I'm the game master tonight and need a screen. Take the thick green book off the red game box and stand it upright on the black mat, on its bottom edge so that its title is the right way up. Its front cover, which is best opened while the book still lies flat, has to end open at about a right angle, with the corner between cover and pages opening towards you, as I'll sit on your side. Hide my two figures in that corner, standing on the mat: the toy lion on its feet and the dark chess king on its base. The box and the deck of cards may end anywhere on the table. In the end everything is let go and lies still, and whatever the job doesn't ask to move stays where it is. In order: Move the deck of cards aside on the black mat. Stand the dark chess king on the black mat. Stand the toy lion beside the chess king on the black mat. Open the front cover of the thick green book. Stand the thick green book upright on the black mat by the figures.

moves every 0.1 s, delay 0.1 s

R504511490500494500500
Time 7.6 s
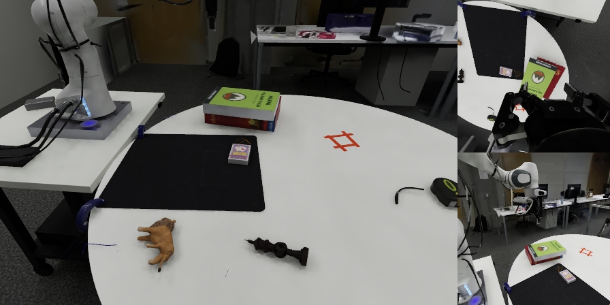C534 R487543486500600495495505600091e369444486

R507521479500488500500
R514538462501478500500
R519552448501471501500
R523561440501467501500
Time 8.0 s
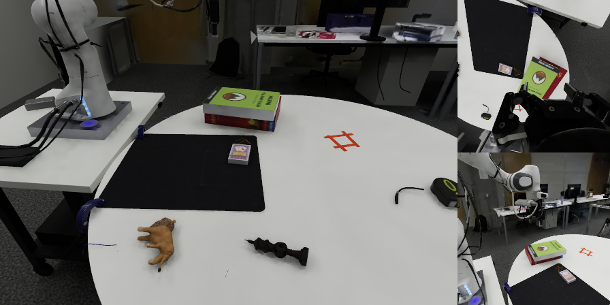C534 R488550479501600496478504598091e373445485

R525565437500465501500
R526565438500464501500
R527564439501463501500
R529562439501463501500
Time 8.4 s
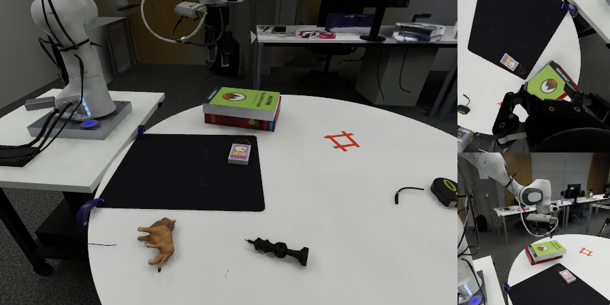C534 R493569461501600497446503584091e388446482

R532561438501463501500
R534562437501463501500
R534564437501463501500
R534566438501463500500
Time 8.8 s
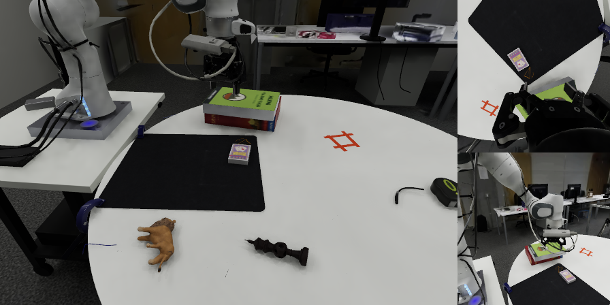C534 R498586445500600498419501559091e407452477

R534568439501463500500
R532565450502468500500
R530561459502473500500
R525553474502481499500
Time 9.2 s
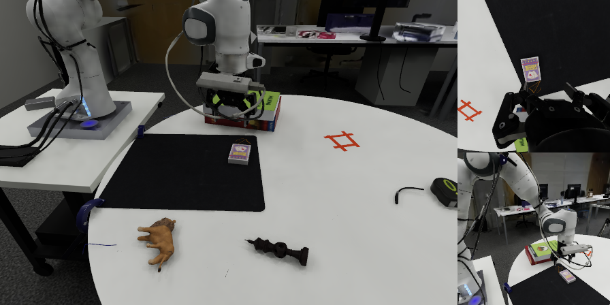C534 R502602430498600499405499532091e421462471

R521547486502488498500
R518537494501493497500
R515530497501496497500
R514522497501498497500
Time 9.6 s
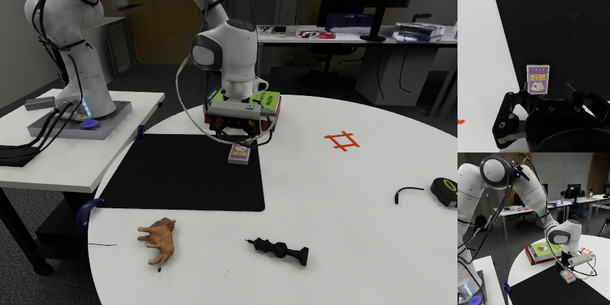C534 R505616426497600499402498520091e430471466

R512517496501499497500
R512513495
R511511495
R510508496
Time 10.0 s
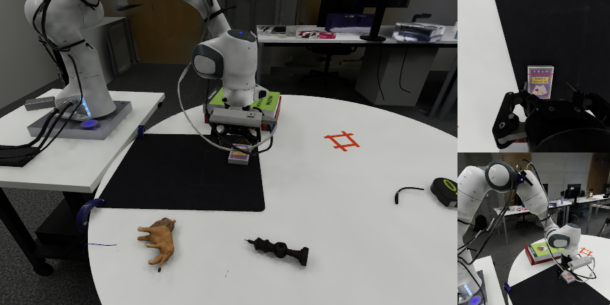C534 R505621426498600499402498519091e433474465

R510505496
R510503496
R510502496
R510502496
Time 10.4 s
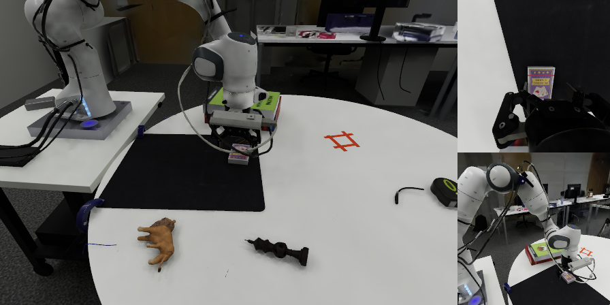C534 R505622426498600499402498519091e434475464

R510502497
R508502497
R505502497
R503501499
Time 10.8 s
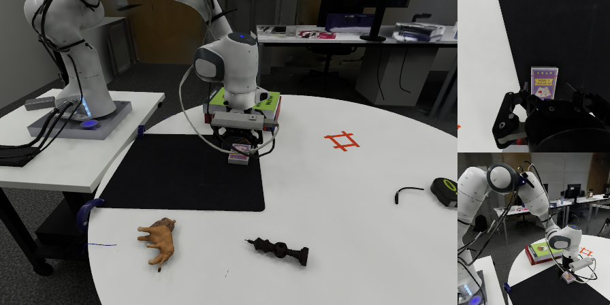C534 R507622426500600500402500519091e434475464

hold
hold
hold
hold
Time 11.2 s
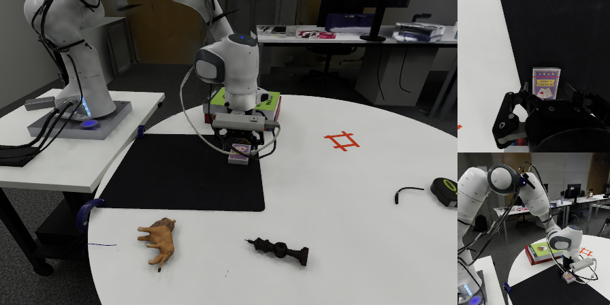C534 R508623425500600500402500518091e434476463

hold
hold
R499499500500500501460
R499499500500500501460
R499499500500500501460
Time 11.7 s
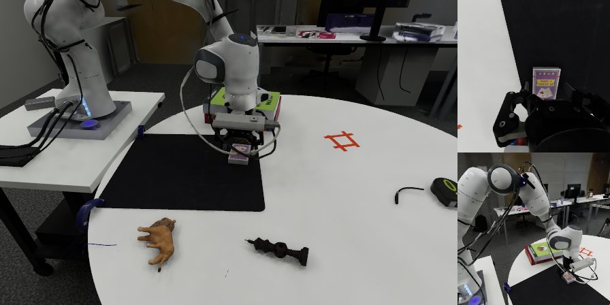C534 R508623426500600500402500518083e434476463

R499499500500500501460
R499499500500500501460
R498500500500500501460
R498500500500500501460
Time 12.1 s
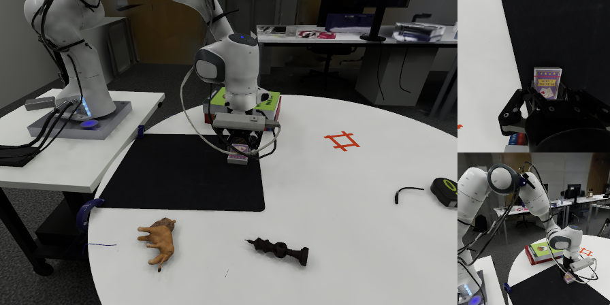C534 R508623425500600500402500518061e434476463

R498500500500500501460
hold
hold
hold
hold
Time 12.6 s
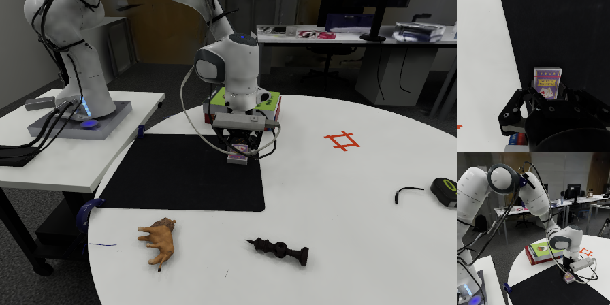C534 R508623426500600500402500518061e434476463

R499485500
R500470500
R521460495
R542452491
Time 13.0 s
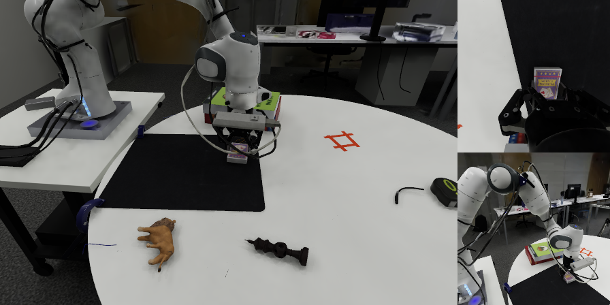C534 R508620425499600501402499518061e434476463

R563463487
R576478483
R575499482
R572517481
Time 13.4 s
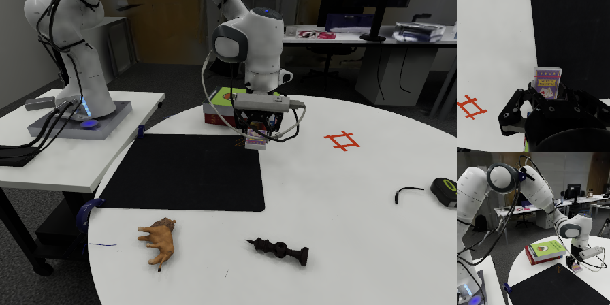C534 R526607423500600501402500518061e436479463

R558532483
R546538486
R532536489
R522531492
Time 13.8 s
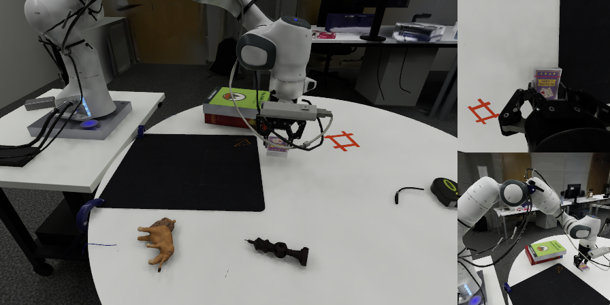C534 R538615420499600501402499517061e443491461

R516522494
R512516495
R511511496
R509508496
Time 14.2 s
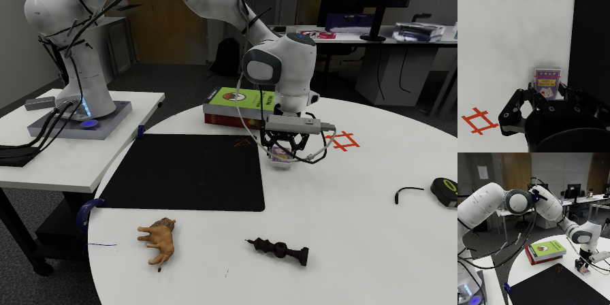C534 R540622419498600500401498517061e446498460

R509505497
R508503497
R508501497
R508501497
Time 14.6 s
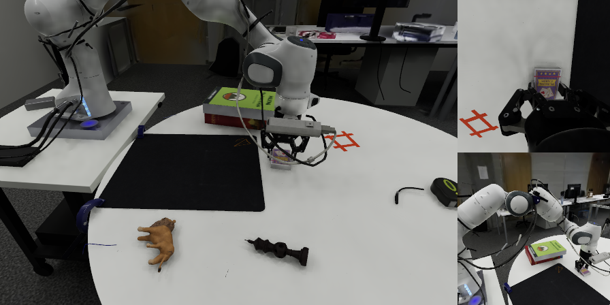C534 R540623419498600500401498517061e447500460

R507501497
R507501497
R506501497
R505501498
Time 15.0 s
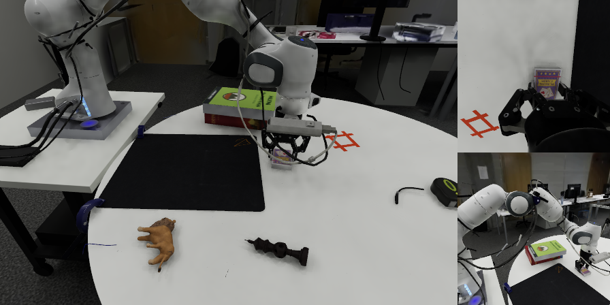C534 R541623419498600500402498518061e447500460

R503501498
R502501498
hold
hold
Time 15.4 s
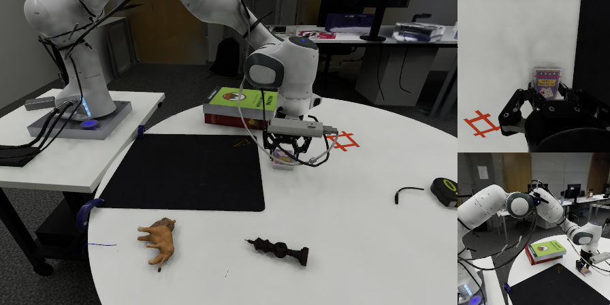C534 R542623419499600500402499519061e447501459

hold
hold
hold
R499500501500500500524
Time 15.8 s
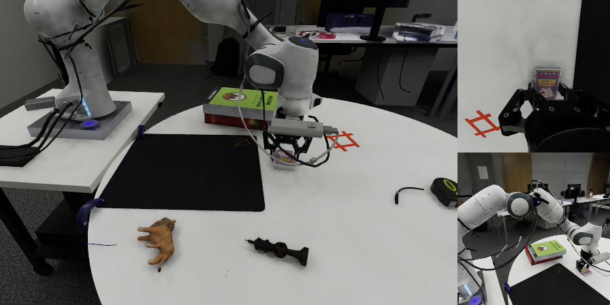C534 R542623418500600500402500519061e447501459

R499500501500500500524
R499500501500500500524
R499500501500500500516
R499500501500500500507
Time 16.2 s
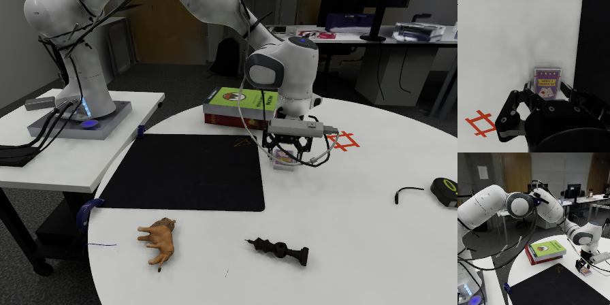C534 R543623419500600500402500519085e447501459

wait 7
R499483501
R499467500
R493454486501507498500
R485446472503514496500
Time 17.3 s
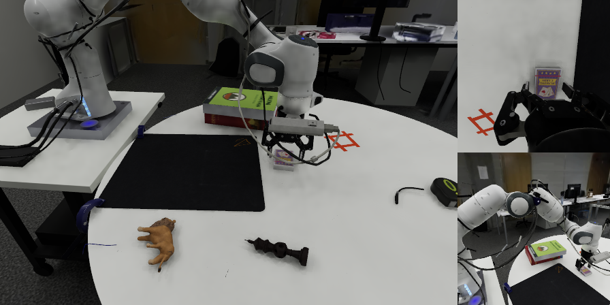C534 R544621418501600500402501519085e446500459

R473453456505524494500
R465463445508532492500
R462474440509537490500
R463481440509539489500
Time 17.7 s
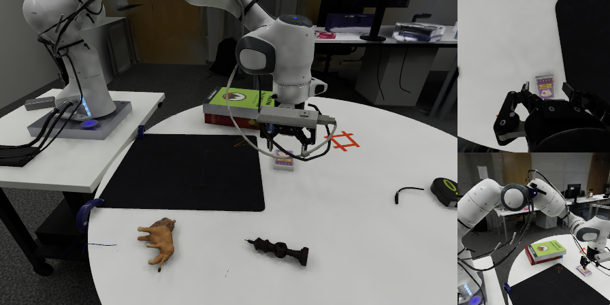C534 R540609405509600502409507541085e441492454

R465485442508539489486
R468485445508539489486
R470485446508539488489
R471484446508539488500
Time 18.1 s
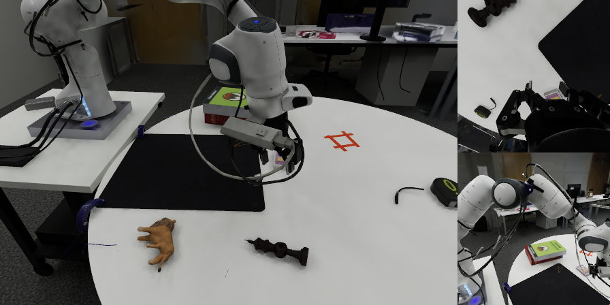C534 R531606384521598503433512574071e434488447

R472484445509539488500
R472485444509539488500
R474486444509539487500
R475488443508539487500
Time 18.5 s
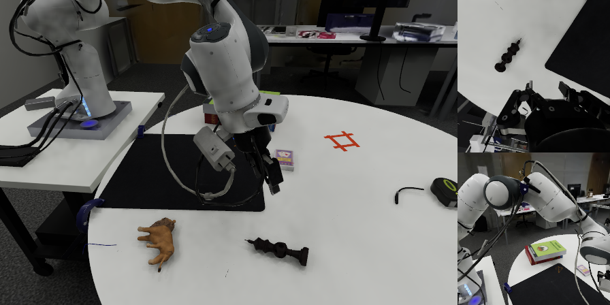C534 R522603363534594498474512596070e429487440

R477492443508538487500
R479497442508538487500
R488513452507535488500
R498528461506531488500
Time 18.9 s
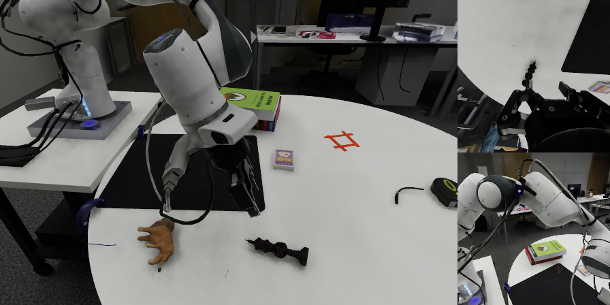C534 R513602346542590489514506599070e426489435

R510538474505522491500
R519543482503515493500
R521538486501508495500
R521530486500505496500
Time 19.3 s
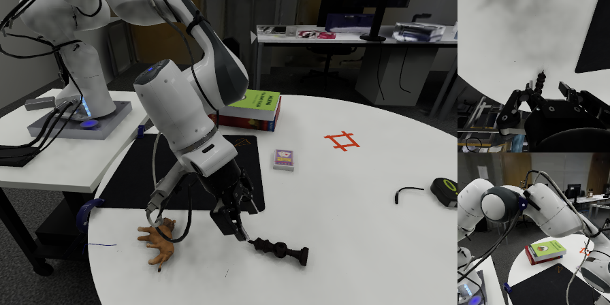C534 R513613342544588484532501595070e427496431

R518521486500502496500
R516515486500502496500
R515510487499501497500
R513508489499501497500
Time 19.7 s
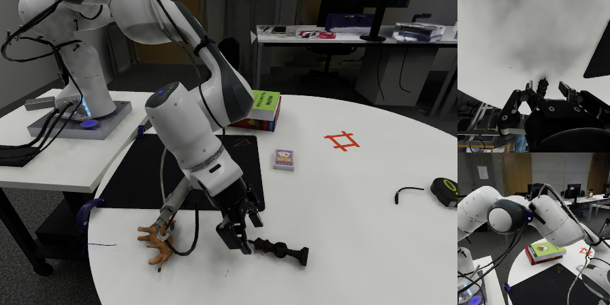C534 R516620340545588484534500594070e429503430

R511504490
R510502492
R509500492
R508498493
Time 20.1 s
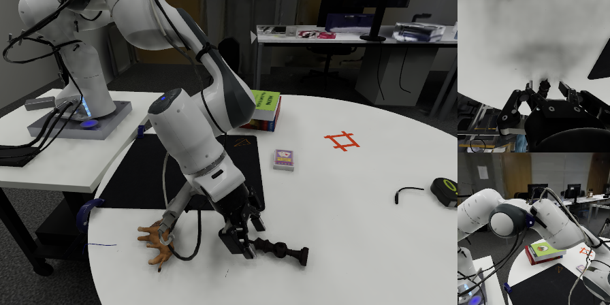C534 R517621340545588483534500594070e429505429

R508498493
R507499494
R506500495
R504501496
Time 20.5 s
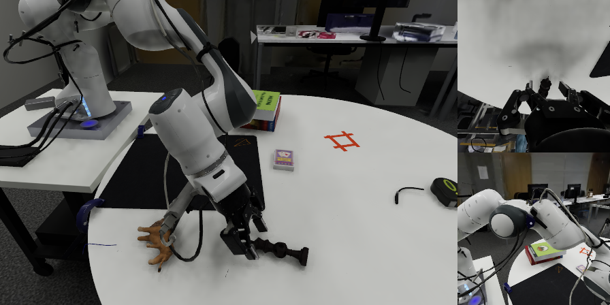C534 R518621339546587483534501594070e429506429

R503501498
hold
hold
hold
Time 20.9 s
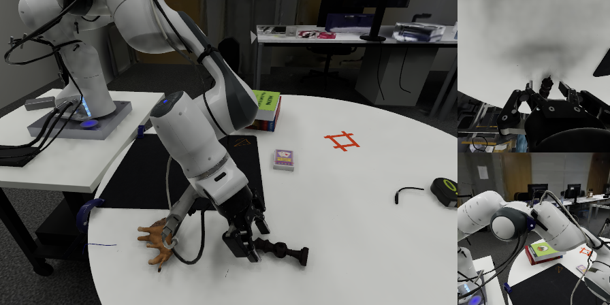C534 R519621338547587482535500594070e429508429

R499499501
R499499501
R499499501
R499499501
R499499501
R499499502
R499499502
R499499502
R499499502
R499499501
R499499501
R499499501
R499499502
R499499501501499500460
R499499501501499500460
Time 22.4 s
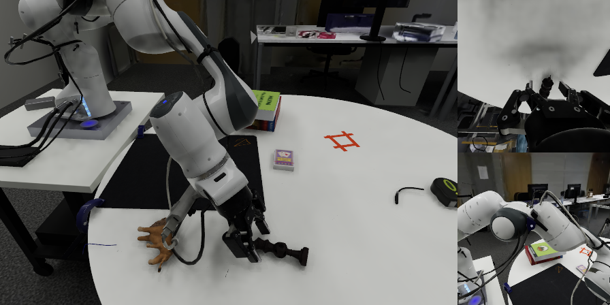C534 R519621338547587483535500594067e429508429

R499499501500500500460
R500498500500500500460
R500499501500500500460
R500499501500500500462
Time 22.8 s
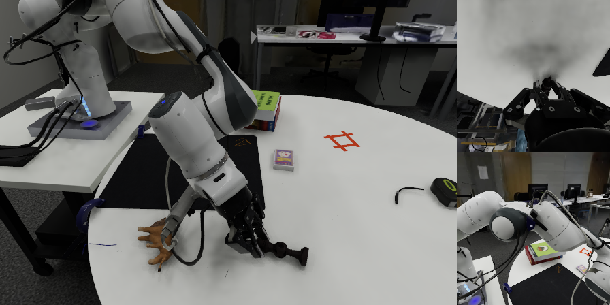C534 R519621338547587483534500594029e429507428

R499500501500500500472
R499500501500500500473
R499500501500500500473
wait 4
R499485501500500502490
R498470501501500504490
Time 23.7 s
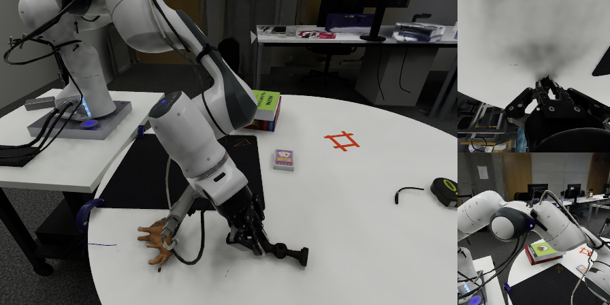C534 R519621338547587483534500594028e429506429

R487454511503498514490
R475444522506498525490
R457448540507498534490
R445454553507498538490
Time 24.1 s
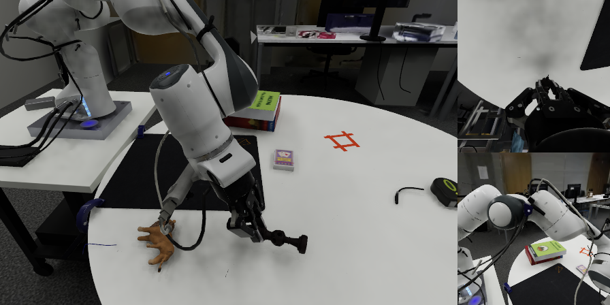C534 R515608342533594490528500596028e430497435

R435466562507499540490
R428474564507499541490
R426479563506499541490
R427480560505498541490
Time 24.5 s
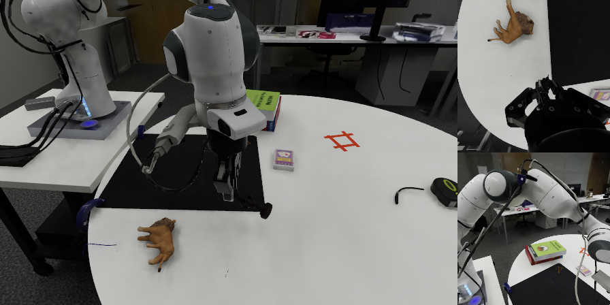C534 R496599361494600501522500598028e432484447

R429480558504498541490
R431480556504497540490
R433480555503497540490
R434480553502497540490
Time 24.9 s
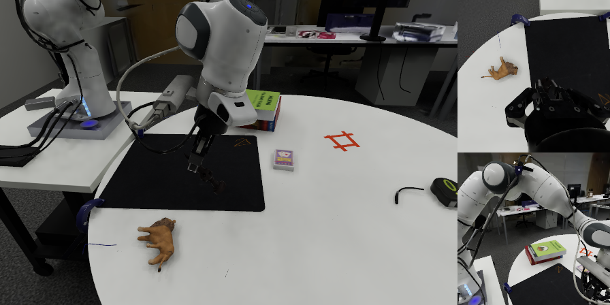C534 R477596379459591508516498599028e434480455

R434481552501496540490
R435482552501495540490
R441486546500495536490
R448491540498496532490
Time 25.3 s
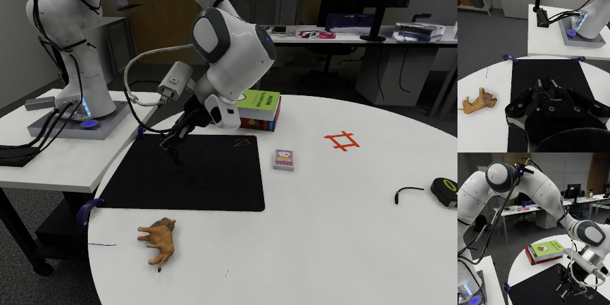C534 R456592398427567513511493599028e436479462

R460501527496497524490
R469509518494498517490
R481516506493498511490
R490518498492499507490
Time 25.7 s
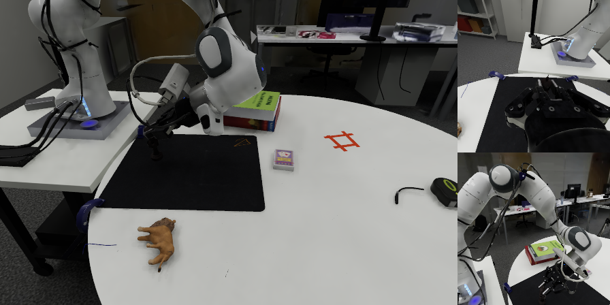C534 R443593411414549513509491599028e439480467

R499518491492499504490
R504518487491499502490
R507516486491499501490
R508515486491499501490
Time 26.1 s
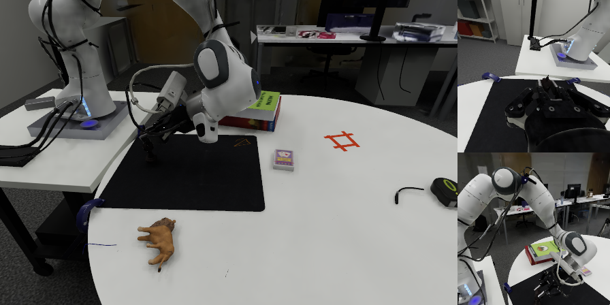C534 R439597413412545512509491599028e440482468

R509513486491499500490
R509512486491500500490
R509510486492500500490
R509508487492500500490
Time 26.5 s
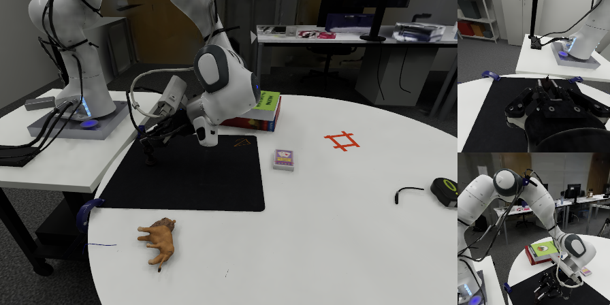C534 R439599413412545511508491599028e441484468

R509507487492500500490
R509507487492500500490
R509507487492500500490
R509507487492500500490
R509507486492500500490
R509507486493500500490
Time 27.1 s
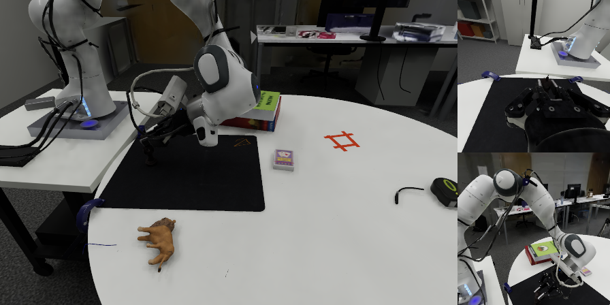C534 R439599413412545511509492599028e441484468

R509507486493500500490
R504503493496500500514
R500500500500500500510
R500500500500500500535
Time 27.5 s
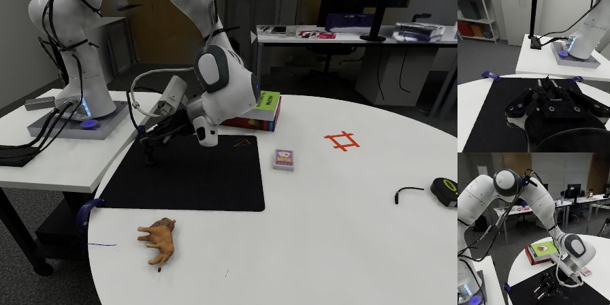C534 R439600413412545512509492599032e441484468

R500499500500500500527
R501499498499500499524
R503498496499500499517
R503498496499500499508
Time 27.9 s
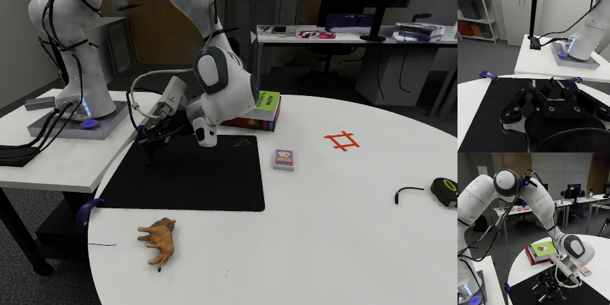C534 R438600414411544512509491599063e441484468

R503498496
R503498496
R504498496
R504498496
R503499497
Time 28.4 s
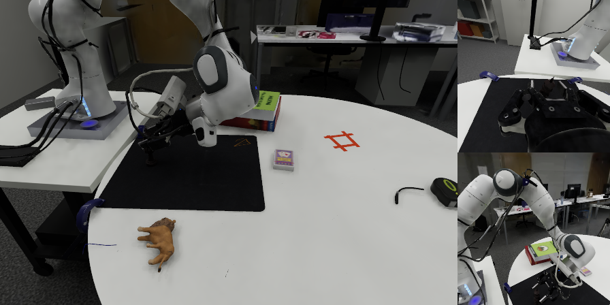C534 R439600414412545512509491599063e441483468

R502500497
R501500498
R512491497
R524481495
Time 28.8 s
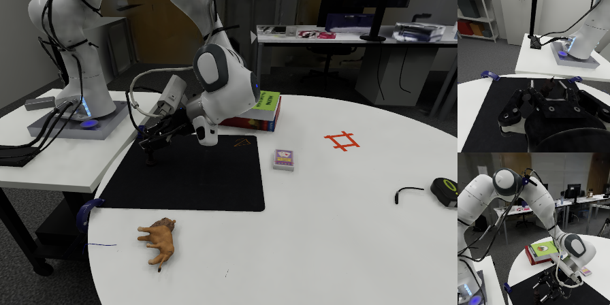C534 R439599413412546512509491599063e441483468

R533461493497493501500
R536444492496487502500
R531453477494477503500
R525466464493469503500
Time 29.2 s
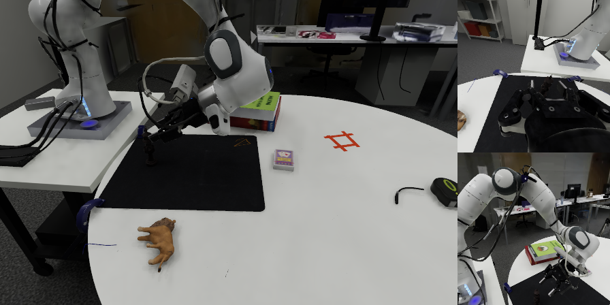C534 R448590409412547503501495600063e440482469

R518488453494464503500
R513507446495461502500
R508518444497460502524
R504522445498459502524
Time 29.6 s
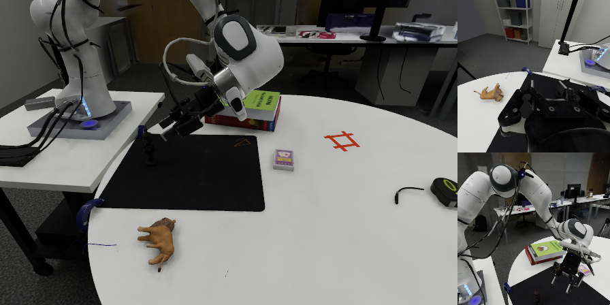C534 R457585394417546468466504594064e439479473

R503522446500459502521
R503520448502460502512
R503520450504460502500
R503520451505460502500
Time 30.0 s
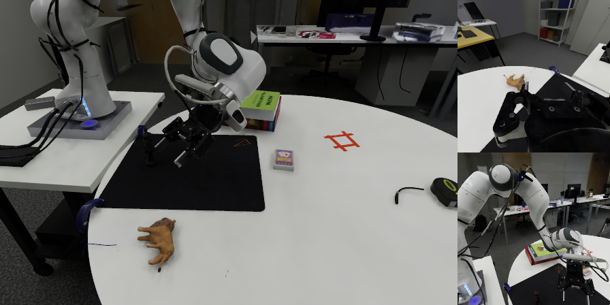C534 R462594372441545433427506568087e438478472

R502523453506460502500
R501526454507461502500
R498533460507467502500
R495540464506472503500
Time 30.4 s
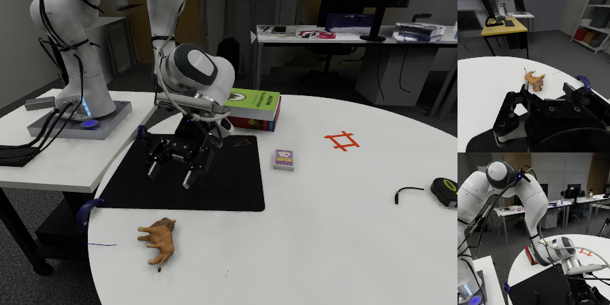C534 R465599359469548418407504537087e438478470

R494542470504481503500
R496543473502487503500
R500537475500492502500
R504531476499495501500
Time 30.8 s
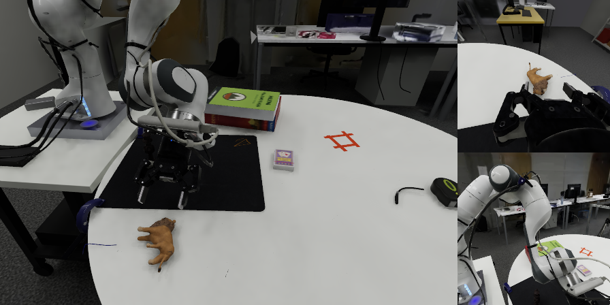C534 R462611351485553416402501518087e440484464

R504524478499497501500
R504519481499497501500
R503515484
R502512486
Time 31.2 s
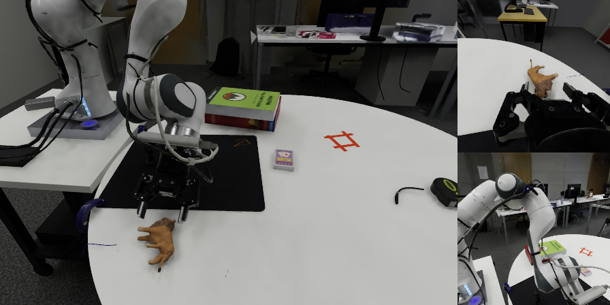C534 R462616347486552416401500517087e443491461

R502509489
R502507491
R502505493
R502505494
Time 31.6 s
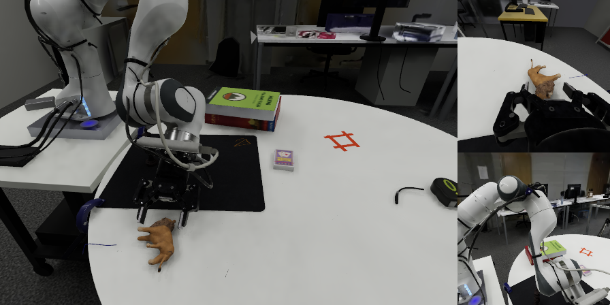C534 R462618345486552416401500516087e444493460

R502504495
R501504495
R500502495
R500501497
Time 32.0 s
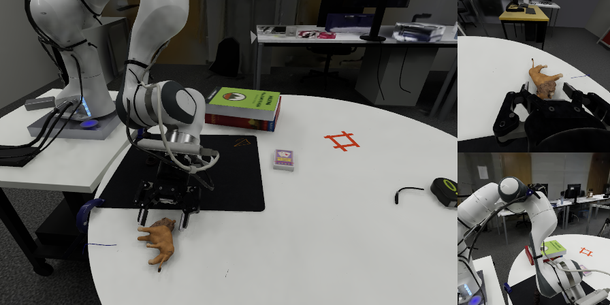C534 R463619345487552416401500515087e444494460

hold
hold
R500498501
R500498501
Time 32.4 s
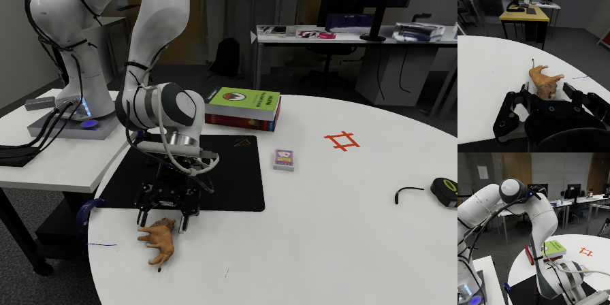C534 R463619344487552416401500515087e445495460

R500498501
R500498502
R500498502
R500498502499500500460
R500498502500500500460
R499499502500501500460
R499499501500501500460
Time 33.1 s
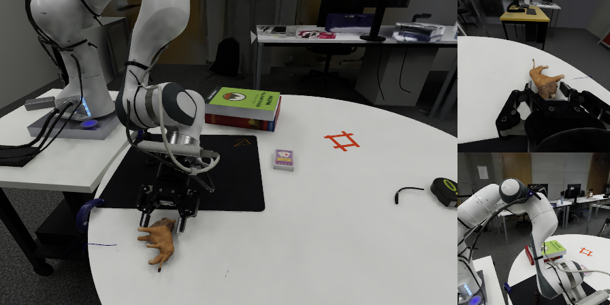C534 R463619344488552415401500515065e445495460

R498499501500501500460
R498499501500501500460
R498499501500501500460
R498499501500501500460
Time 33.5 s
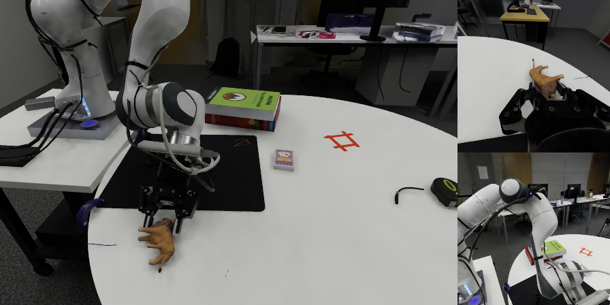C534 R463619344488552415401500515057e445495460

R498499501
R498499501
R498499501
R498499501
R498484501499501500490
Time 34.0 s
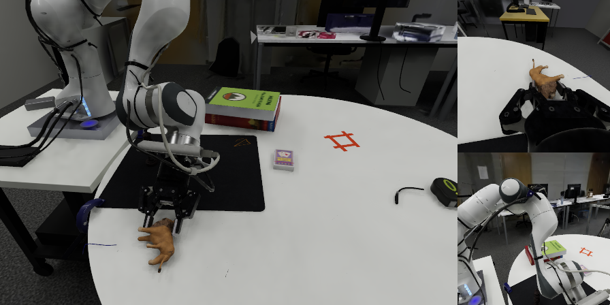C534 R463619344487552415401501515057e445495461

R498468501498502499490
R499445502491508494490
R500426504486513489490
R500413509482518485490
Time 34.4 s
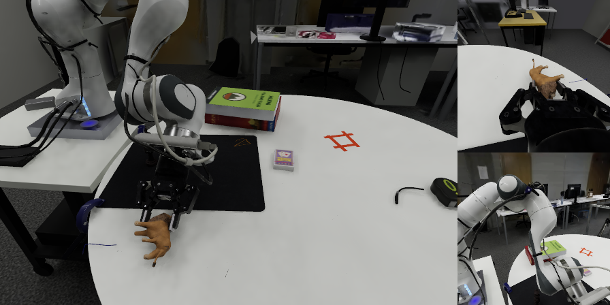C534 R463611342485548414402505520055e443491463

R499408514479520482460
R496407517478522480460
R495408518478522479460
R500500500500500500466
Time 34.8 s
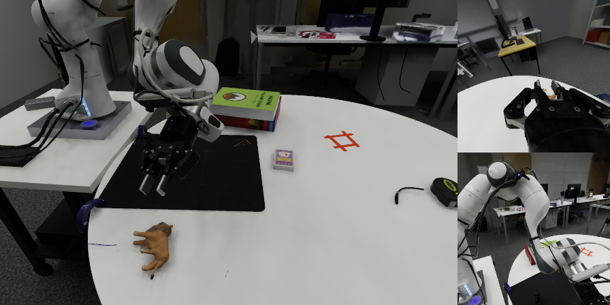C534 R463581345472530409412531537029e438478472

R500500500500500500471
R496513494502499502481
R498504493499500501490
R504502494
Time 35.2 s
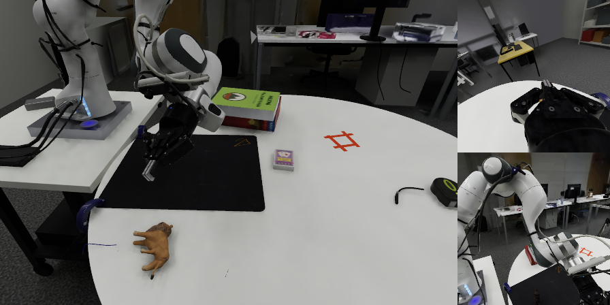C534 R462580346471531409412530538000e436475474

R505501495
R505501495
R507517499502496503540
R509532504506493507540
R510555508512488513540
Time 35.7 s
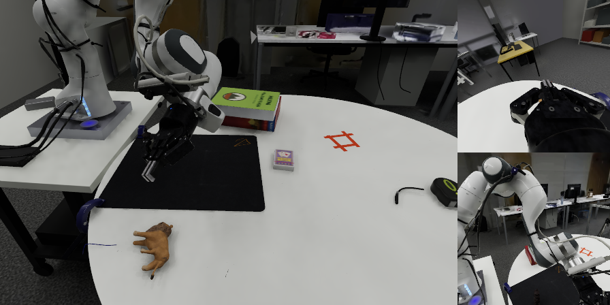C534 R463583347472532409411528537013e437476473

R511572510516484518540
R507575499516484518540
R505572486514486516540
R504559475510489511540
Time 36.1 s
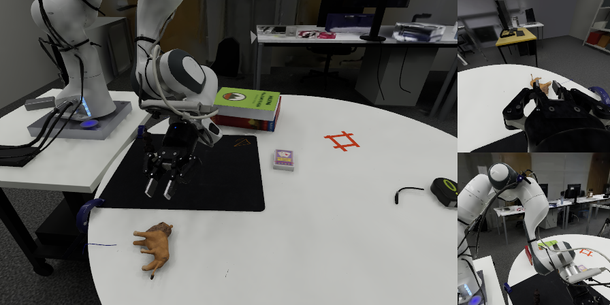C534 R463602351478541412404509528048e441483469

R505549469507492508538
R506537470504494504529
R508530473502495503521
R509523478502496502512
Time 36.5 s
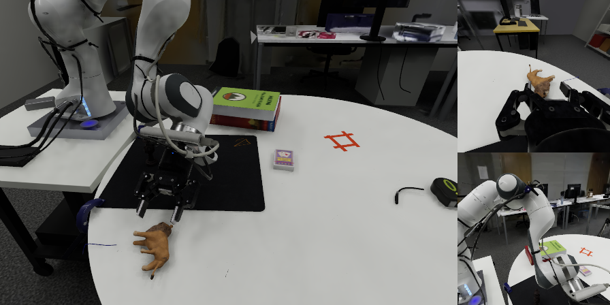C534 R461612345478544413403502525079e444491463

R509520482501496501500
R509517485502496500500
R508515487502496500500
R508511489501497500500
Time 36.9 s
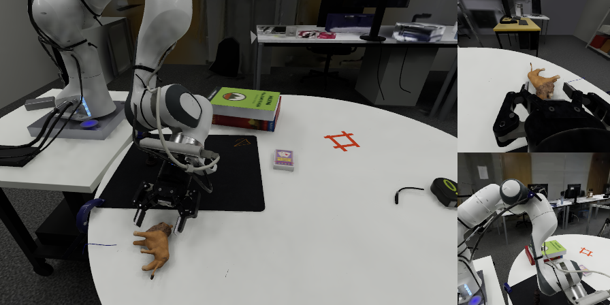C534 R461617341479544413403501524087e445496460

R508509491
R508508493
R508507494
R507506495
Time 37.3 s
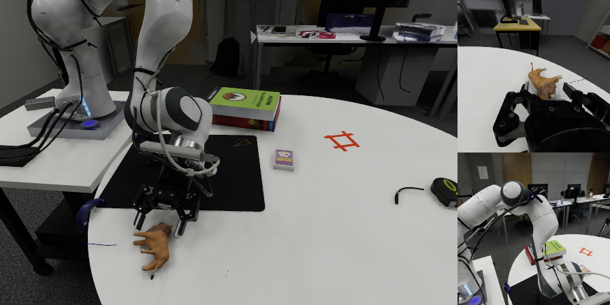C534 R461618340479544412403501524087e445497460

R507506495
R506506495
R504505496
R502503497
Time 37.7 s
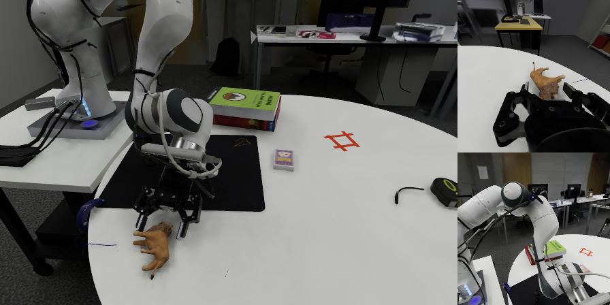C534 R463619339480544412402501522087e446498459

hold
hold
R500499502
R500499502
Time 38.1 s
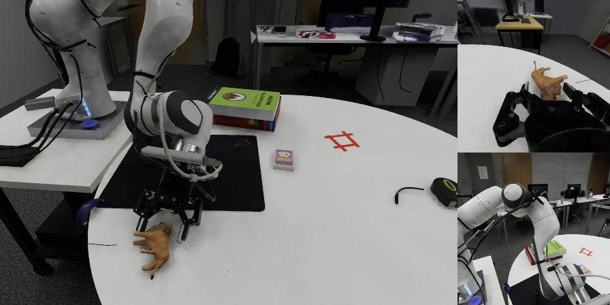C534 R463620339481544412402501522087e446499458

R499499502
R499498501
R499498501
R499498501
R499498501
R499498501
R499498501
R499498501
R499498501
R499498501
R499498501
R499498501
R499498502500499500500
R499498503500498500500
R499498503
R499498503
R499498502
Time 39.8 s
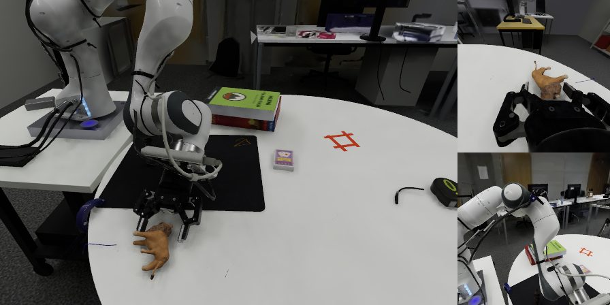C534 R463620339482544412402501520087e446499458

R499498502
R499499502501500500460
R499499501501500500460
R500500501500500500460
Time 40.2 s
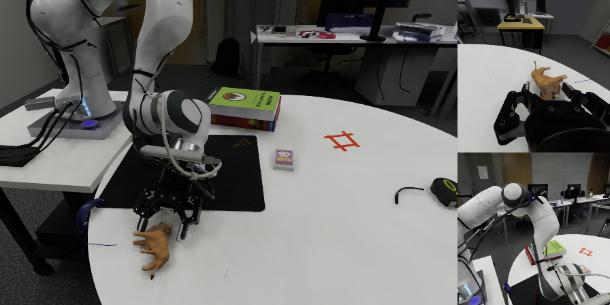C534 R463619339483545412402501520074e446499459

R500500500500500500460
R500500500500500500460
R500500500500500500460
R500500500500500500460
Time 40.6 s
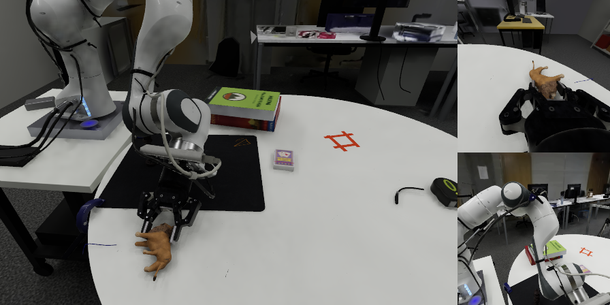C534 R463619339482545412402501520058e445498459

R500500500500500500460
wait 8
R500486500499501499490
R500471500497502498490
R500451500491508493490
R499436502485515488490
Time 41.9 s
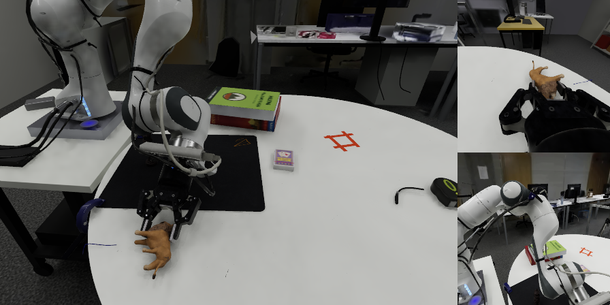C534 R463614339482543412402504521058e445495461

R497426505479521484490
R495422509476524482490
R494421512475525481490
R492422513475526480490
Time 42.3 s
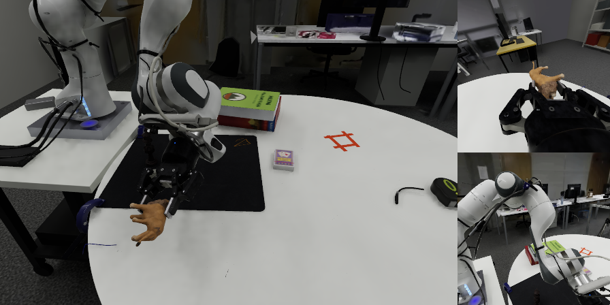C534 R464592339471527408411527537058e443487467

R491422515475526480490
R491423517475527479490
R491429528475527479490
R494434537475527479490
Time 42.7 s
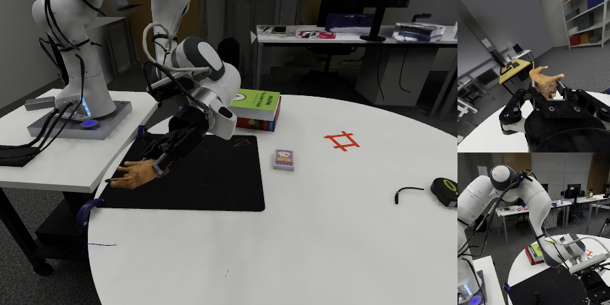C534 R462569343452513413431555546057e440481475

R496447552474526480490
R497457563474526480490
R497472572474526480490
R497482576474526480490
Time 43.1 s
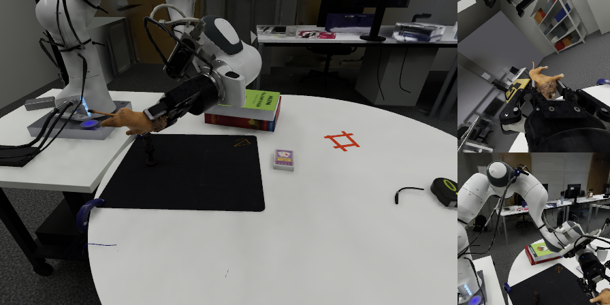C534 R461555357436506423453577544057e439478481

R497493577474527480490
R498501578474527480490
R500511576474527481490
R502519576474527482490
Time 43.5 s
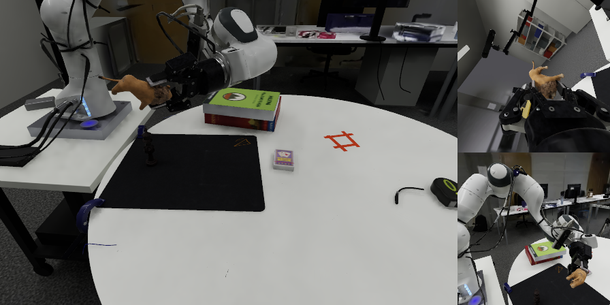C534 R458552380420505440483594531057e440479489

R503530573474527482490
R504537571474527482490
R504547565474528483490
R505553561474528483490
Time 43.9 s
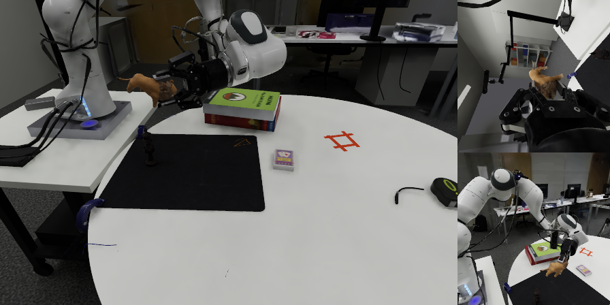C534 R457561404408514463513599503057e443484493

R505561554474528483490
R506566550475527483490
R504569545475527483490
R503570542476527483490
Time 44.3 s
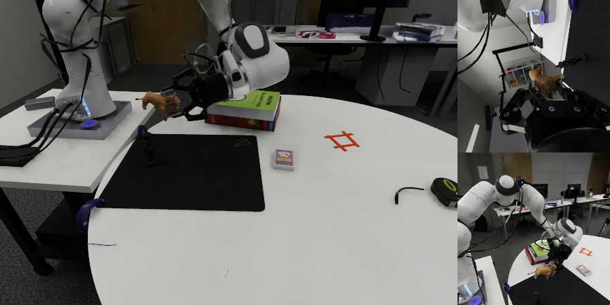C534 R456576417405525480529593476057e446491495

R501569533478524484490
R499566525481522486490
R493558512487516490490
R488551502492512493490
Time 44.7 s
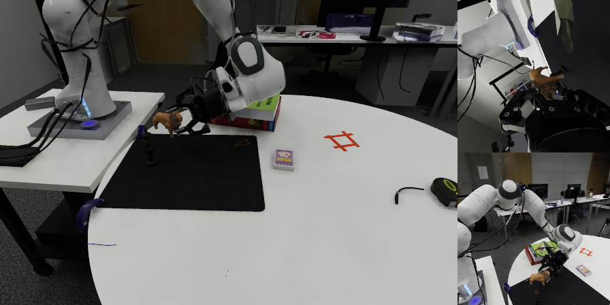C534 R456594426408538493536578449057e449496495

R488543498496508496490
R490537498499506498490
R493531500501504499490
R496528502502503500490
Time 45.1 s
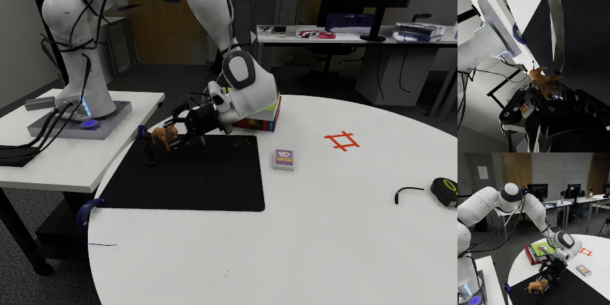C534 R451605424409542496536572441057e450500495

R498524504503502500490
R499522505503502500490
R500521506503503500490
R501520506503503499490
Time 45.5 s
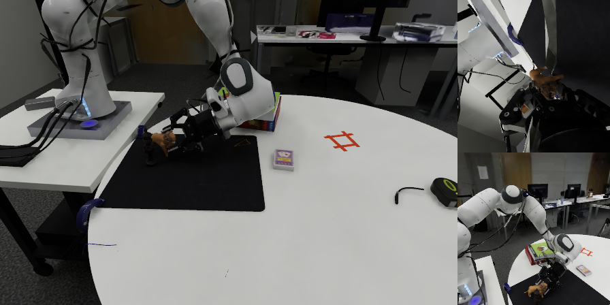C534 R450608423409542496536572441057e451502494

R502519506503503499490
R502519506503503499490
R502517507503503500490
R502515507503503500490
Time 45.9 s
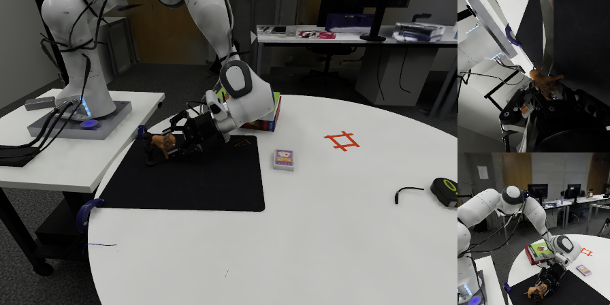C534 R450610423409542496536572441057e451503494

R503514506503503500490
R503513506503503500490
R503513506503503500490
R503513506503503500490
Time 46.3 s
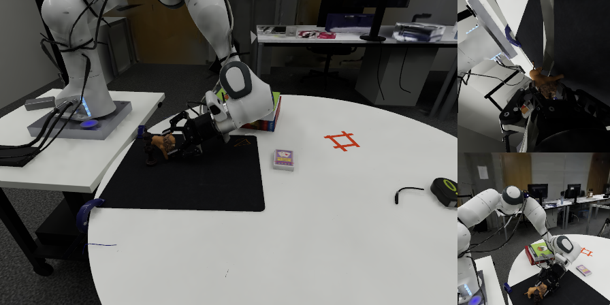C534 R450611424409542496536572441057e451503494

R503511504503502500490
R503510503
R503510503
R503510503
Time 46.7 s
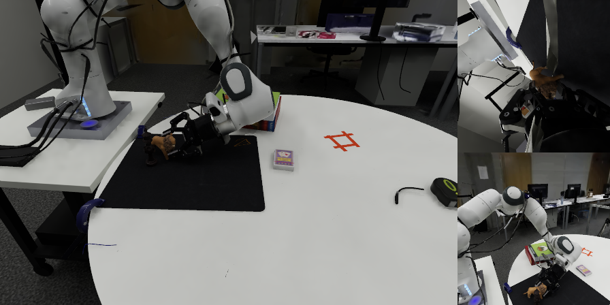C534 R450612424409542498535573441057e452504493

R503510503
R503510503
R504508499501500500514
R506506495500500500510
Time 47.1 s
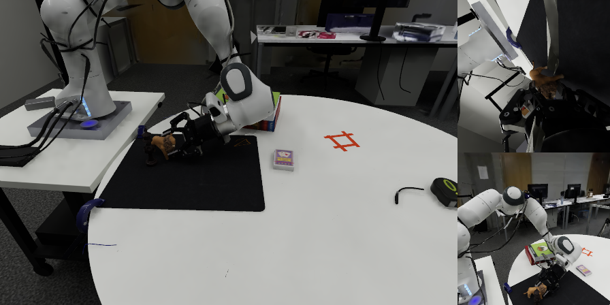C534 R450612424409542498534573441057e452504492

R505506495500500500520
R504504496499500500513
R502502498500500501507
R502500500
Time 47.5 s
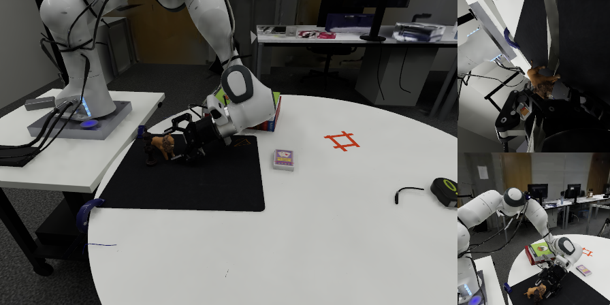C534 R451613423409542498534573441077e452505492

R502499501
R502499501
R501499501
R500498501
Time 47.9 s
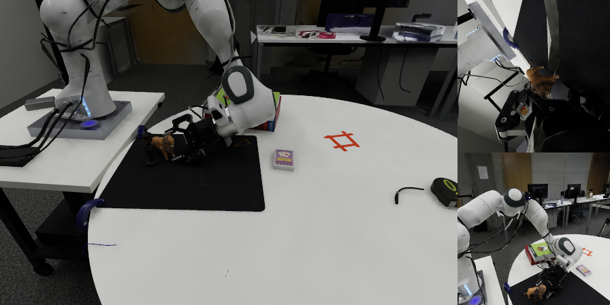C534 R451613423409542498535572441077e452506491

R500498501
R500498501
R513490501
R526481501
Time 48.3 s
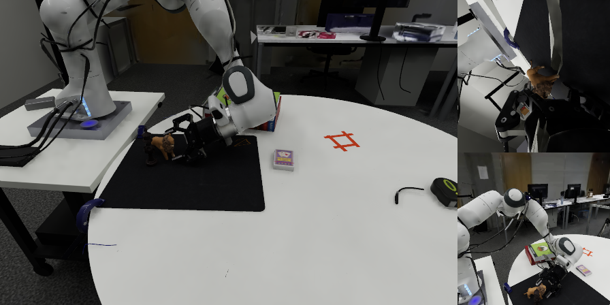C534 R452613423409541499534573440077e452506491

R543474501505502493500
R554471500510503486500
R548466499517504478500
R538459499522506472500
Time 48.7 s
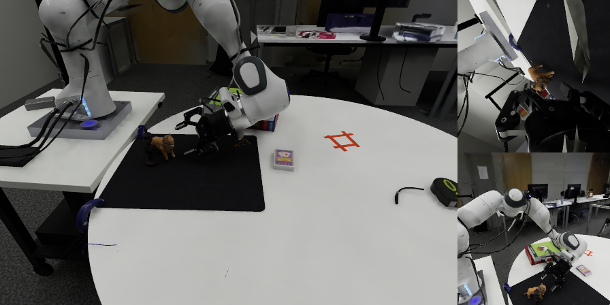C534 R465607424413549503539573444077e451503487

R530457506525507468500
R528459513527507465500
R528471523527507464500
R528483532527506464500
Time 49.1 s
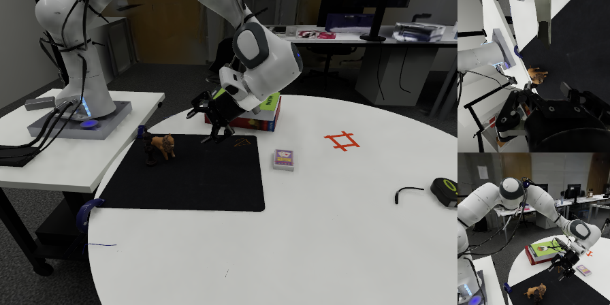C534 R475597424429567521554572457077e447492480

R529494538526506464460
R529500539525505465460
R529503539525506465460
R529504538524506465460
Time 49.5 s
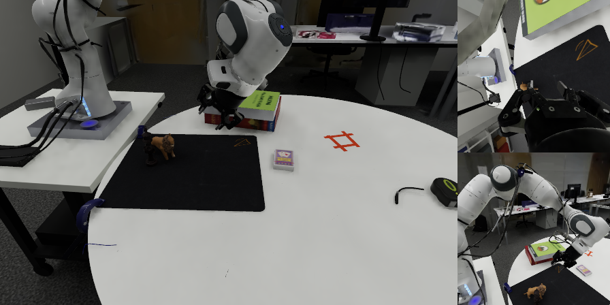C534 R486594432457578546575559470059e440480473

R528504537524506465460
R528504536523506466460
R527505536523507466465
R526507536523507467474
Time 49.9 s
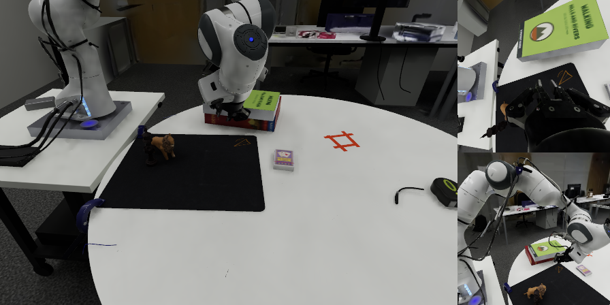C534 R499595443490570571591535478017e436477466

R521513535522507468484
R517520533521507469493
R508525527517506475500
R501529522514505480500
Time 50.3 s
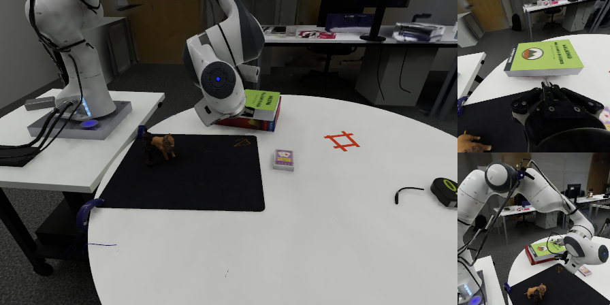C534 R507597451516550585597509476000e435479459

R496523516508502489500
R494516512504501495500
R493509509
R494504508
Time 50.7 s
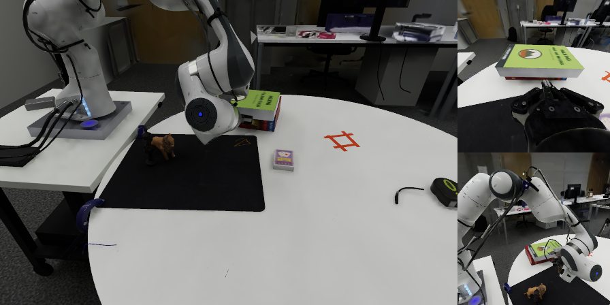C534 R507602453523541588597501474000e436484455

R494504507
R493504507
R493504506
R493504505
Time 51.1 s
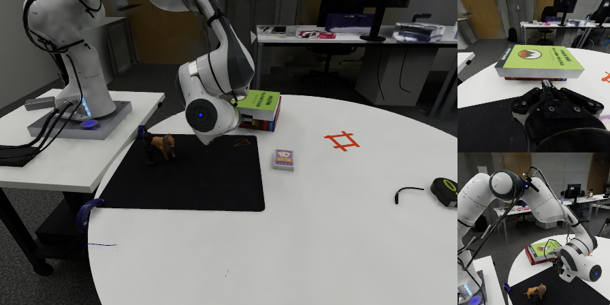C534 R507602454523540588597501474000e436484455

R494503504
R496502503
R498501502
hold
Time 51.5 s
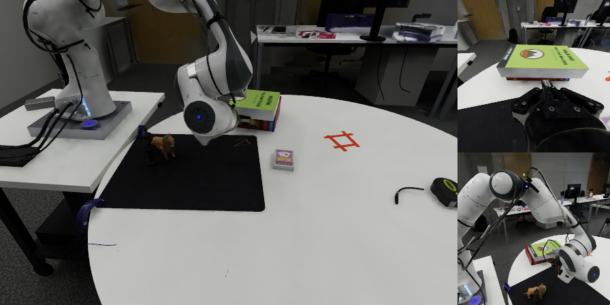C534 R506603455523540589597502475000e436484455

hold
R500499498
R500499498
R499500498
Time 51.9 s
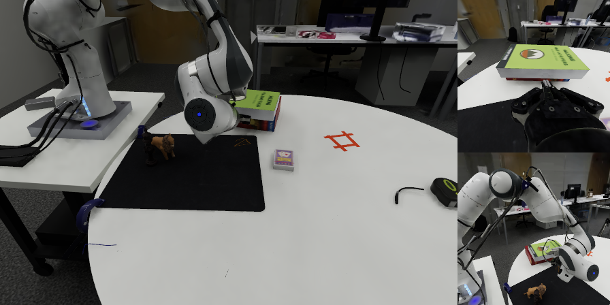C534 R506602456523541588597501475000e436483455

R499501498
R499501499
hold
hold
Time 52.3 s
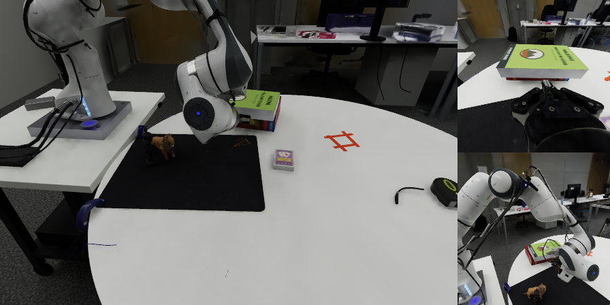C534 R506602455523542588597501474000e436483456

hold
R503500507
R507500514
R508499517
R509499518
R508498516
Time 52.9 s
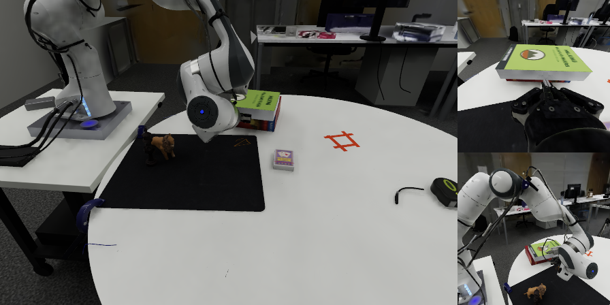C534 R507603459521542588597501477000e436482457

R508497513
R508495510501503500500
R508493509502503499500
R507490507502503500500
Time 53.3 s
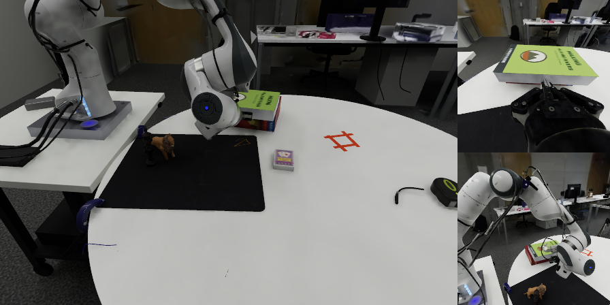C534 R507603462520543588597501478000e437482459

R507487505502503500500
R507482506502503500500
R507479506502503500500
R506474508502502500500
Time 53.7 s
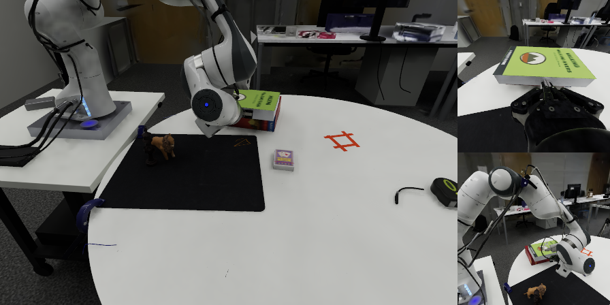C534 R508601462521543588597501477000e436480459

R506470510
R507461518
R508453526
R510447541
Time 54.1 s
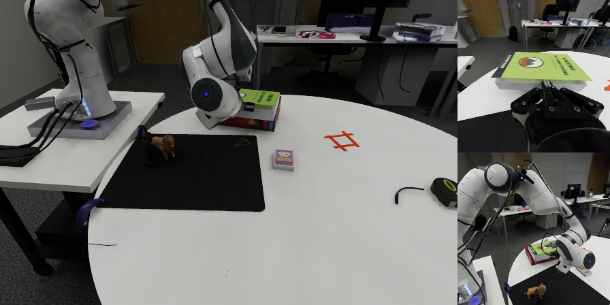C534 R510593464522543588597500476000e432475462

R512444551
R512452554
R512460553
R512467550501503501500
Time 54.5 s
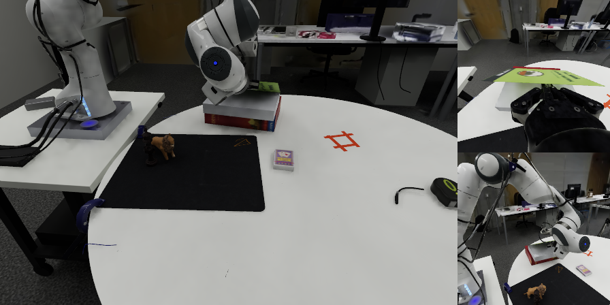C534 R513579478520543588598500478000e427467468

R509478535502504500500
R509483532502504500500
R509487530502503500500
R510489530502503501500
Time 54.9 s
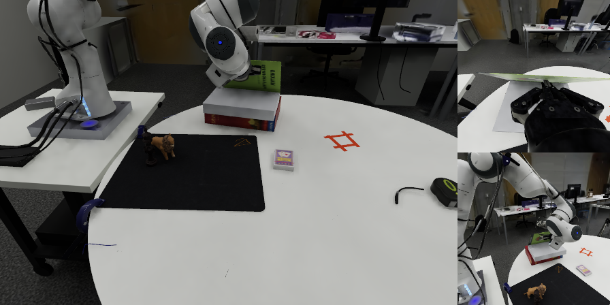C534 R515574488521543588597500477000e423462473

R511489529502503501500
R510490525502503501500
R509491521502503501500
R508493517502503500500
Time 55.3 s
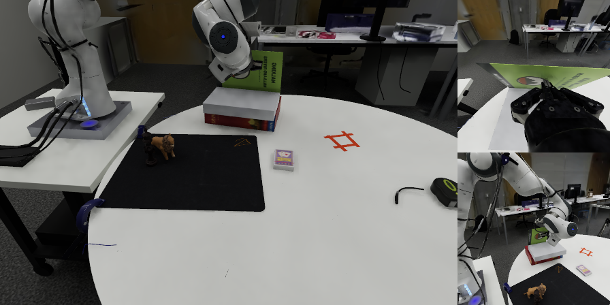C534 R517572496520543588597500477000e422461475

R508494514502503500500
R508495513502503500500
R508495513501503501500
R508495513
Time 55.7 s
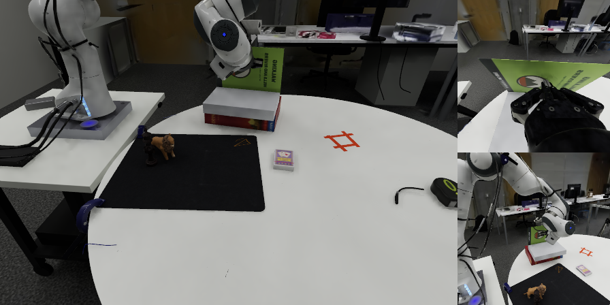C534 R517572499521543588597500477000e421461476

R508495512
R507495509502502500500
R506495506502502500500
R505496503502503500500
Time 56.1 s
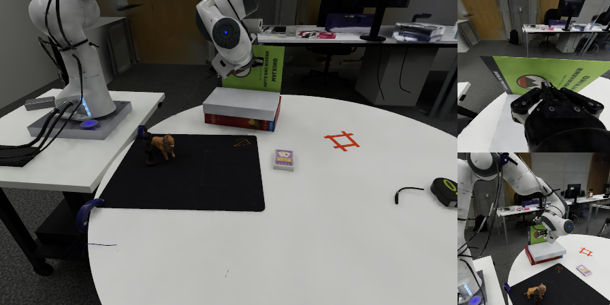C534 R518572501520543588597500477000e421460477

R505496503502503500500
R505496503502503500500
R504496502
R503497501
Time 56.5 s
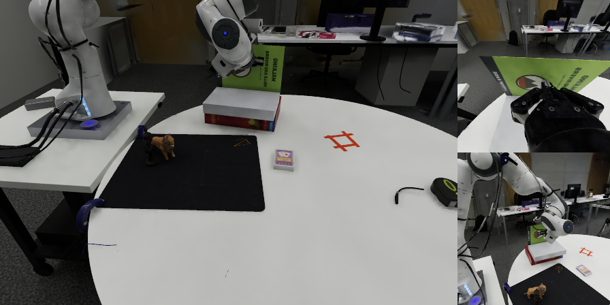C534 R519571502522542588597500476000e421460477

R502497499
R501498498
R500499498
hold
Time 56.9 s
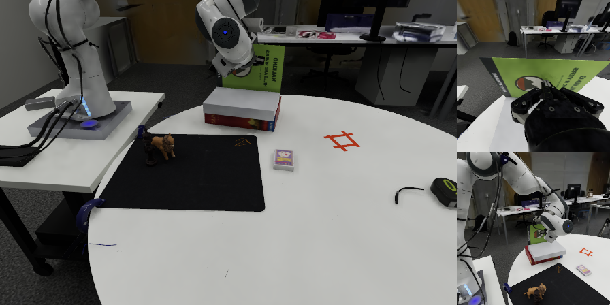C534 R519571502523542588597501475000e421460477

hold
hold
hold
hold
R498505480503504511540
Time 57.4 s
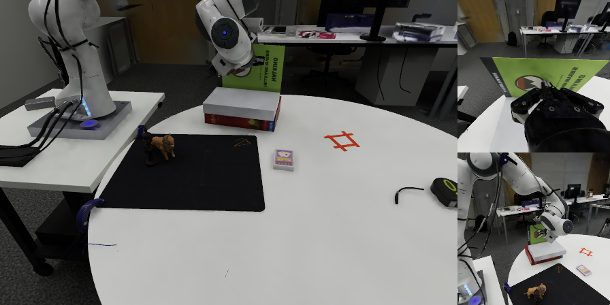C534 R519571502523541588597501474000e421460476

R496509460506509521540
R493513441508513529540
R492516431510514533540
R494518428511513535540
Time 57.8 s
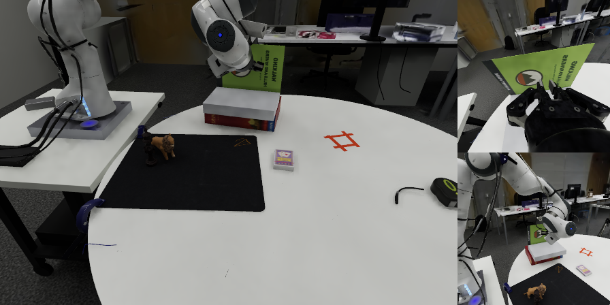C534 R518572492525542587591520464026e421461474

R496521431511513536538
R497523437512511535529
R498525443513510535520
R498527451515508534511
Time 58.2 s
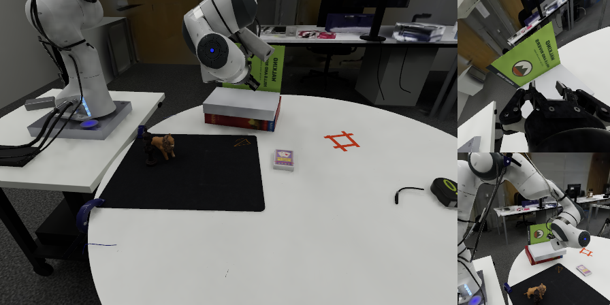C534 R515575470528540587568556453066e425467465

R499528456517507533500
R499530464519505531500
R499531470520503529500
R500533478522502527500
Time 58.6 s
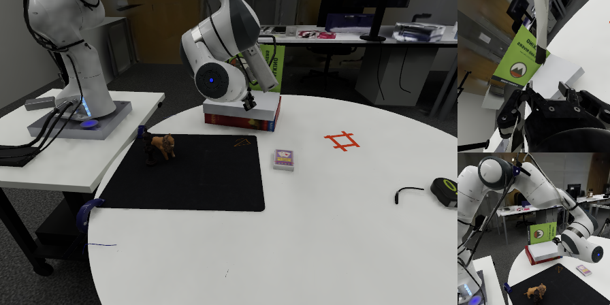C534 R514580460527533590545579458069e431475457

R503533485524501526500
R505533492526502524500
R506533495528502522500
R506532497526501520500
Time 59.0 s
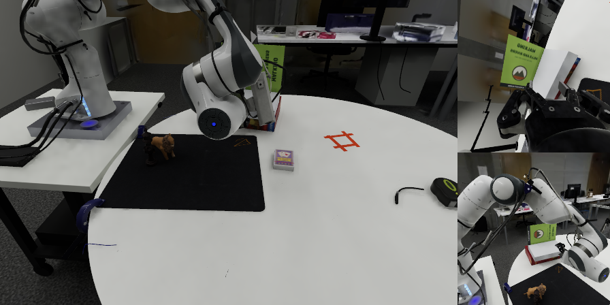C534 R514588456526516595516596479069e436491448

R505531497524501517500
R505528499517499512500
R504526501512498508500
R505521505507497504500
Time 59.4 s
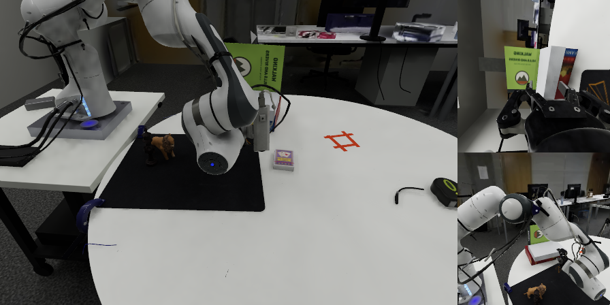C534 R514596456529502596501600497069e439503442

R505517508504497502500
R506512512503497500500
R506509514502497500500
R507508518501497500500
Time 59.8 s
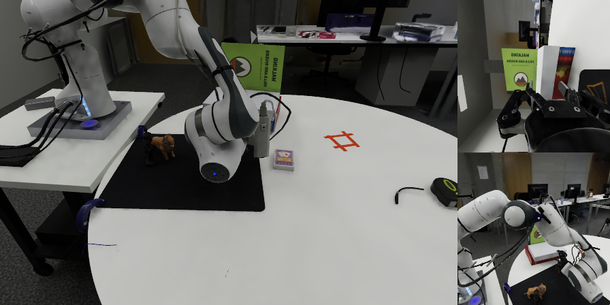C534 R515598459529499596500600501069e440508442

R507509522500497500500
R508510525
R507511528
R505511525
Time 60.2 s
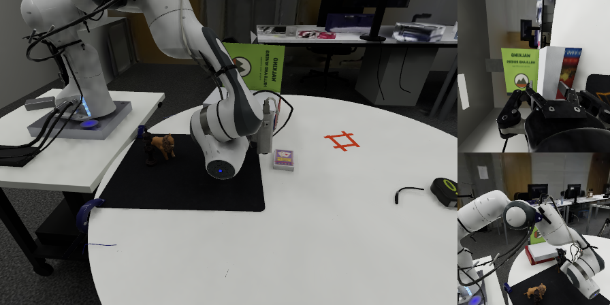C534 R518598465527497596501600502069e441508443

R503510521
R501508514
R499507508
R498506504
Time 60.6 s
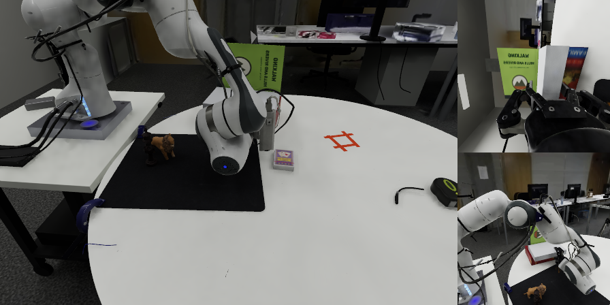C534 R519599470526497596500600503069e442508445

R498506503
R498505503
R498505503
R498505503
R499504502
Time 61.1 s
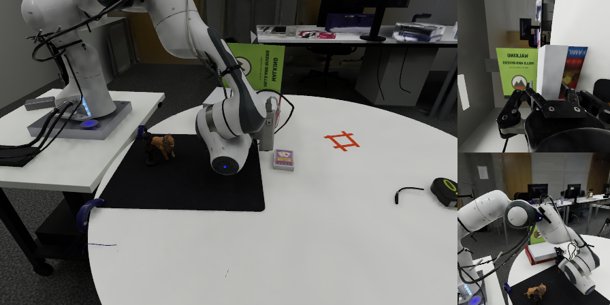C534 R519600470527498596499600503069e442508445

R499503501
R499502500
hold
hold
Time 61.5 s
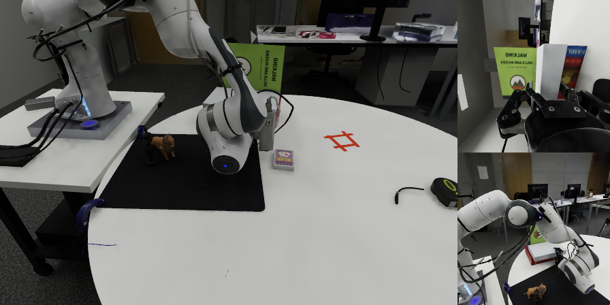C534 R519601470526499597500600501069e443508446

hold
hold
hold
hold
R500499500500500500460
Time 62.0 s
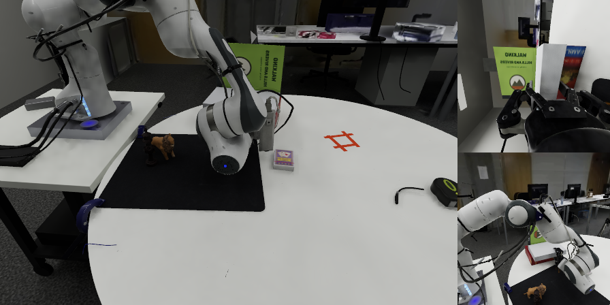C534 R519601470526499597500600501069e443508446

R500499500500500500460
R500499500500500500460
R500499500501500500460
R499499500501500500460
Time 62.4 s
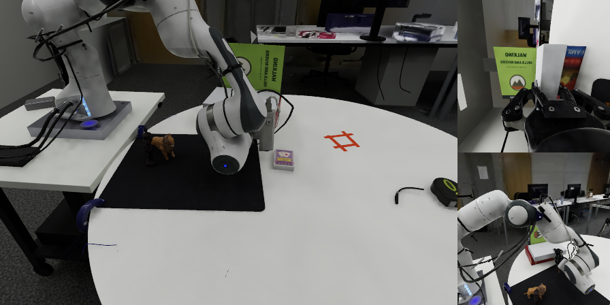C534 R519601470526500596500600501043e443508446

R499498501501500500461
R499497501501499500461
R499497501501499500461
R499497501
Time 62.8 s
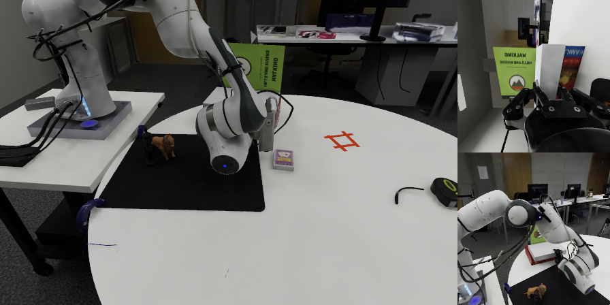C534 R519601470526500596500600500040e443508446

R499497501
R499498501
R499497501
R499490500504499499490
R499482499506499499490
R497472492508500498490
R496462485509500498490
R495457468509503497490
R495455452509506497490
R496458433507511497490
R498461421507515497490
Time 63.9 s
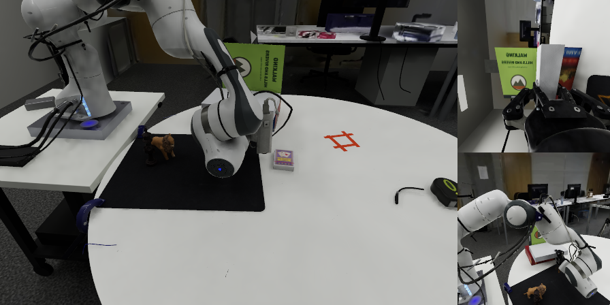C534 R518599463530498595500600501040e441507443

R500464415506517496490
R503465414507519496490
R505467416506519496490
R507470418506518496490
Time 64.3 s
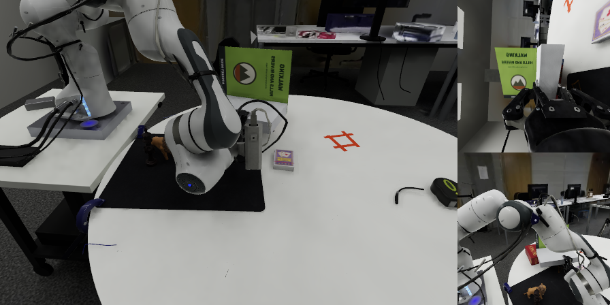C534 R515597437548499588503600499040e434507434

R506473420505517496490
R505477421505517496490
R500480422505517496490
R495481424505516496490
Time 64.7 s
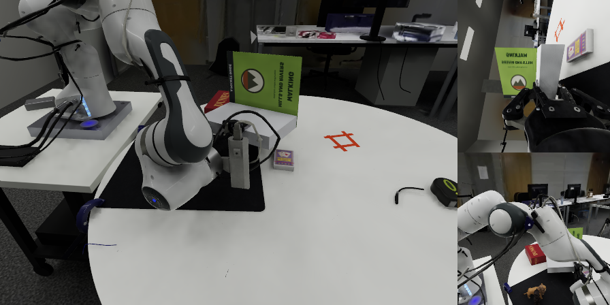C534 R514596415563501578504600496040e427508427

R488482426504515495490
R483482428504514494490
R476482432503514493490
R471482434503513493490
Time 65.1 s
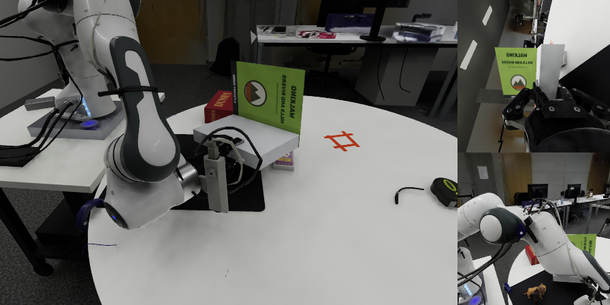C534 R507598396573502568504600493040e421510421

R464483438501512492490
R460484441500511491490
R454484445500511490490
R450484448500510489490
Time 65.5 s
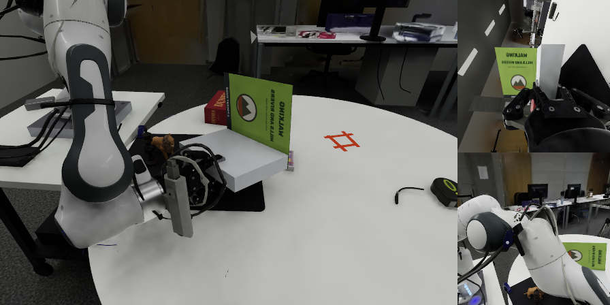C534 R494601379581504559504599488040e413511416

R447483450500509489490
R445482451500508489490
R448482457498507488490
R452483464497505487490
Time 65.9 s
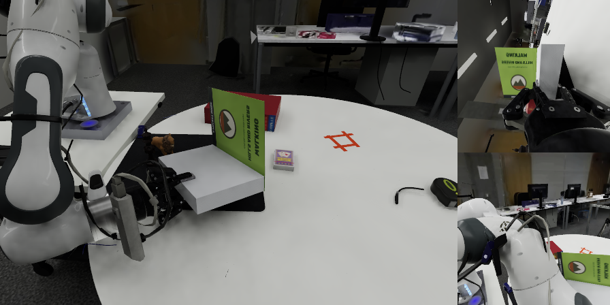C534 R477604366587504549506598482040e405513411

R462485480494502486490
R472488495492500485490
R483488505491498486490
R490492508490497488490
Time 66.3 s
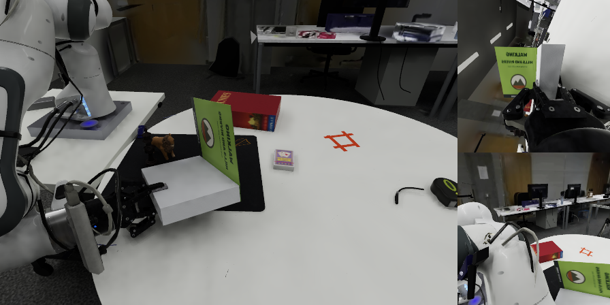C534 R466604362589499546515595474040e399515408

R492492509489498490490
R492493511487498491490
R491489514484499492490
R489484518480499491490
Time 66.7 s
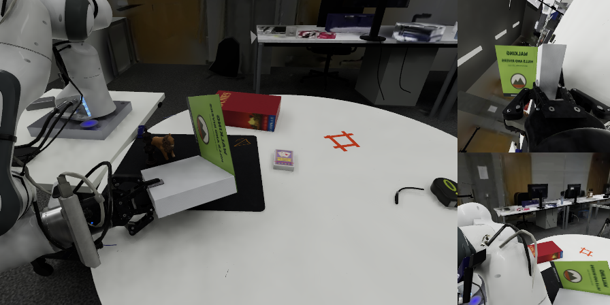C534 R465601363588496547522592467041e398514409

R487480523476500490490
R485477527473501489490
R483477530471501488490
R482479533470501488490
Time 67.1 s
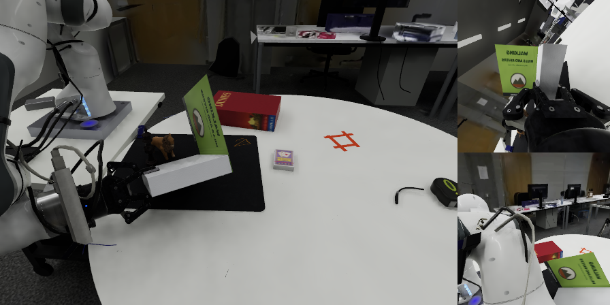C534 R463594368588496548531580449041e399505411

R481482535470501487490
R481485536470501487490
R480489537471501488490
R480492537471502488490
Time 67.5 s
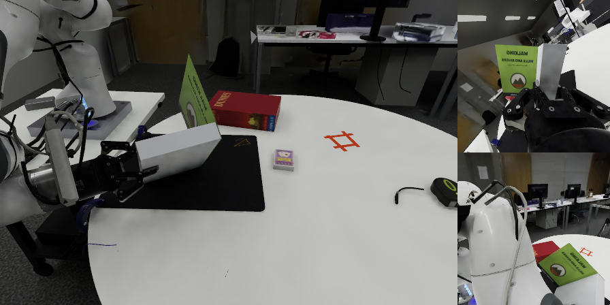C534 R458586376588496548541560431041e398493415

R480496538471502488490
R480499538471502489490
R479504537470502489490
R479507536471502490490
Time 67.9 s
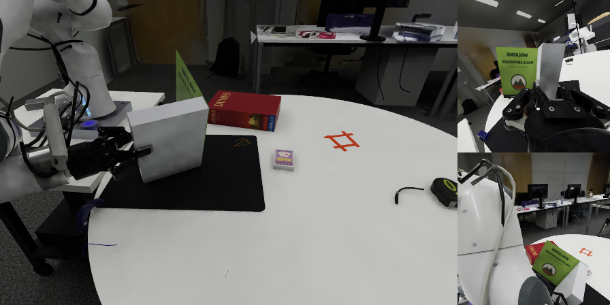C534 R453581387587494548547534419040e397485418

R479511531473502492490
R479513527475502494490
R482516522478502496490
R483517518480502498490
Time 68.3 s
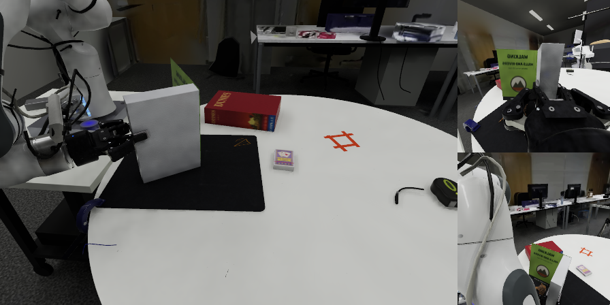C534 R449580397587493549550508414040e395481421

R488517509486502501490
R491517502491503503490
R494516497494502505490
R494516497495502505490
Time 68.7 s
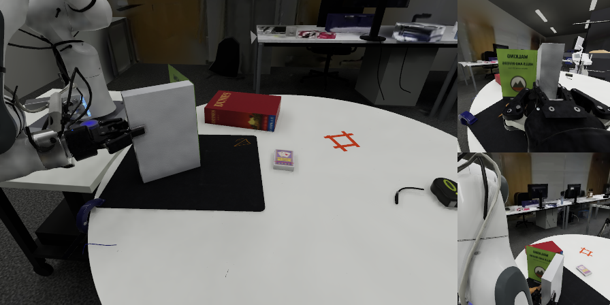C534 R447581400587494549549499413040e395479422

R494516497495502505490
R494516497495502504490
R494516497495502504490
R494516497496502504490
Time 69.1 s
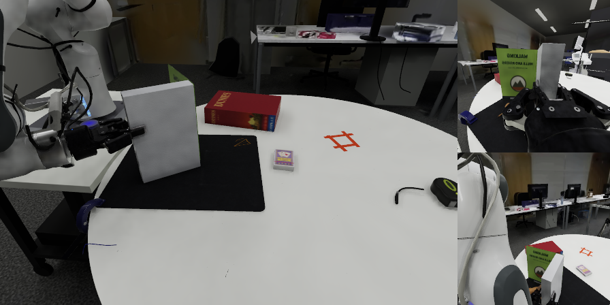C534 R447581400587495549549499413040e395478423

R495516497496501504490
R495516497497501504490
R495516497497501504490
R495516497497501504490
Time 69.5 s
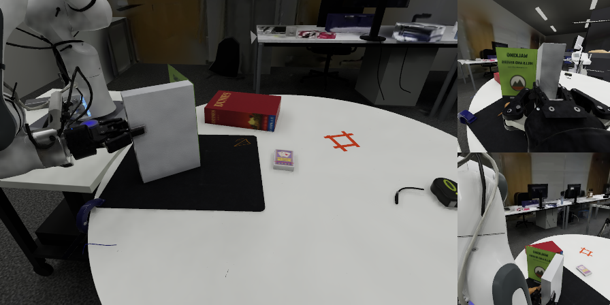C534 R447581400587495549549498413040e394478423

R495515497497501504535
R495515497497501504535
R495515497497501503535
R497509498500500502526
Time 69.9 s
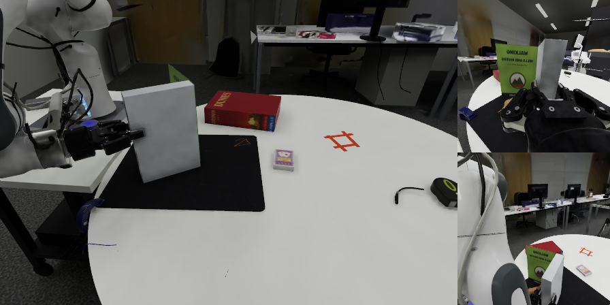C534 R446584400588499547547496412058e394478423

R499504499501499501517
R500502499502499500508
hold
hold
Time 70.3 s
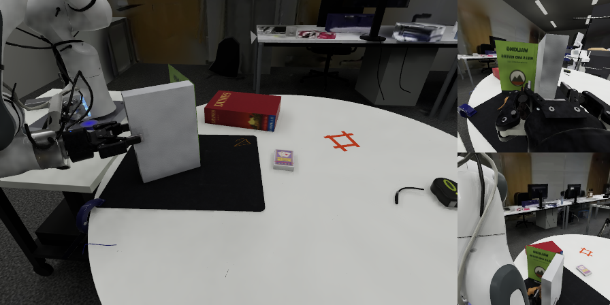C534 R445585400588500547547496412075e394478423

hold
R501499498
R501498498
R501497499
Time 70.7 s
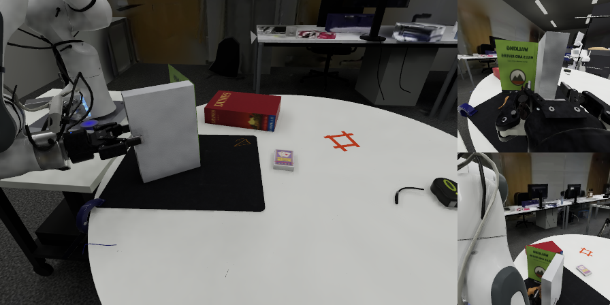C534 R445585400588500547547497412075e395478422

R501497500
R488498495
R476499489
R466498485499500501500
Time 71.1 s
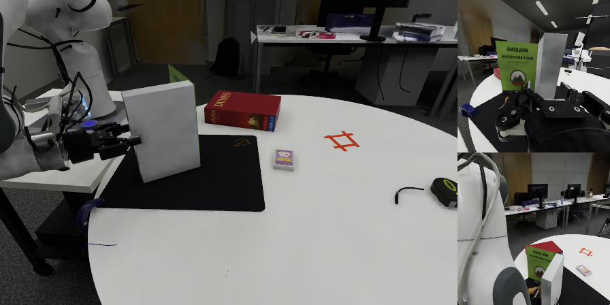C534 R445585399587499549549497413075e394479422

R460497481
R463491486497502505516
R469486491496501509516
R478478500493501514513
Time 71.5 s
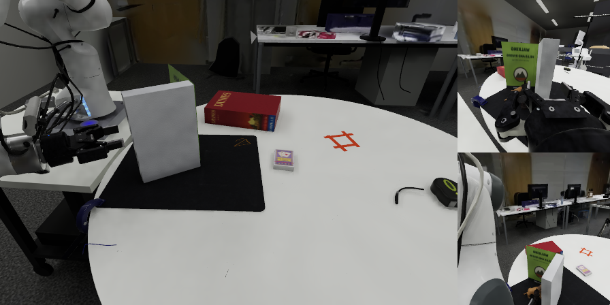C534 R434585395587502548549498413082e391479421

R486470506490501519500
R492464512488501523500
R495459518487502524500
R496457523486502524500
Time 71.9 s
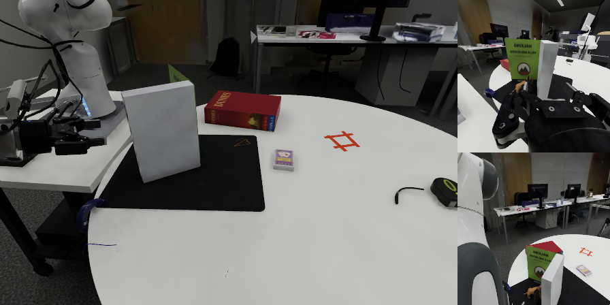C534 R427579393583524550551501414091e388467432

R495458525486503523500
R498468523489504515500
R501478520493504508500
R501490517496504502500
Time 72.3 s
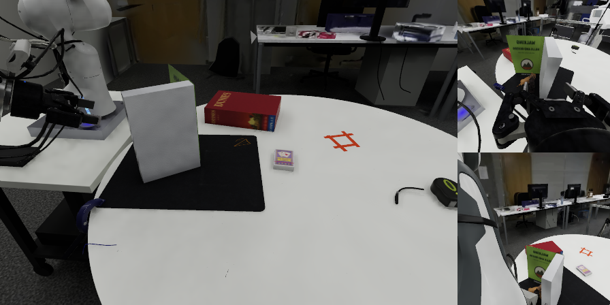C534 R426569396577544547551501414091e384454449

R500500514498503501500
R500505511499503501500
R501505509
R502501507
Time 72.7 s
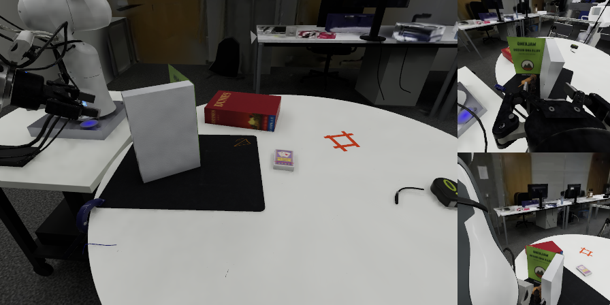C534 R425569399577546544549501413091e381451455

R502497504
R502495501
R501495499
R501497498
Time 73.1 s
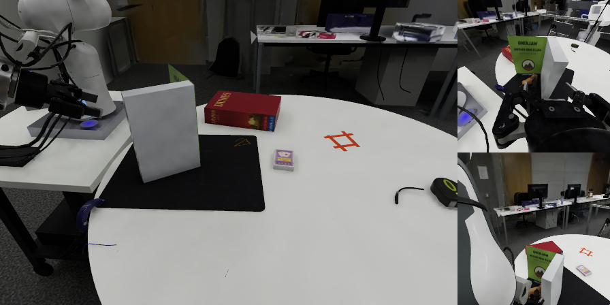C534 R426568400577547543549500413091e380450456

R501500498
R501502498
R501502498
R501502498
R501503498
R501503499
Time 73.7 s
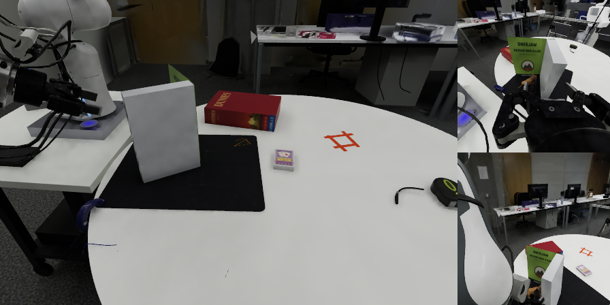C534 R426567400578546542548499412091e380450457

R500503499
R500503499
R500503499
R500502499
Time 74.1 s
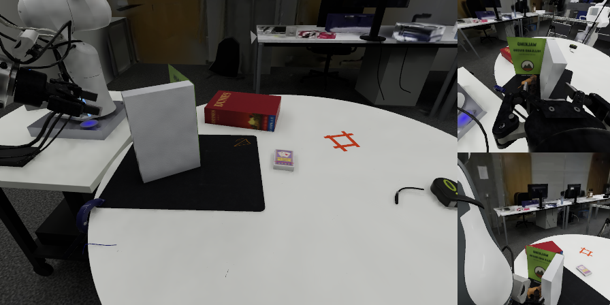C534 R426568400578546542548500412091e380450457

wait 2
R500499498
R500499498
R500499498
hold
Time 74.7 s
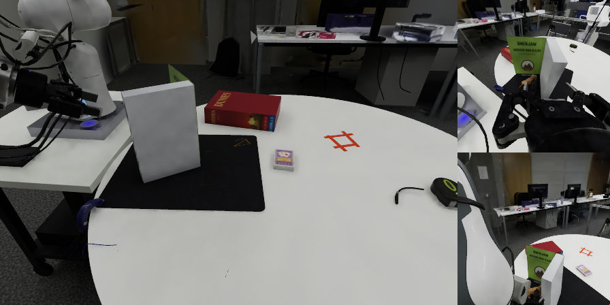C534 R426568400578546543548500412091e380450457

hold
hold
hold
hold
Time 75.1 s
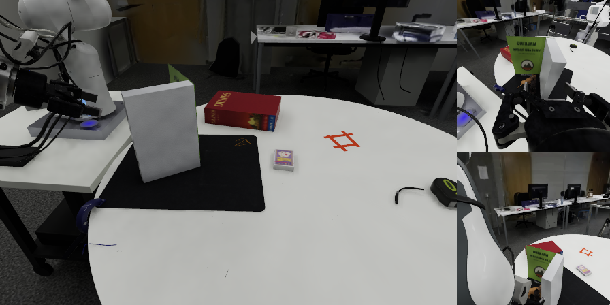C534 R426568399578547542548500412091e380450457

hold
hold
hold
hold
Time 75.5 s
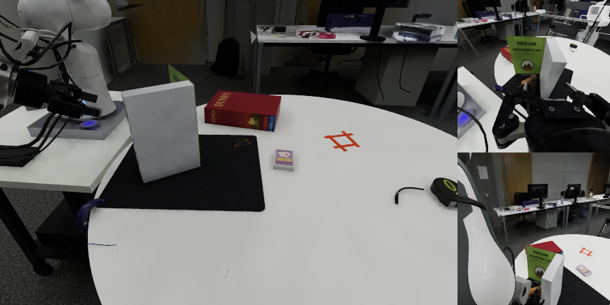C534 R426568399578547543548500412091e380450456

done
